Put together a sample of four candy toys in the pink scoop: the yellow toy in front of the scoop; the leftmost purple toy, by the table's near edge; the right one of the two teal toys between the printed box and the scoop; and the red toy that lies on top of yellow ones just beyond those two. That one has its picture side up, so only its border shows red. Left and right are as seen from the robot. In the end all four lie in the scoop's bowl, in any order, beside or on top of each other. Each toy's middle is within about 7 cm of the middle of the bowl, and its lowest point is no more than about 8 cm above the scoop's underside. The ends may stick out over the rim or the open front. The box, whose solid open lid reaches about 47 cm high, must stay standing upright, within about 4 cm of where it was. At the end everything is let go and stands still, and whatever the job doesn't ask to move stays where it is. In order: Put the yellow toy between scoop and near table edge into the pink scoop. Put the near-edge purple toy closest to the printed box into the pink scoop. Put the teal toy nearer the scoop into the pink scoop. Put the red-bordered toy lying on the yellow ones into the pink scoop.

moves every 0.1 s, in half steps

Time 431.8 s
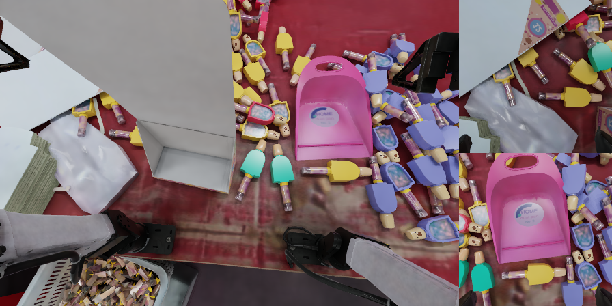C571 R573566301505589546600500490092 L398566315505588548599500488092

R499520494499516502491
R499540488497532505491
R497552480495546505500
R498548476499552504500
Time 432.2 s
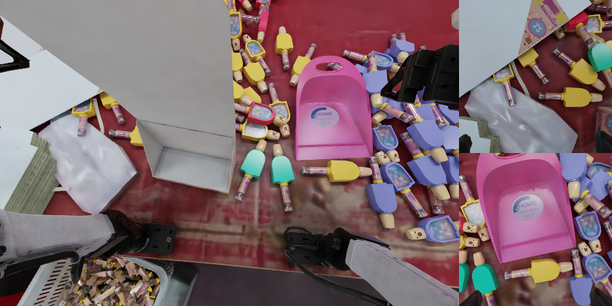C571 R572575299508591541598501478083 L398566315505588548599500488092

R502544477501558504500
R504546476499560504500
R505548478499562504500
R505548478501562504500
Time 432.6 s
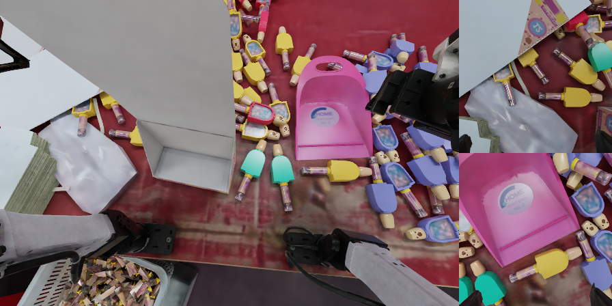C571 R571585295515593534589502454083 L398566315505588548599500488092

R505546478501562504500
R505546478503562503500
R505546480503562503500
R505546480503562503500
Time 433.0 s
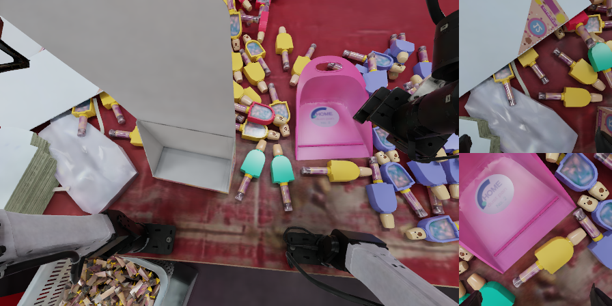C571 R571593292521594526575502434083 L398566315505588548599500488092

R503546481503562503500
R504548483502562501500
R504550483502562501500
R504552483500562502500
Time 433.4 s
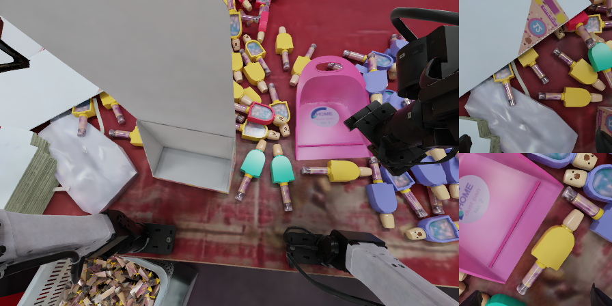C571 R570603288524596516551501414083 L398566315505588548599500488092

R502554483499560502500
R502554483500560502500
R503536489502544500500
R504532491501540498500
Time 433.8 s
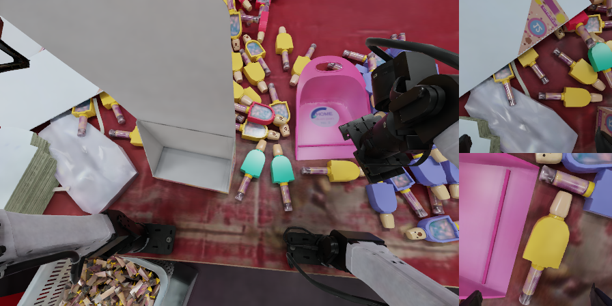C571 R570612285525597507528500404083 L398566315505588548599500488092

R502530493501538498500
R501534489500536498500
R502522493501528498500
R503518495501524498500
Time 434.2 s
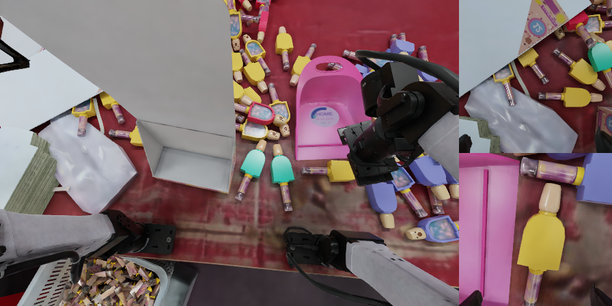C571 R570616283525597502513499401083 L398566315505588548599500488092

R501516498501522498500
R501518496500520498500
R501518496500520498500
R501518496500518498500
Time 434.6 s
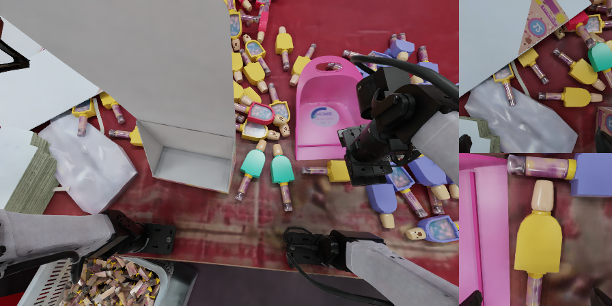C571 R570619282524597499505498400083 L398566315505588548599500488092

R501518496500518498500
R501516498501516498500
R500510500501512498500
R500504500501508498500
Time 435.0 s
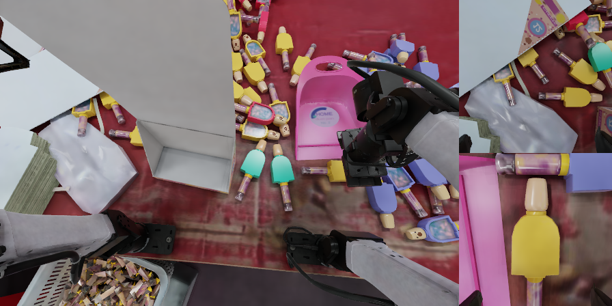C571 R570621282524597497498497400083 L398566315505588548599500488092

hold
hold
hold
hold
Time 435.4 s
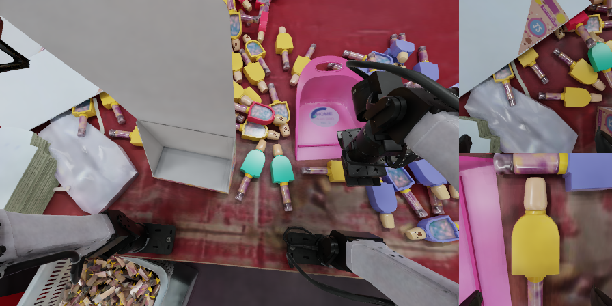C571 R569621282524597497496498400083 L398566315505588548599500488092

hold
hold
hold
R507530496
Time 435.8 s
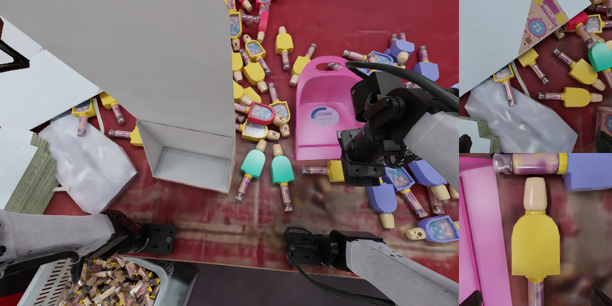C571 R570622282525597498496499400083 L398566315505588548599500488092

R513558493
R513564485
R515556486494498501500
R518548491
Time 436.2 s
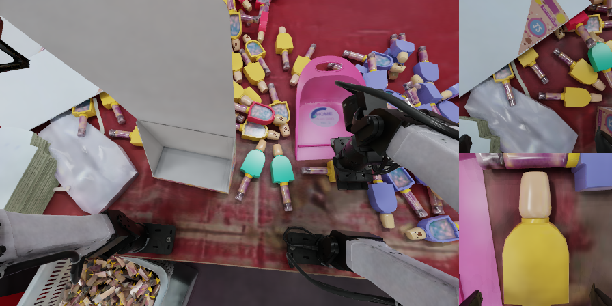C571 R571632282525597498495500400083 L398566315505588548599500488092

R517540492
R512532491496496501500
R511520493
R509514496
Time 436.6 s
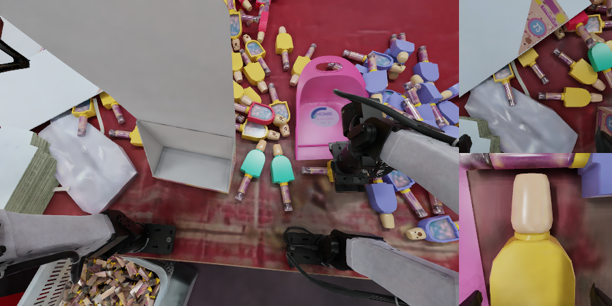C571 R572637281525597498496499400083 L398566315505588548599500488092

R508506500498496500495
R507504502498498500495
R507500502498498500490
R506500501498498500490
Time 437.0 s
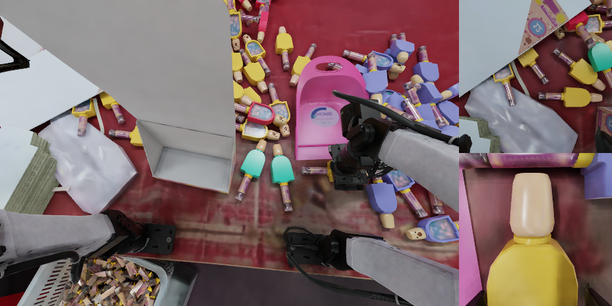C571 R572639281525597497496498400072 L398566315505588548599500488092

R507496502500498500490
R507496502500498500490
R507496502500498500490
R505496503500498500490
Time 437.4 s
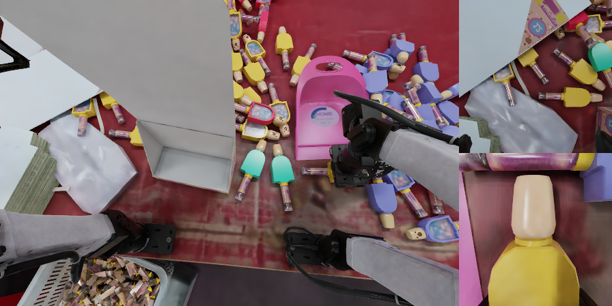C571 R573639281525597497497498400057 L398566315505588548599500488092

R503496503500500500490
R501496504500500500490
R501496506502500501495
R502496508502500501495
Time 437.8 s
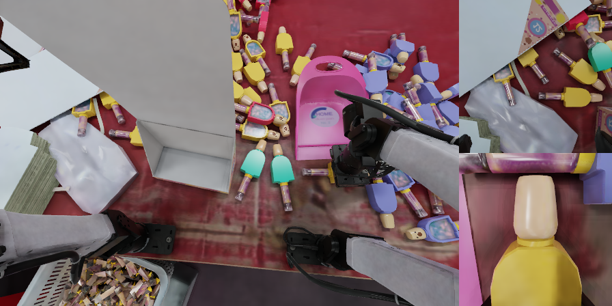C571 R573639281525597497497497400055 L398566315505588548599500488092

R499482506502500501495
R498468507502500501505
R497442505
R498420507
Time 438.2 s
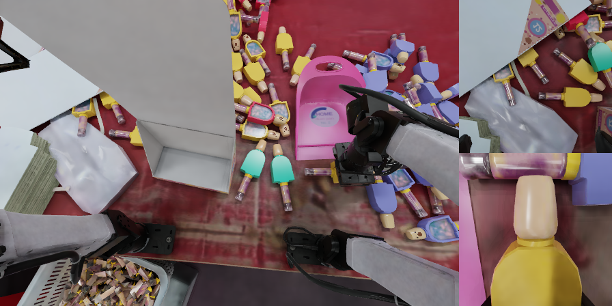C571 R573633280525597494497494400055 L398566315505588548599500488092

R499436513508500500500
R499466515510500500500
R499490504
R498496499
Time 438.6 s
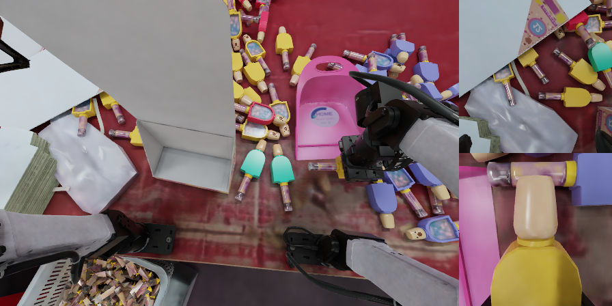C571 R573628282525597497497498400055 L398566315505588548599500488092

R498494499
R498494499
R498496499
hold
hold
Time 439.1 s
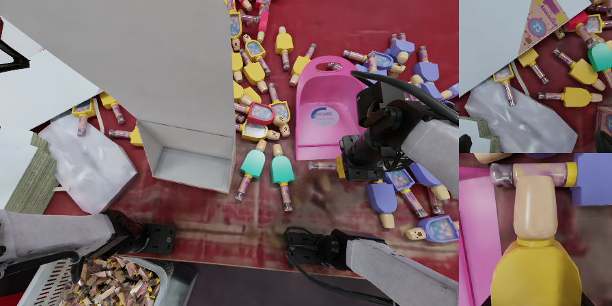C571 R573627282525597498497499400055 L398566315505588548599500488092

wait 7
R500500510498484500500
R504498524498468500500
R504496534498454500500
R507494544500446500500
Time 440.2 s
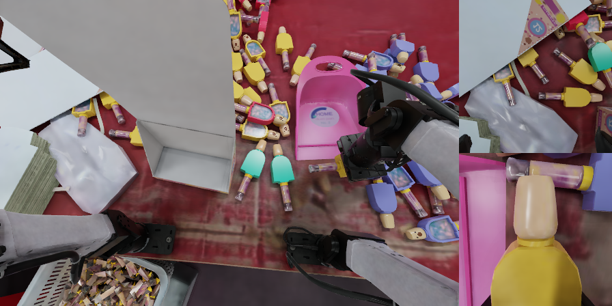C571 R573627284525597501512498401055 L398566315505588548599500488092

R508492549500444500500
R511492551500442500500
R508494549498442500500
R508494549498442500500
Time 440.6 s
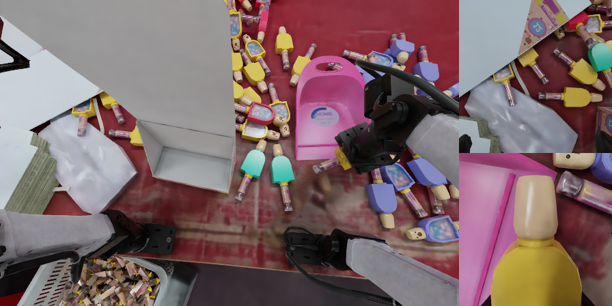C571 R574626289523597507535499406055 L398566315505588548599500488092

R509496551498440500500
R509496551500440500500
R507496552500440500500
R507496552500440500500
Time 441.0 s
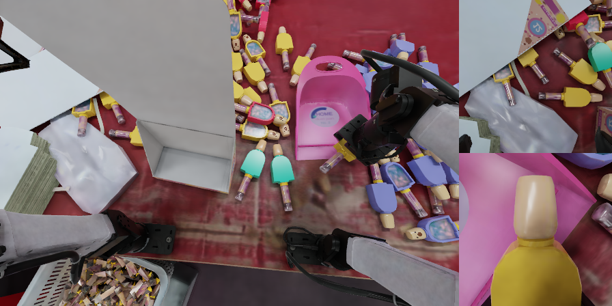C571 R575626295520597513560499420055 L398566315505588548599500488092

R507496552500440500500
R507498552500440500500
R505498552502440501500
R505500554502440501500
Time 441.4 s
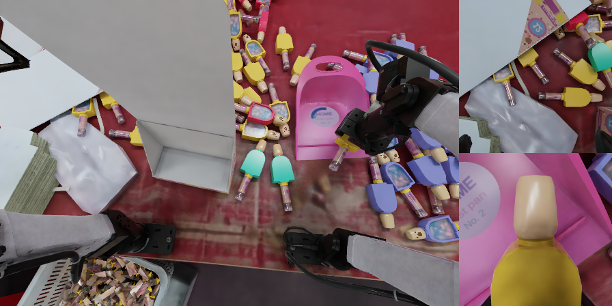C571 R577626302515597518582498443055 L398566315505588548599500488092

R505500554502440501500
R505502554502440501500
R505504552502440501500
R505506552502440501500
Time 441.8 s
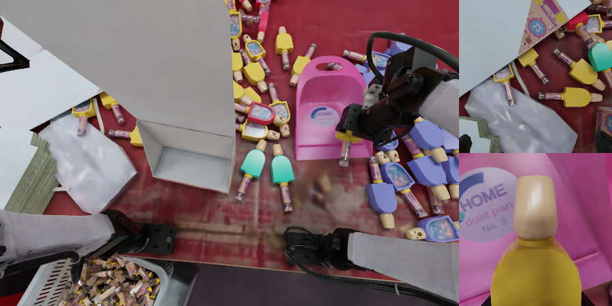C571 R578627308508598520595499468055 L398566315505588548599500488092

R503508553502440501500
R503510555505440503500
R505516552505450503500
R504524549505458503500
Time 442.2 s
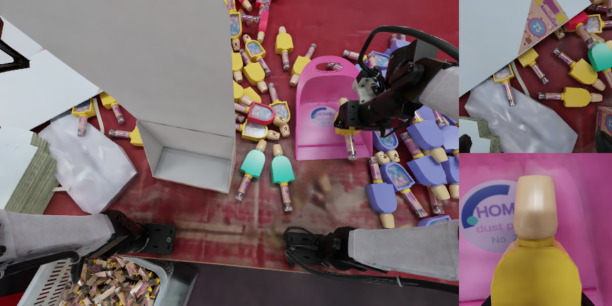C571 R578629314502598522600499494055 L398566315505588548599500488092

R501518537505472503500
R501520529505484503500
R502520524505492503500
R503526520
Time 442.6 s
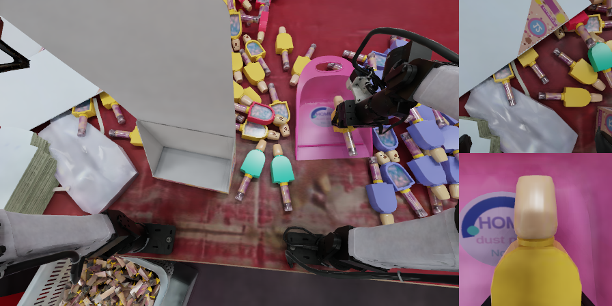C571 R578631317500597523600499502055 L398566315505588548599500488092

R501526512
R500528508
R499530504
R496534501
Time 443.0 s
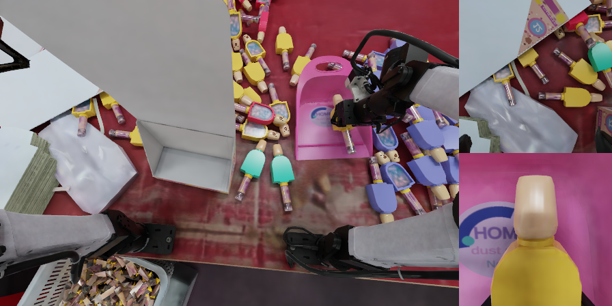C571 R579633319501597525600498503055 L398566315505588548599500488092

R495538497497500505500
R495534497497500505500
R495528495495500505500
R497522497495500505500
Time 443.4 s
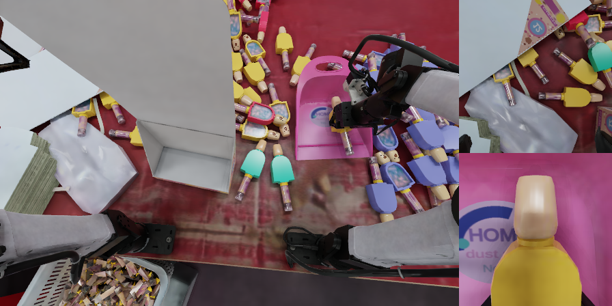C571 R579635319501597525600499503055 L398566315505588548599500488092

R497520497497500505500
R497518497
R497518497
R497516497
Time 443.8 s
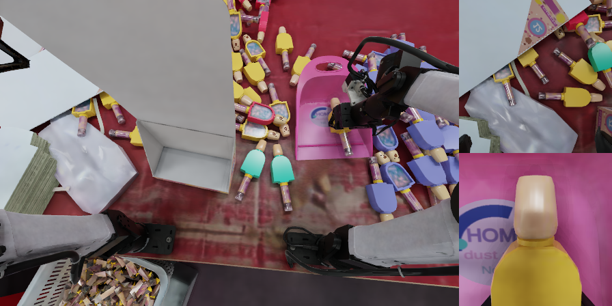C571 R579637319500597524600500503055 L398566315505588548599500488092

R498510499
R498504500
hold
hold
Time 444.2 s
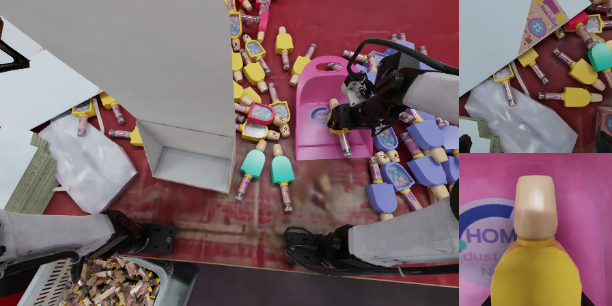C571 R578637319499597524600501503055 L398566315505588548599500488092

hold
hold
R500500500500500500517
R500500500500500500517
R500500500500500500510
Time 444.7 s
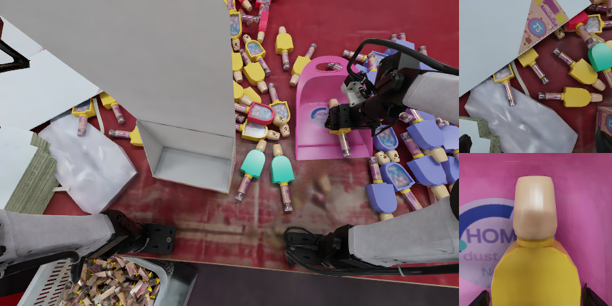C571 R578637319498597524600501503071 L398566315505588548599500488092

hold
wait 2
R504470493
R508440484
R514426474
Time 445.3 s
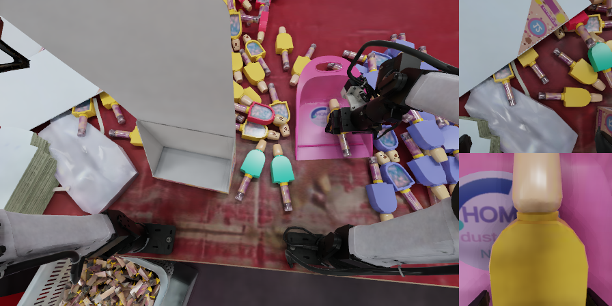C571 R578638314497598518600503502071 L398566315505588548599500488092

R522410482513500495500
R527420469515500494505
R526442448513498495505
R524460430508498498500
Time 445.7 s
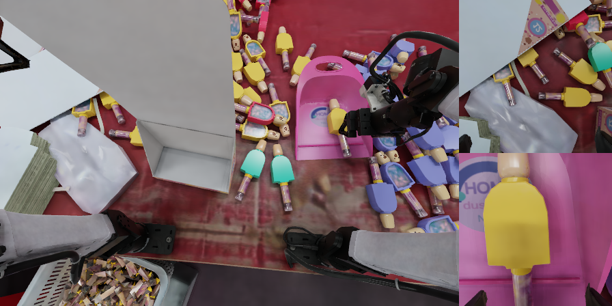C571 R583627306499597523600501500076 L398566315505588548599500488092

R517474420
R518476421504496499500
R516476422505496497500
R518476421505494497500
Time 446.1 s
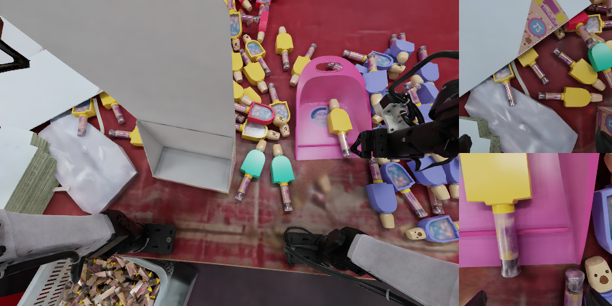C571 R587625292499597522600502498076 L398566315505588548599500488092

R518478421505494497500
R518480423505494497500
R516482422505492497500
R516484422505492497500
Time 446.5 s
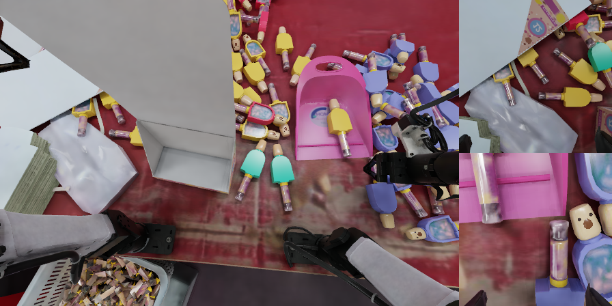C571 R591624278499597523600502495076 L398566315505588548599500488092

R513486429503490497500
R507488453503490497500
R505488464503488497500
R503490464504490499500
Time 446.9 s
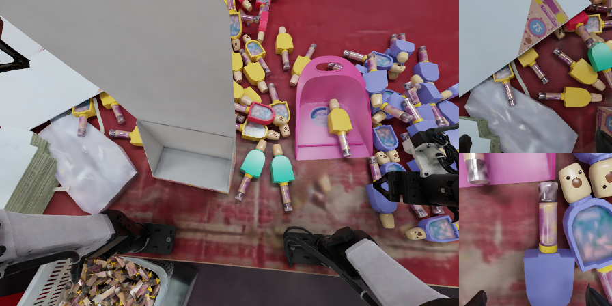C571 R594623268499597523600502496076 L398566315505588548599500488092

R503490464503492497500
R501490471503492497500
R499490478503494497500
R500490482503494497500
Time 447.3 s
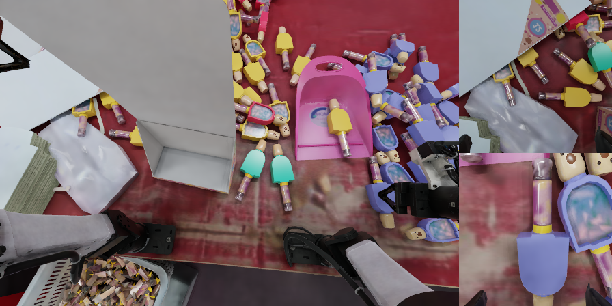C571 R595622264499597524600502496076 L398566315505588548599500488092

R498490484503494497500
R498492484
R498492484
R496492484
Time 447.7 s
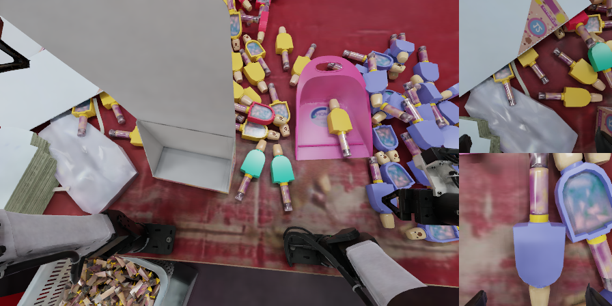C571 R596622260499597524600502497076 L398566315505588548599500488092

R496492491
R495492497
R494492501
R492492502
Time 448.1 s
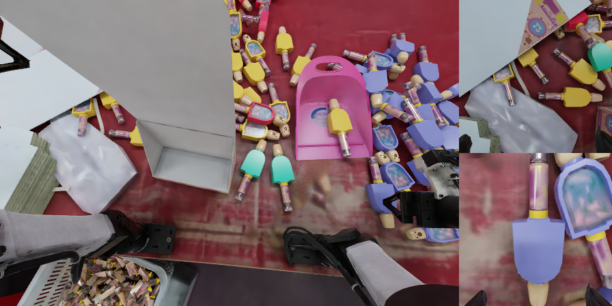C571 R597622259499597524600501498076 L398566315505588548599500488092

R492492502
R494492501
R496494501
R496496501
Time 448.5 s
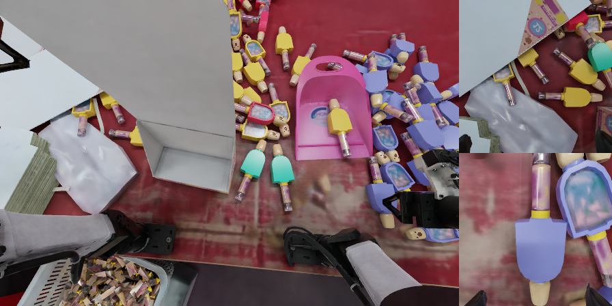C571 R596621259499597525600501499076 L398566315505588548599500488092

hold
hold
hold
hold
R500530502500502500505
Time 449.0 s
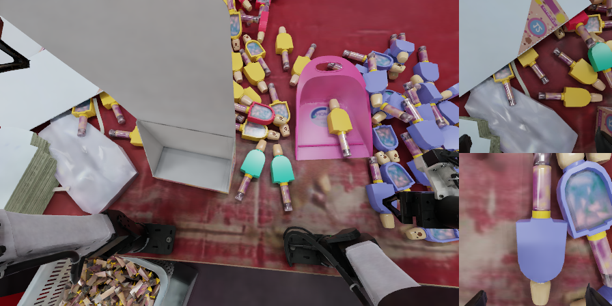C571 R596621259499597525600501499076 L398566315505588548599500488092

R501560504500502500505
R499566504
R495564505498502507500
R497558511
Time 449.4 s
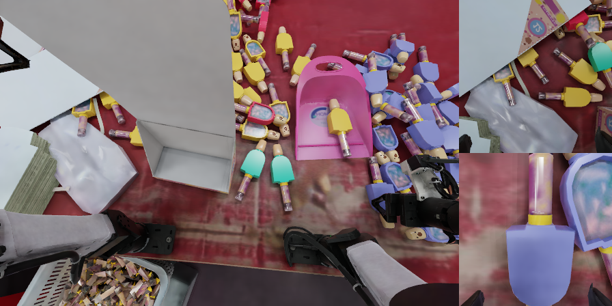C571 R596631260500597526600500499080 L398566315505588548599500488092

R495550512
R494540510
R496528507
R498522507
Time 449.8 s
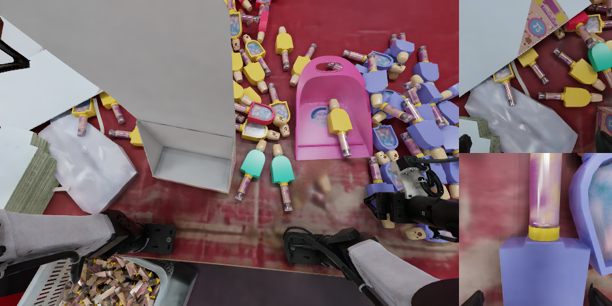C571 R596637261499597526600501500080 L398566315505588548599500488092

R501514504
R503510503
R502506501499502502495
R505506503498502500495
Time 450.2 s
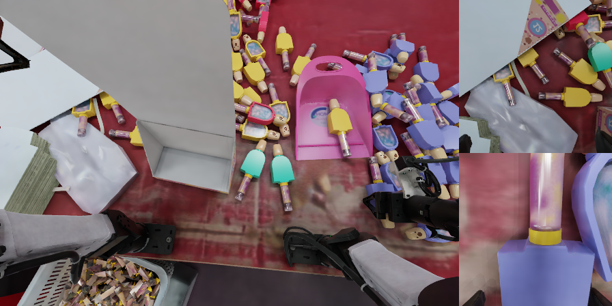C571 R596638261498597525600502499077 L398566315505588548599500488092

R505504503500502500490
R505504503500502500490
R503504503500502500490
R502504501498502500490
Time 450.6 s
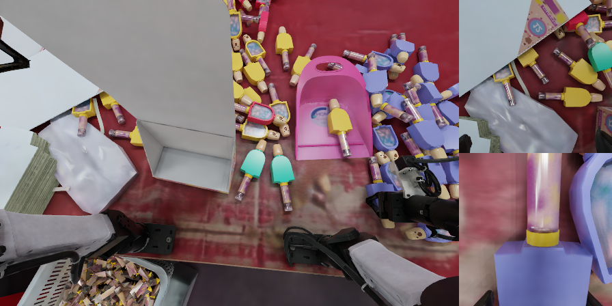C571 R596638262499597525600502499062 L398566315505588548599500488092

R500502502498502500490
R500502500498502500490
R502500500500502500490
R502500500500500500490
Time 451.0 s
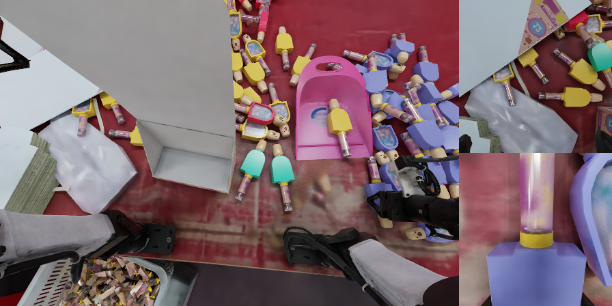C571 R596639262498597525600502498055 L398566315505588548599500488092

R502500500500500498495
R502500500500500498495
R502486500500500500495
R500472498498500500505
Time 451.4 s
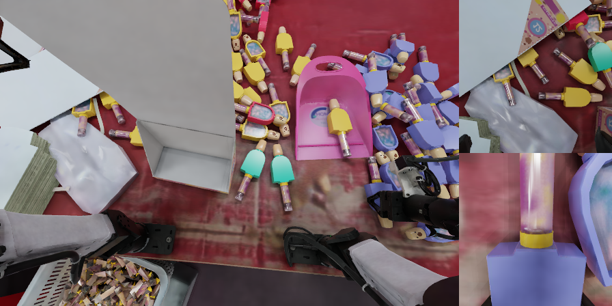C571 R595638262497597525600503498055 L398566315505588548599500488092

R504440501
R514412505502500493500
R523428509505500486500
R523458509505500488500
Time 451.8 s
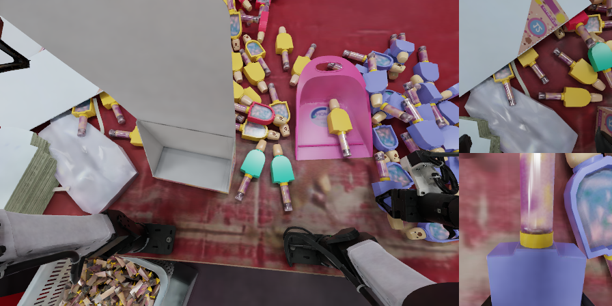C571 R595629262497597525600503498055 L398566315505588548599500488092

R511480503502500493500
R509484502
R509484502
R509484502
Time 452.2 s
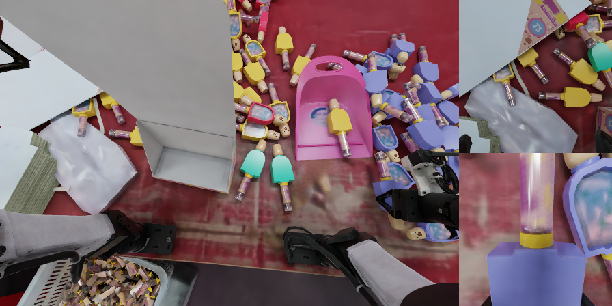C571 R596629262498597525600503498055 L398566315505588548599500488092

R509486504
R507490502
R502496500
hold
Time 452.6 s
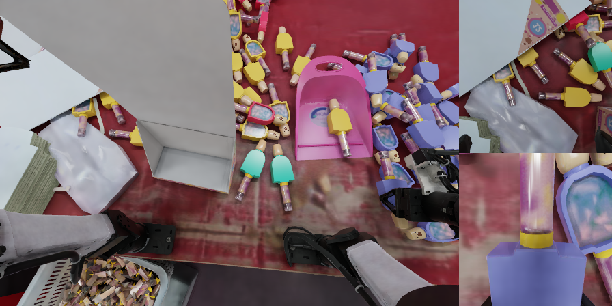C571 R597627262499597526600501498055 L398566315505588548599500488092

hold
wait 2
R483494523
R466486547500504500500
R454480563500508502500
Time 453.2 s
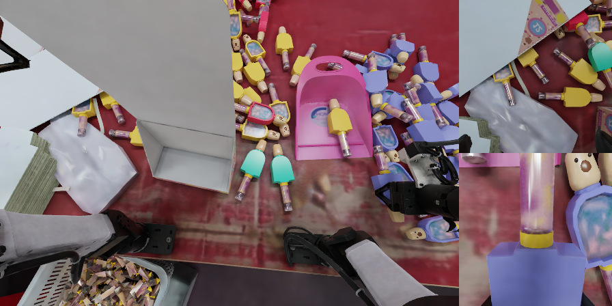C571 R594626266500597525600500501055 L398566315505588548599500488092

R469486543500514502500
R471488542499518502500
R465488552499516502500
R456484564499516502500
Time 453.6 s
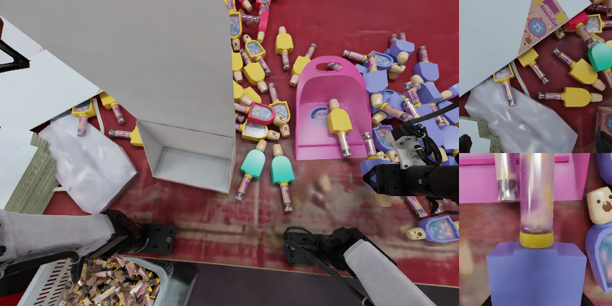C571 R586623276499597525600501500055 L398566315505588548599500488092

R472490544499518502500
R472494544499520502500
R467498551498518500500
R459496568498516500500
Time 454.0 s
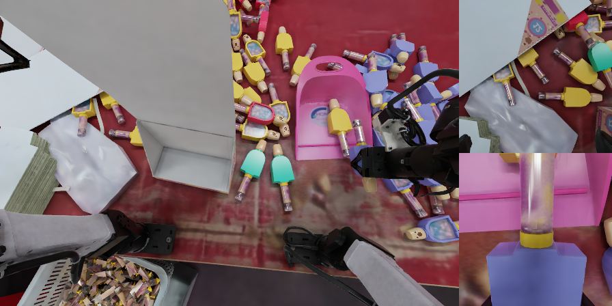C571 R579621284500597525600501497055 L398566315505588548599500488092

R475498547498516500500
R475502547498518500500
R468504555498518500500
R458506572500516500500
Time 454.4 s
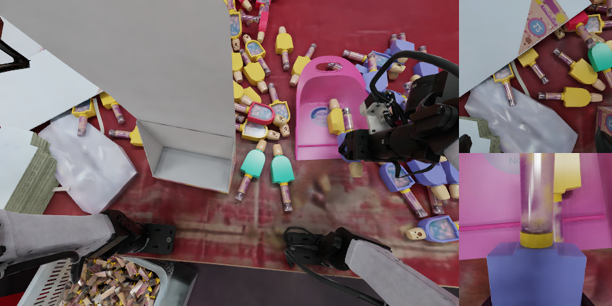C571 R572621293500597524600501494055 L398566315505588548599500488092

R475506549500516500500
R475514547498516499500
R470522555498514499500
R461528567500512498500
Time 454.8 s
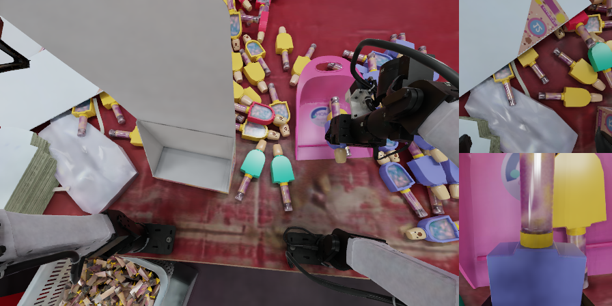C571 R567622301501597524600501490055 L398566315505588548599500488092

R468540553498514499500
R478544543498514499500
R488538526498512499500
R496536516498510499500
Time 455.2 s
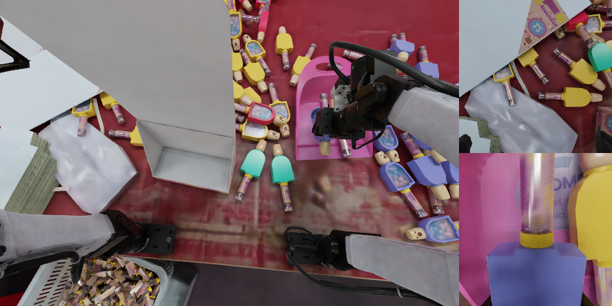C571 R562628309502597524599502486055 L398566315505588548599500488092

R499536511500506498500
R499542504
R498544492493502498500
R498544484491502498500
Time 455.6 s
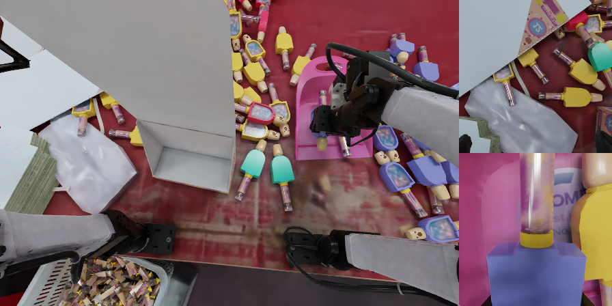C571 R561630312502596527599502484055 L398566315505588548599500488092

R500542484491502498500
R500542484491502498500
R500544484491500498500
R500546482491500498500
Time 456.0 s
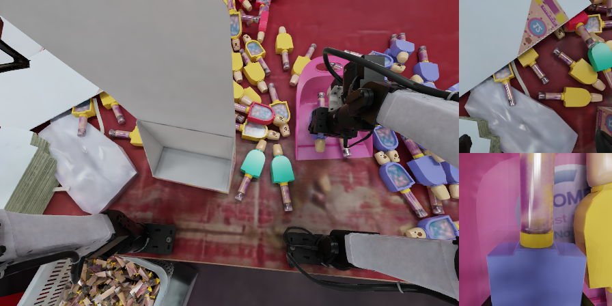C571 R561633312503596527599502484055 L398566315505588548599500488092

R500540482491500498500
R502534481491500498500
R500528484493500498500
R500528484493500498500
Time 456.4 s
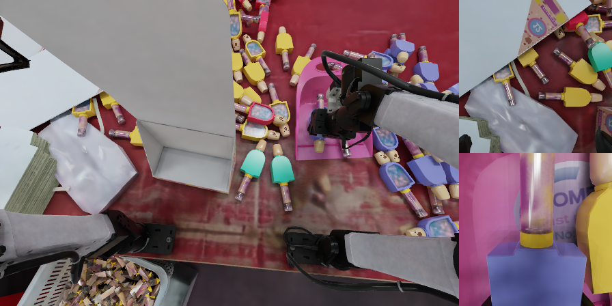C571 R561634312503596527599502484055 L398566315505588548599500488092

R500528482491500498500
R500526484491500498500
R501522485493500498500
R500512492
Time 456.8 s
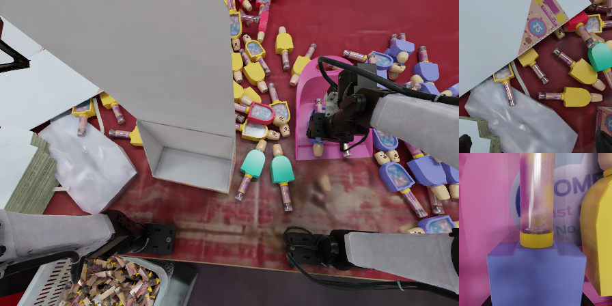C571 R561637310503597524599501484055 L398566315505588548599500488092

R501506496
hold
hold
R500502500500502500514
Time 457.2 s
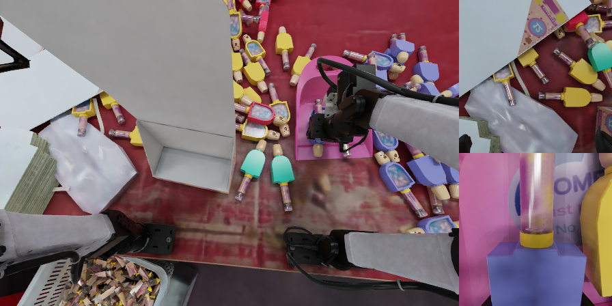C571 R561637310504597524599500484055 L398566315505588548599500488092

R500502498500502500509
hold
hold
hold
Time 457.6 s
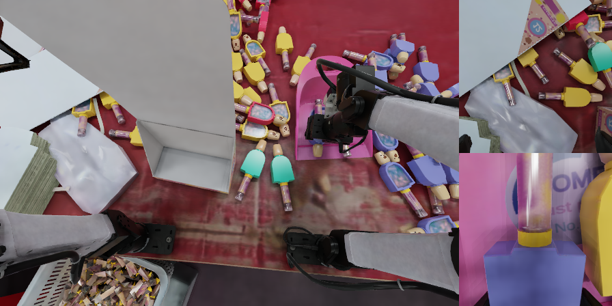C571 R561638310504597523599500483064 L398566315505588548599500488092

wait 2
R499470494
R499444488
R494426485504498501500
R490414502513496501500
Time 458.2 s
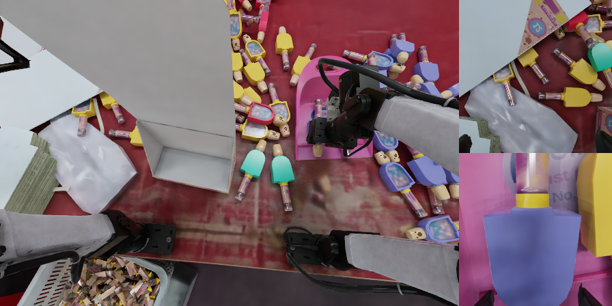C571 R561635304504598517599499483064 L398566315505588548599500488092

R471428491515490501513
R454444472513486501513
R454460462508488500506
R452474448504490501500
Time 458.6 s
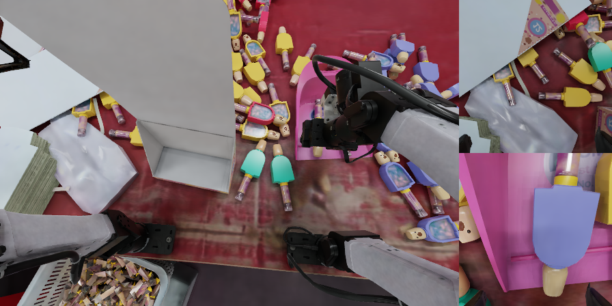C571 R553626300502597523600500492076 L398566315505588548599500488092

R450482440502490500500
R453482442502490500500
R453482444502490501500
R456486445502492501500
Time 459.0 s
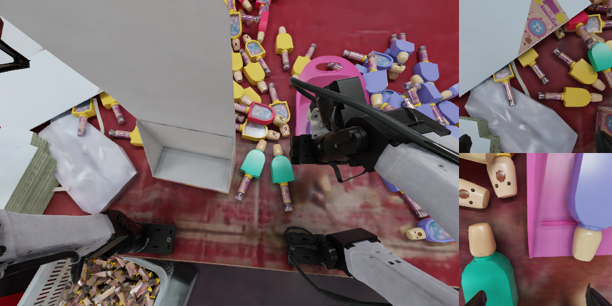C571 R544624290500597523600500501076 L398566315505588548599500488092

R458488447502494501500
R472490464
R478490470502500500500
R483492471502500500500
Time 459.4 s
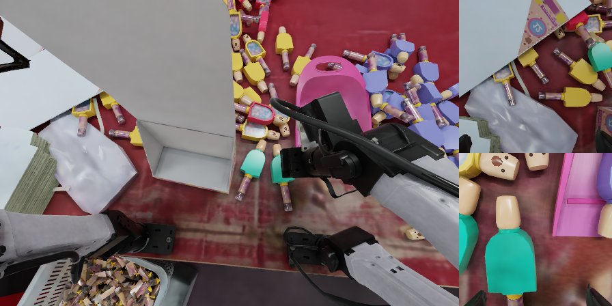C571 R539623284499597523600500505076 L398566315505588548599500488092

R483492471502498500500
R486492477
R489494480502500500500
R491496482
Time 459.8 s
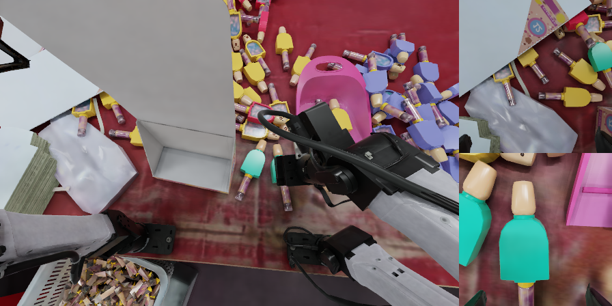C571 R535622280498597524600500508076 L398566315505588548599500488092

R494494483500500500500
R494494485
R494494485502500500500
R495494487
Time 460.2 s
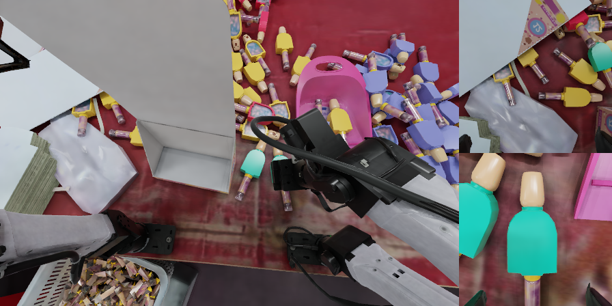C571 R533622277498597523600500509076 L398566315505588548599500488092

R500494492
R505496495
R505496497
R505496497
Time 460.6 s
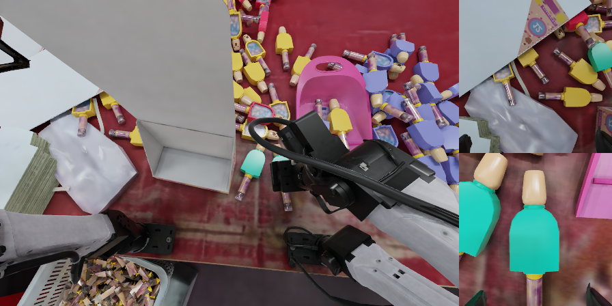C571 R532622277498597524600500509076 L398566315505588548599500488092

R505496497
R503496497
hold
hold
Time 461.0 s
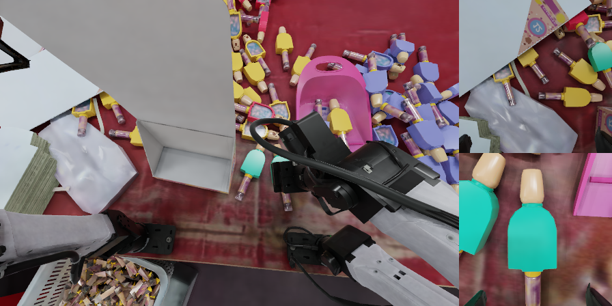C571 R533621277498597524600500508076 L398566315505588548599500488092

hold
hold
R498528509
R494556518
R494566518
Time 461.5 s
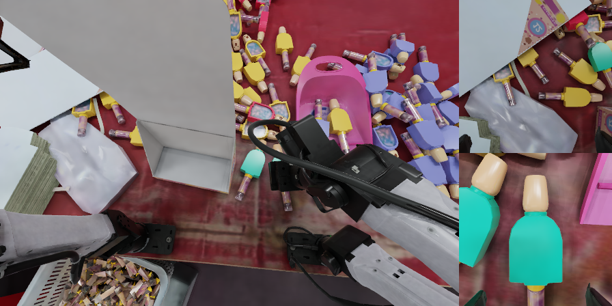C571 R532626278497597526600501508076 L398566315505588548599500488092

R501562512495498497500
R501556514
R503546512
R506538507
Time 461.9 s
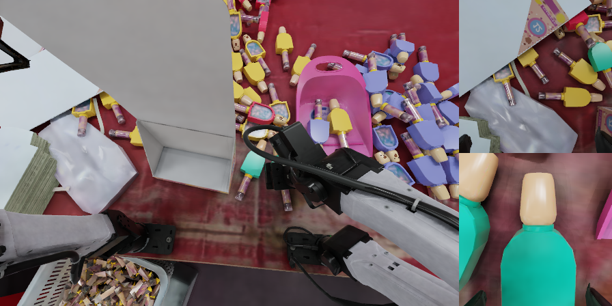C571 R531635280498597525600500509076 L398566315505588548599500488092

R503526505
R503520505
R501512506
R501508504
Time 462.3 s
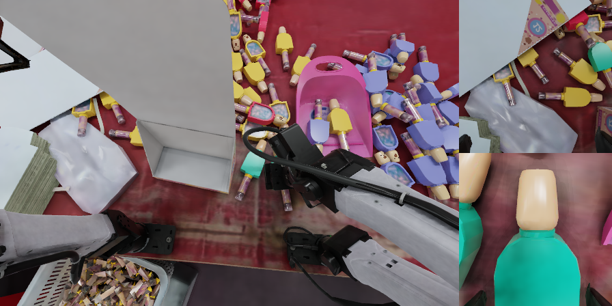C571 R531637280498597525600499509076 L398566315505588548599500488092

R501506504498498500495
R501504504498500500495
R501504504498500500490
R501504506498498500490
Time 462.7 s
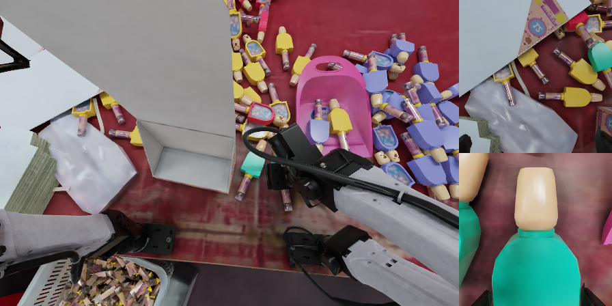C571 R532638280499597524600499509066 L398566315505588548599500488092

R499502504498498500490
R497500503500498502490
R495498503500498502490
R497498503500500502490
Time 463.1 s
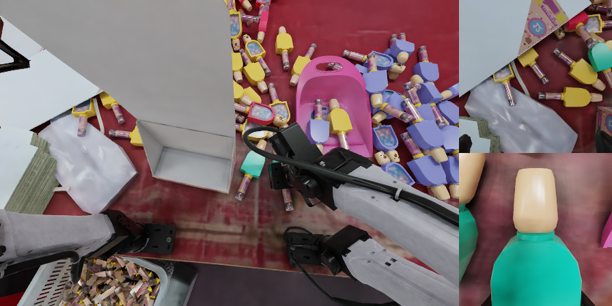C571 R532638281499597524600499509055 L398566315505588548599500488092

R497498503500500502490
R499498502500500502495
R499498502500500500495
R499484502500500500495
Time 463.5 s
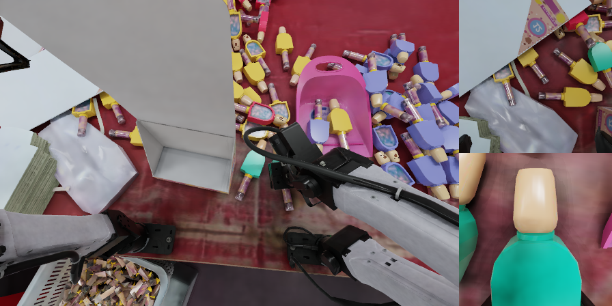C571 R532638281499597524600499509055 L398566315505588548599500488092

R499468502500500500505
R495438505
R493414512507500504500
R490428517510500506500
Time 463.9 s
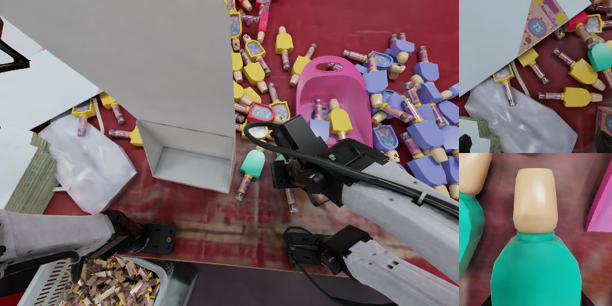C571 R532631280500598521600498510055 L398566315505588548599500488092

R491458515510500506500
R497484505
R499490502
R499490502
R500490502
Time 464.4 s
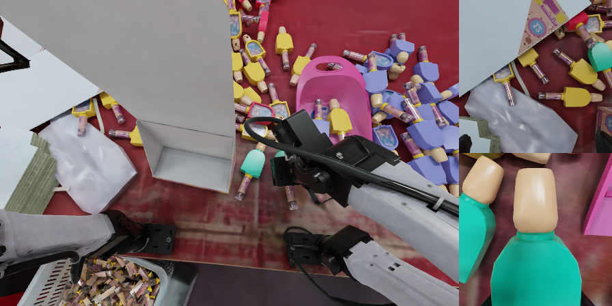C571 R532628281499597523600499510055 L398566315505588548599500488092

R499490502
R499490504
R499494502
R499496502
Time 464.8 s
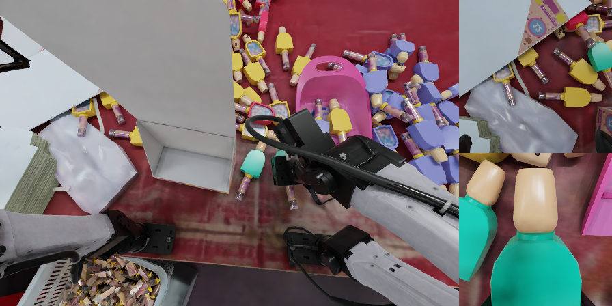C571 R532627281498597524600499509055 L398566315505588548599500488092

hold
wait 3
R516490517
R535478533500502500500
R549476548
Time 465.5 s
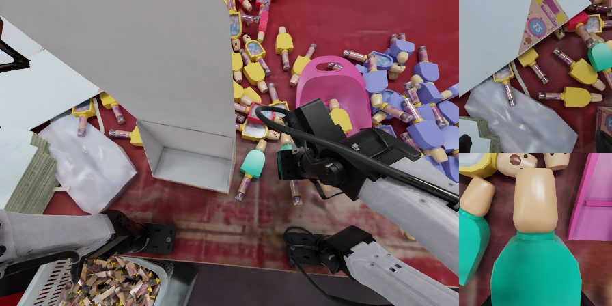C571 R534625284498597525600500507055 L398566315505588548599500488092

R554482553498498499500
R554490551495494497500
R554494551496492499500
R554494551496492499500
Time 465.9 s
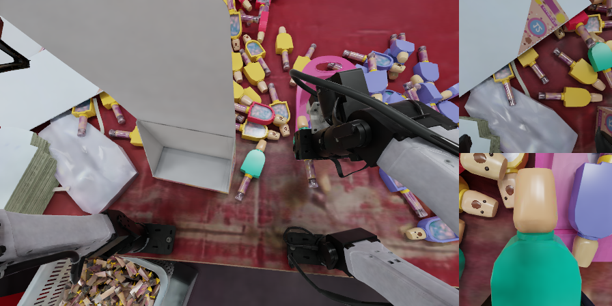C571 R546621295500597525600500502055 L398566315505588548599500488092

R554496551496492501500
R554500553496492501500
R555504554496492501500
R553506555496492501500
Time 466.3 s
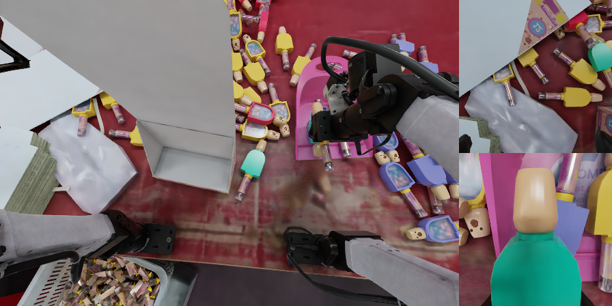C571 R557619304500597524600500501055 L398566315505588548599500488092

R553510555498494500500
R553514557
R551518555
R532518539
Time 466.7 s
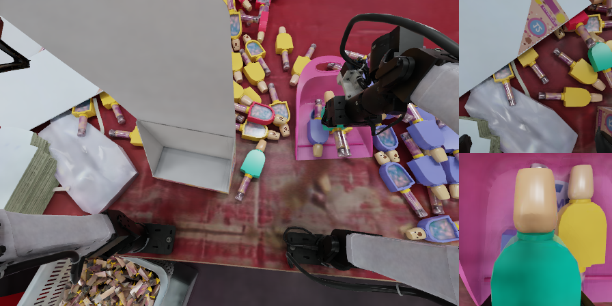C571 R566620313500597524600499501055 L398566315505588548599500488092

R524524531
R519528526
R518528524
R510532514
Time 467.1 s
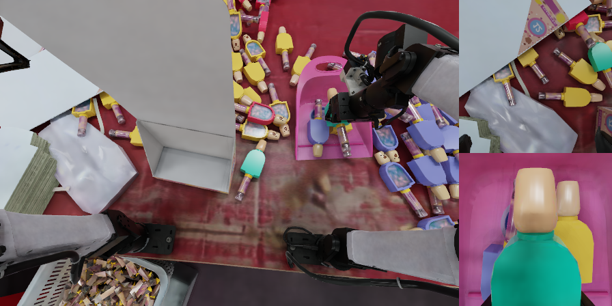C571 R570623317500597524600499503055 L398566315505588548599500488092

R502534510
R499534506
R498536499495500503500
R496540491493500504500
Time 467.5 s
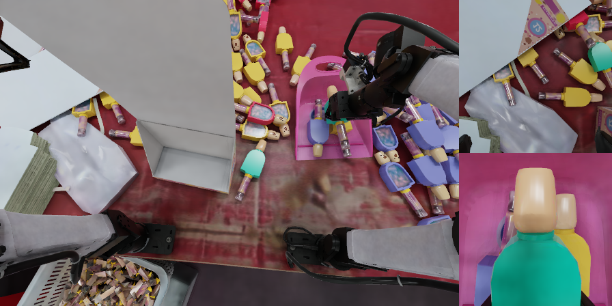C571 R571624320500596526600499503055 L398566315505588548599500488092

R495542489493500504500
R494546485493500504500
R494550483491500504500
R495544481491500504500
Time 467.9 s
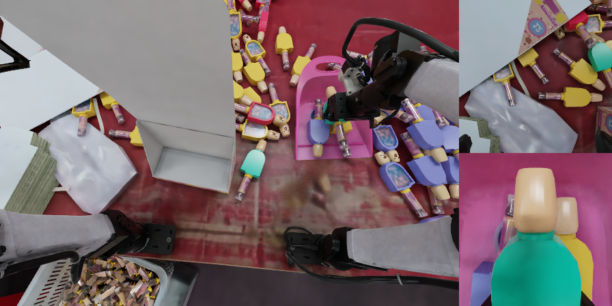C571 R571627320501596527600498503055 L398566315505588548599500488092

R493538481491500504500
R494532483491500504500
R494530485493500504500
R494530485493500504500
R494530485493500504500
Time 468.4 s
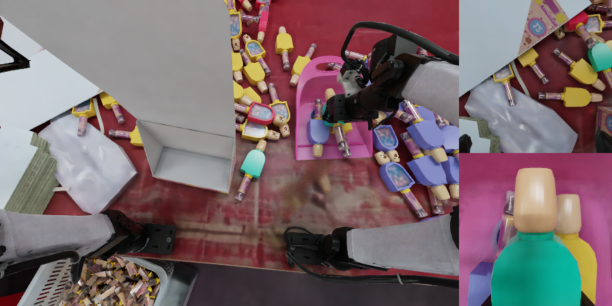C571 R571628319500597526600499503055 L398566315505588548599500488092

R494524485493500504500
R496514491
R499506496
hold
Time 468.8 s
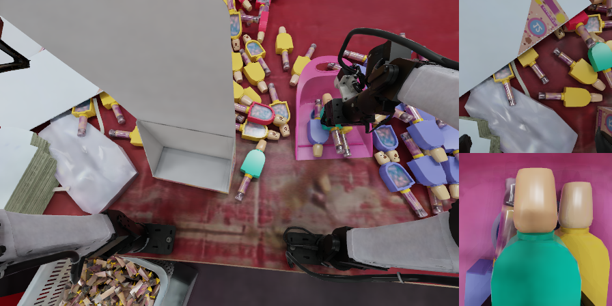C571 R570631318499597524600500503055 L398566315505588548599500488092

hold
hold
R500502500500500500517
R500502500500500500517
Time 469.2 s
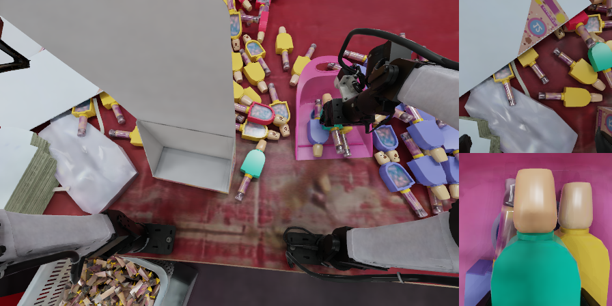C571 R570631318499597524600500503066 L398566315505588548599500488092

R500500500500500500510
hold
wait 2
R502470491
R506438484
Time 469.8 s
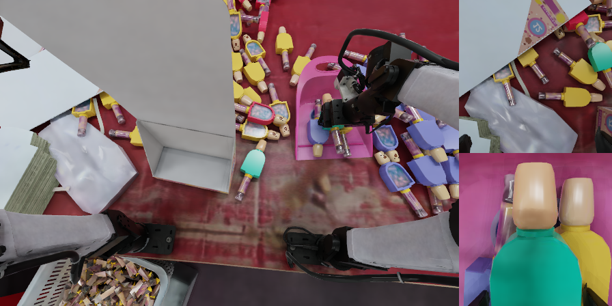C571 R570631315498598520600502503071 L398566315505588548599500488092

R496424491502490500500
R485410516516480498500
R464422530518466498508
R444442524514456499508
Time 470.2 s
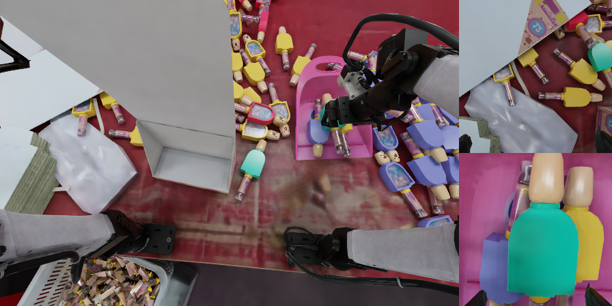C571 R568624314496598519599502511077 L398566315505588548599500488092

R429454528512448499510
R422456526510444500506
R422458527510444500500
R422464527510444500500
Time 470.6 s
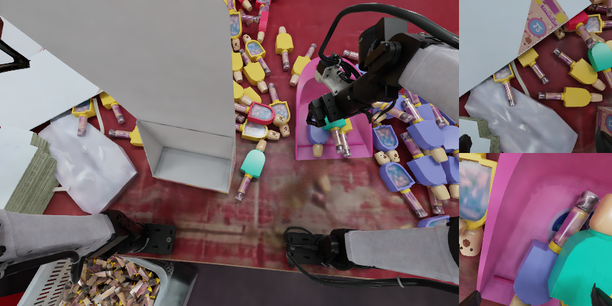C571 R557620317490598520593502537085 L398566315505588548599500488092

R422472526508444500500
R421478524504444501500
R421478522504444501500
R421478522506444501500
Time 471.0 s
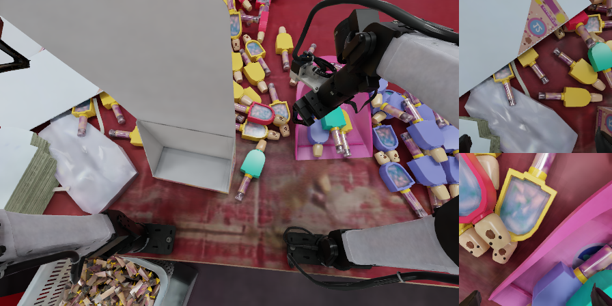C571 R547619319485598517581502558085 L398566315505588548599500488092

R421476522507444502500
R421478522507444502500
R443480518505460503500
R446482515504462501500
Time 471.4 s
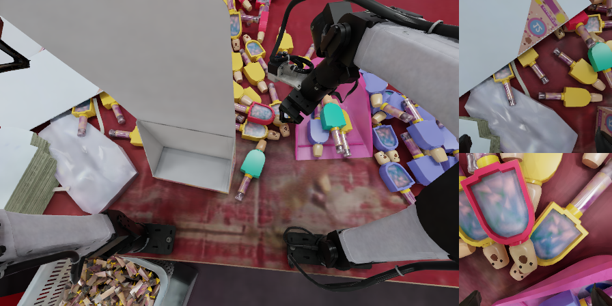C571 R536618321480597512562503578085 L398566315505588548599500488092

R448480515504464501500
R444480516507464502500
R457482511505472503500
R463484509505476503500
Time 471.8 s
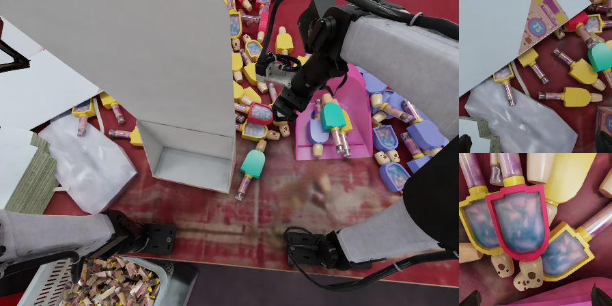C571 R531617323479597510550503586085 L398566315505588548599500488092

R465484509504478501500
R463484509504478501500
R465484509504480501500
R467484508505482503500
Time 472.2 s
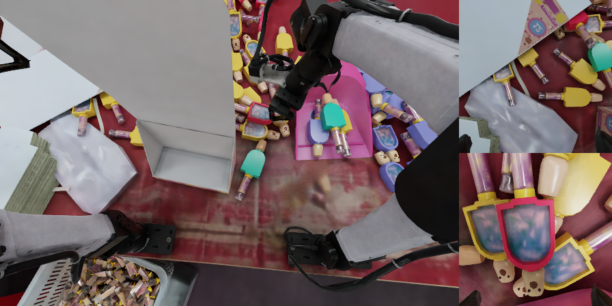C571 R528617323478597508543502590085 L398566315505588548599500488092

R467484508503482503500
R465484507503482503500
R471484507503486503500
R477484506502490501500
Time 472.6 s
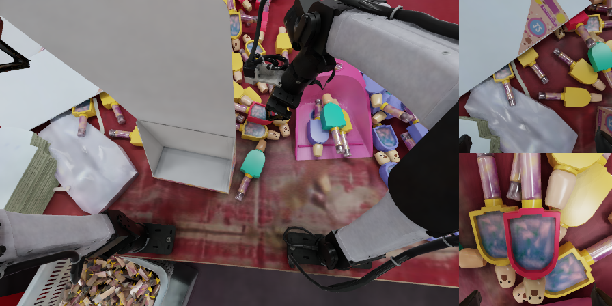C571 R525617324477597507538503593085 L398566315505588548599500488092

R483484504502492501500
R483486504504494501500
R483486504504494501500
R484486504502494501500
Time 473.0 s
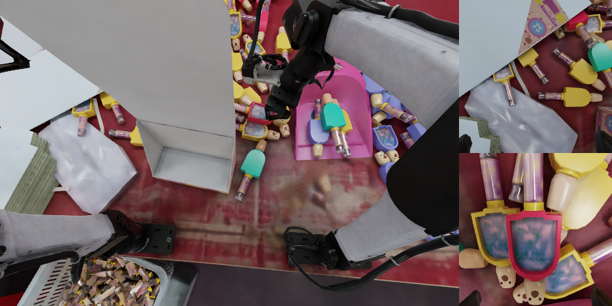C571 R524617324477597506536502593085 L398566315505588548599500488092

R489486505
R493492504
R496498499
hold
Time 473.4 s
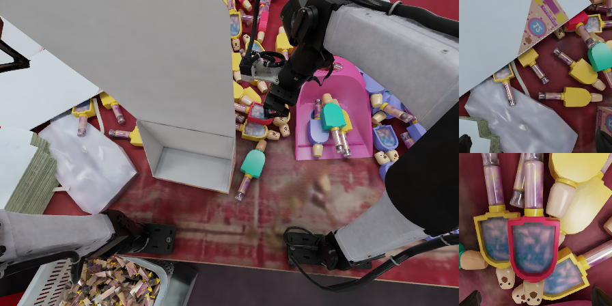C571 R523615324476597507535502594085 L398566315505588548599500488092

hold
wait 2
R494530499
R487558497500502500500
R487572489
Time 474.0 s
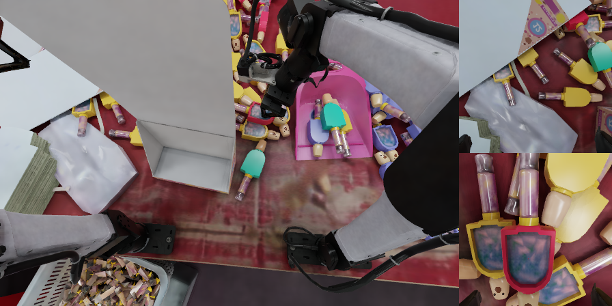C571 R521619326475596510533499594085 L398566315505588548599500488092

R491578480491504498500
R492572485493506498500
R495558489493506498500
R499548486493506498500
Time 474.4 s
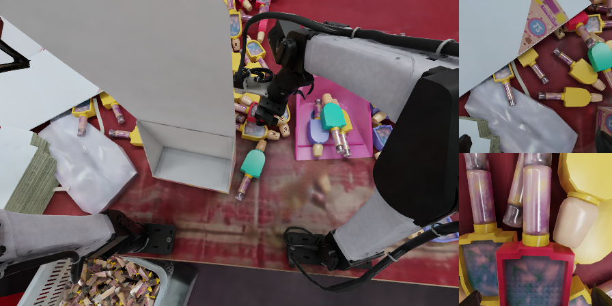C571 R519628325475597508533500595085 L398566315505588548599500488092

R501536487495506497500
R503530487495506497500
R506524490495506497495
R508520492495506497495
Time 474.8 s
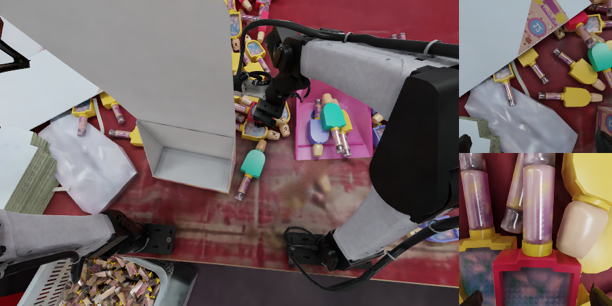C571 R518630325475597508533501594082 L398566315505588548599500488092

R509518494495506497490
R509516494496506499490
R509514494498506499490
R509510494498506499490
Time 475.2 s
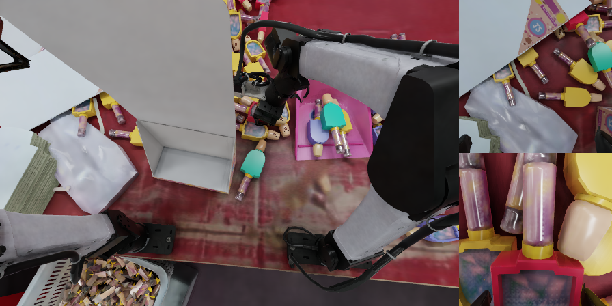C571 R518631325475597508533501594066 L398566315505588548599500488092

R509510494498506499490
R508510492498504499490
R507506496498504499490
R506502499500502498490
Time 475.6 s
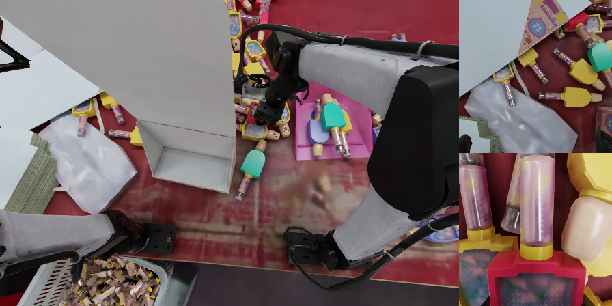C571 R518632324476597507534502594055 L398566315505588548599500488092

R504502499500502498490
R503502497500502498495
R504502499500502498495
R504488499500500498495
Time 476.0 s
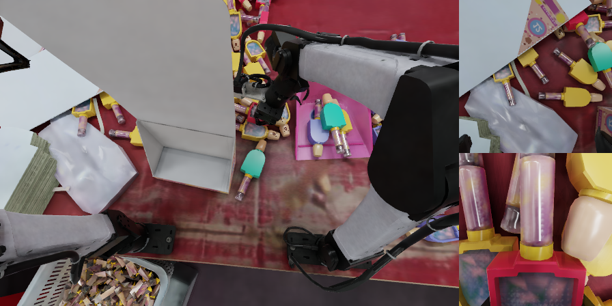C571 R518632324476597507535502594055 L398566315505588548599500488092

R504472499500500498505
R502442501
R500412508
R494416524513500503500
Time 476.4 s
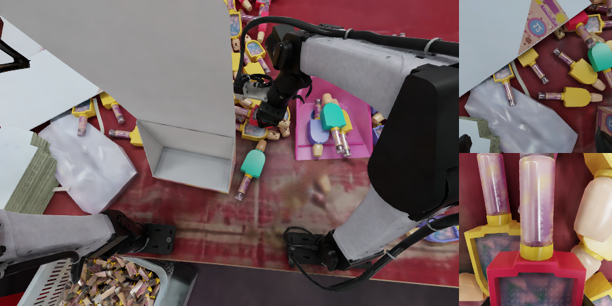C571 R519628321478598501535507593055 L398566315505588548599500488092

R491432531517500504500
R495452522514498505500
R496460517511498503500
R494460518513498503500
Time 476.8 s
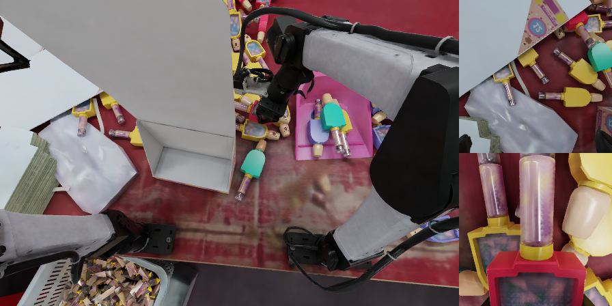C571 R519626322478597502536506593055 L398566315505588548599500488092

R492460518513498503500
R496464516511498503500
R499474511509498502500
R499490504
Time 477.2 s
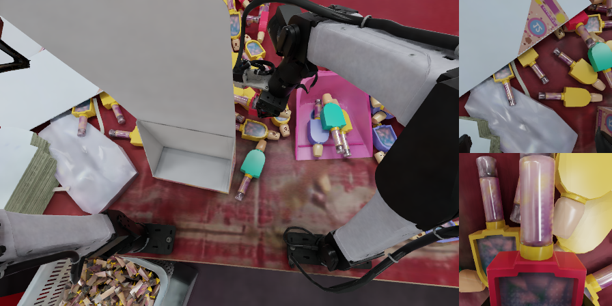C571 R519621325476597507536502593055 L398566315505588548599500488092

hold
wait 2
R512490497500510500500
R524480496498522500500
R545474491500538500500
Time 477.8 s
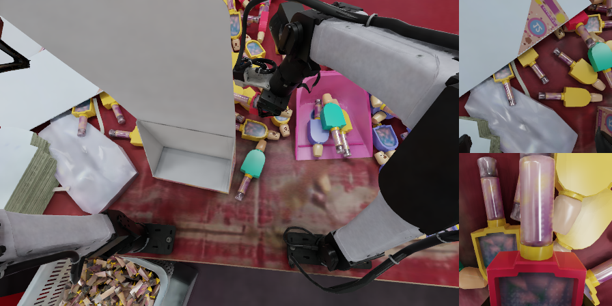C571 R520619325476597509539501592055 L398566315505588548599500488092

R564474490500550500500
R576486481496556499500
R577500479494558499500
R579510476492560500500
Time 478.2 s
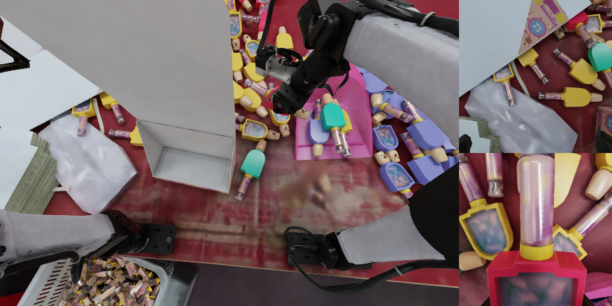C571 R531614323479597516561500579055 L398566315505588548599500488092

R579510478492560500500
R578510481494560499500
R578512481496560499500
R577514479494560501500
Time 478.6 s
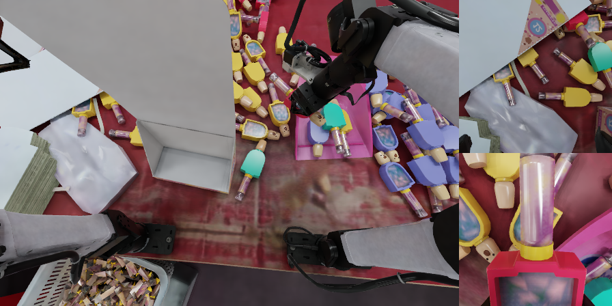C571 R543613321485597521581500559055 L398566315505588548599500488092

R579516478494560501500
R577518479494560501500
R575522477494560501500
R575524477494560501500
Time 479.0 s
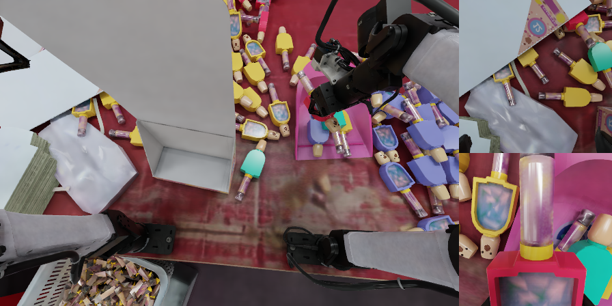C571 R556613319491597524594501533055 L398566315505588548599500488092

R577526477496560499500
R571532478496550499500
R563534478494540499500
R549534480494532501500
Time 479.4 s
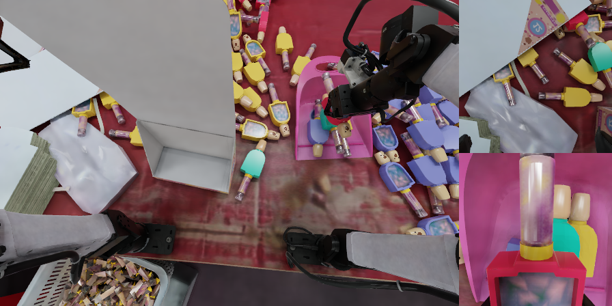C571 R567615317497597526599500511055 L398566315505588548599500488092

R533538484494520501500
R521542485494512501500
R513544485494508501500
R509540485494506501500
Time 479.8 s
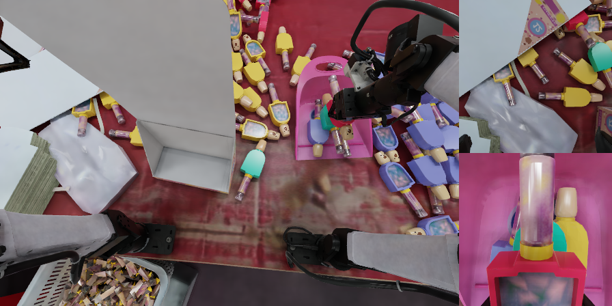C571 R570618317498596527600500506055 L398566315505588548599500488092

R506540484492506500500
R505540486492506500500
R505542486492506500500
R505546486492504502500
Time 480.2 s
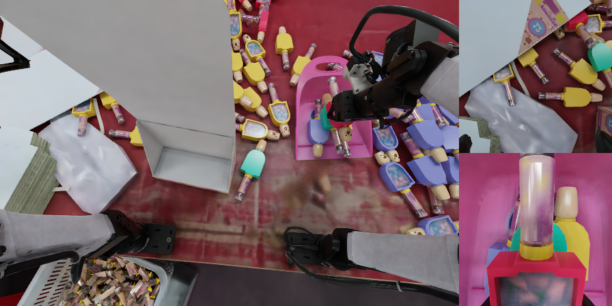C571 R570620317498596528600500506055 L398566315505588548599500488092

R504544484490504502500
R502540485490504502500
R502536485490504500500
R502536485490504500500
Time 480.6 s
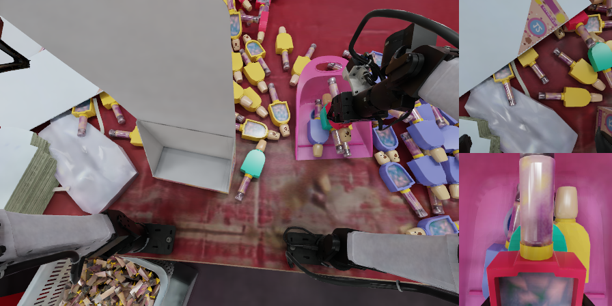C571 R570621317498596528600500505055 L398566315505588548599500488092

R502534485490504500500
R502534485490504502500
R503528487490504502500
R502518493494504501500
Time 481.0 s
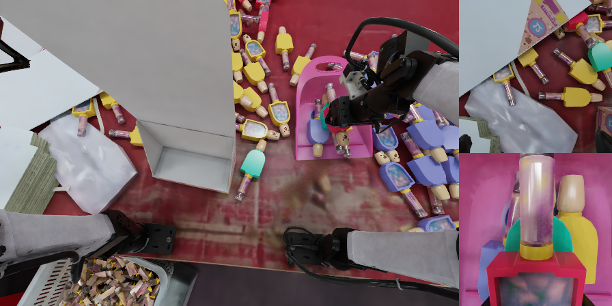C571 R570624315498597524600501505055 L398566315505588548599500488092

R501508498
hold
hold
hold
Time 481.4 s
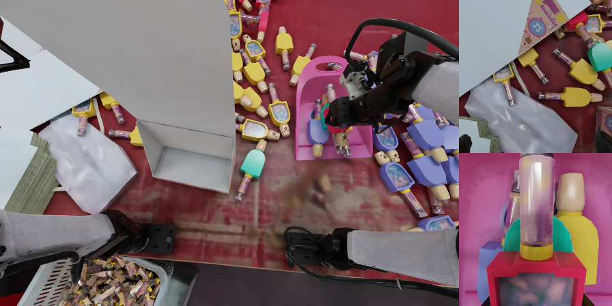C571 R570625315498597524600501504055 L398566315505588548599500488092

hold
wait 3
R501502498500500500517
R501502498500500500517
R500500500500500500510
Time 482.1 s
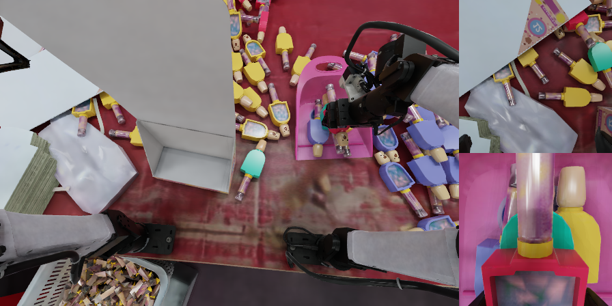C571 R570626314498597523600501503071 L398566315505588548599500488092

R499494504
R499494506
R499494506
R501468498
R503444489
R507408480506500499507
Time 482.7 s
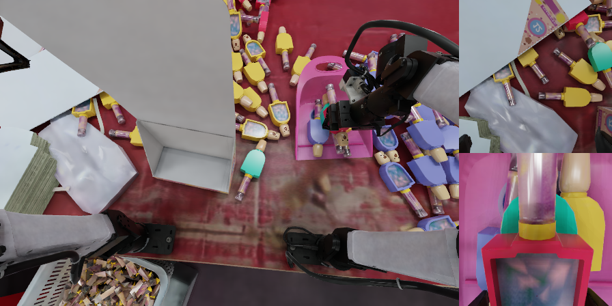C571 R570624311497598518600503502073 L398566315505588548599500488092

R511376479512498497507
R507368469517498496509
R502378456517496496507
R498418467512494497500
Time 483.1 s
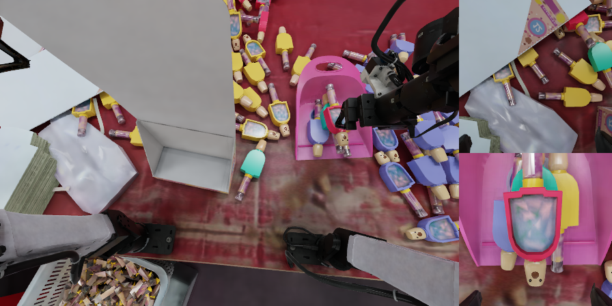C571 R571607303498598520600502500084 L398566315505588548599500488092

R500448492512494497500
R499474506508494498500
R499480504506494499500
R499480504506496499500
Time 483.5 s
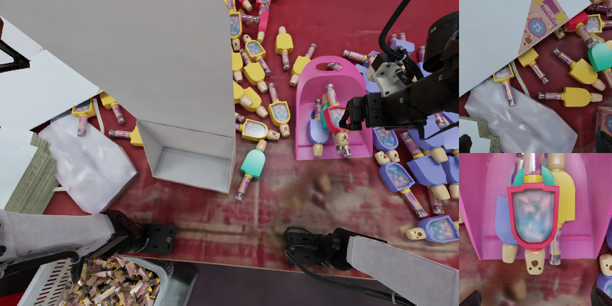C571 R571605302499598521600501501084 L398566315505588548599500488092

R499480504506496499500
R499484502506496499500
R498488500
R498490500
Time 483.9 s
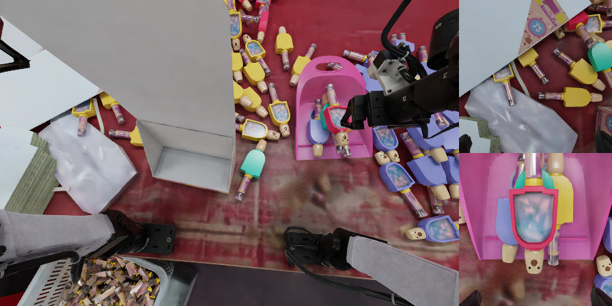C571 R571603303499597523600500503084 L398566315505588548599500488092

R498494500
hold
hold
hold
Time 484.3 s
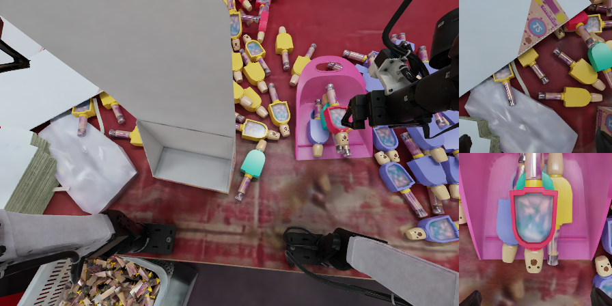C571 R571602303499597524600500503084 L398566315505588548599500488092

hold
hold
hold
hold
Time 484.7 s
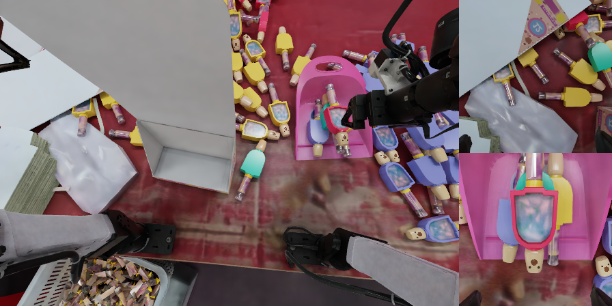C571 R571602303499597524600500503084 L398566315505588548599500488092

hold
hold
hold
hold
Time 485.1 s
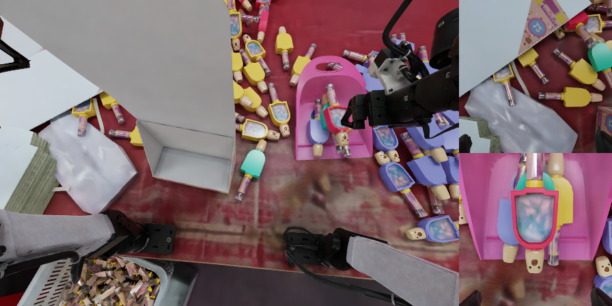C571 R571602303499597524600500503084 L398566315505588548599500488092

hold
hold
hold
hold
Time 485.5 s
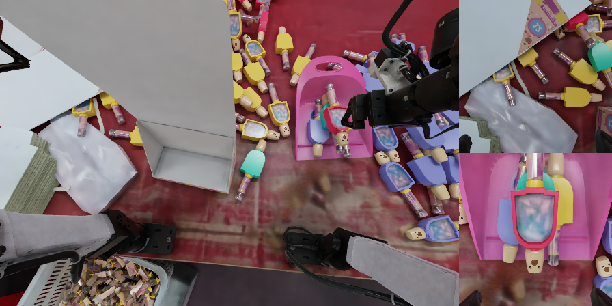C571 R571602303499597524600500503084 L398566315505588548599500488092

done
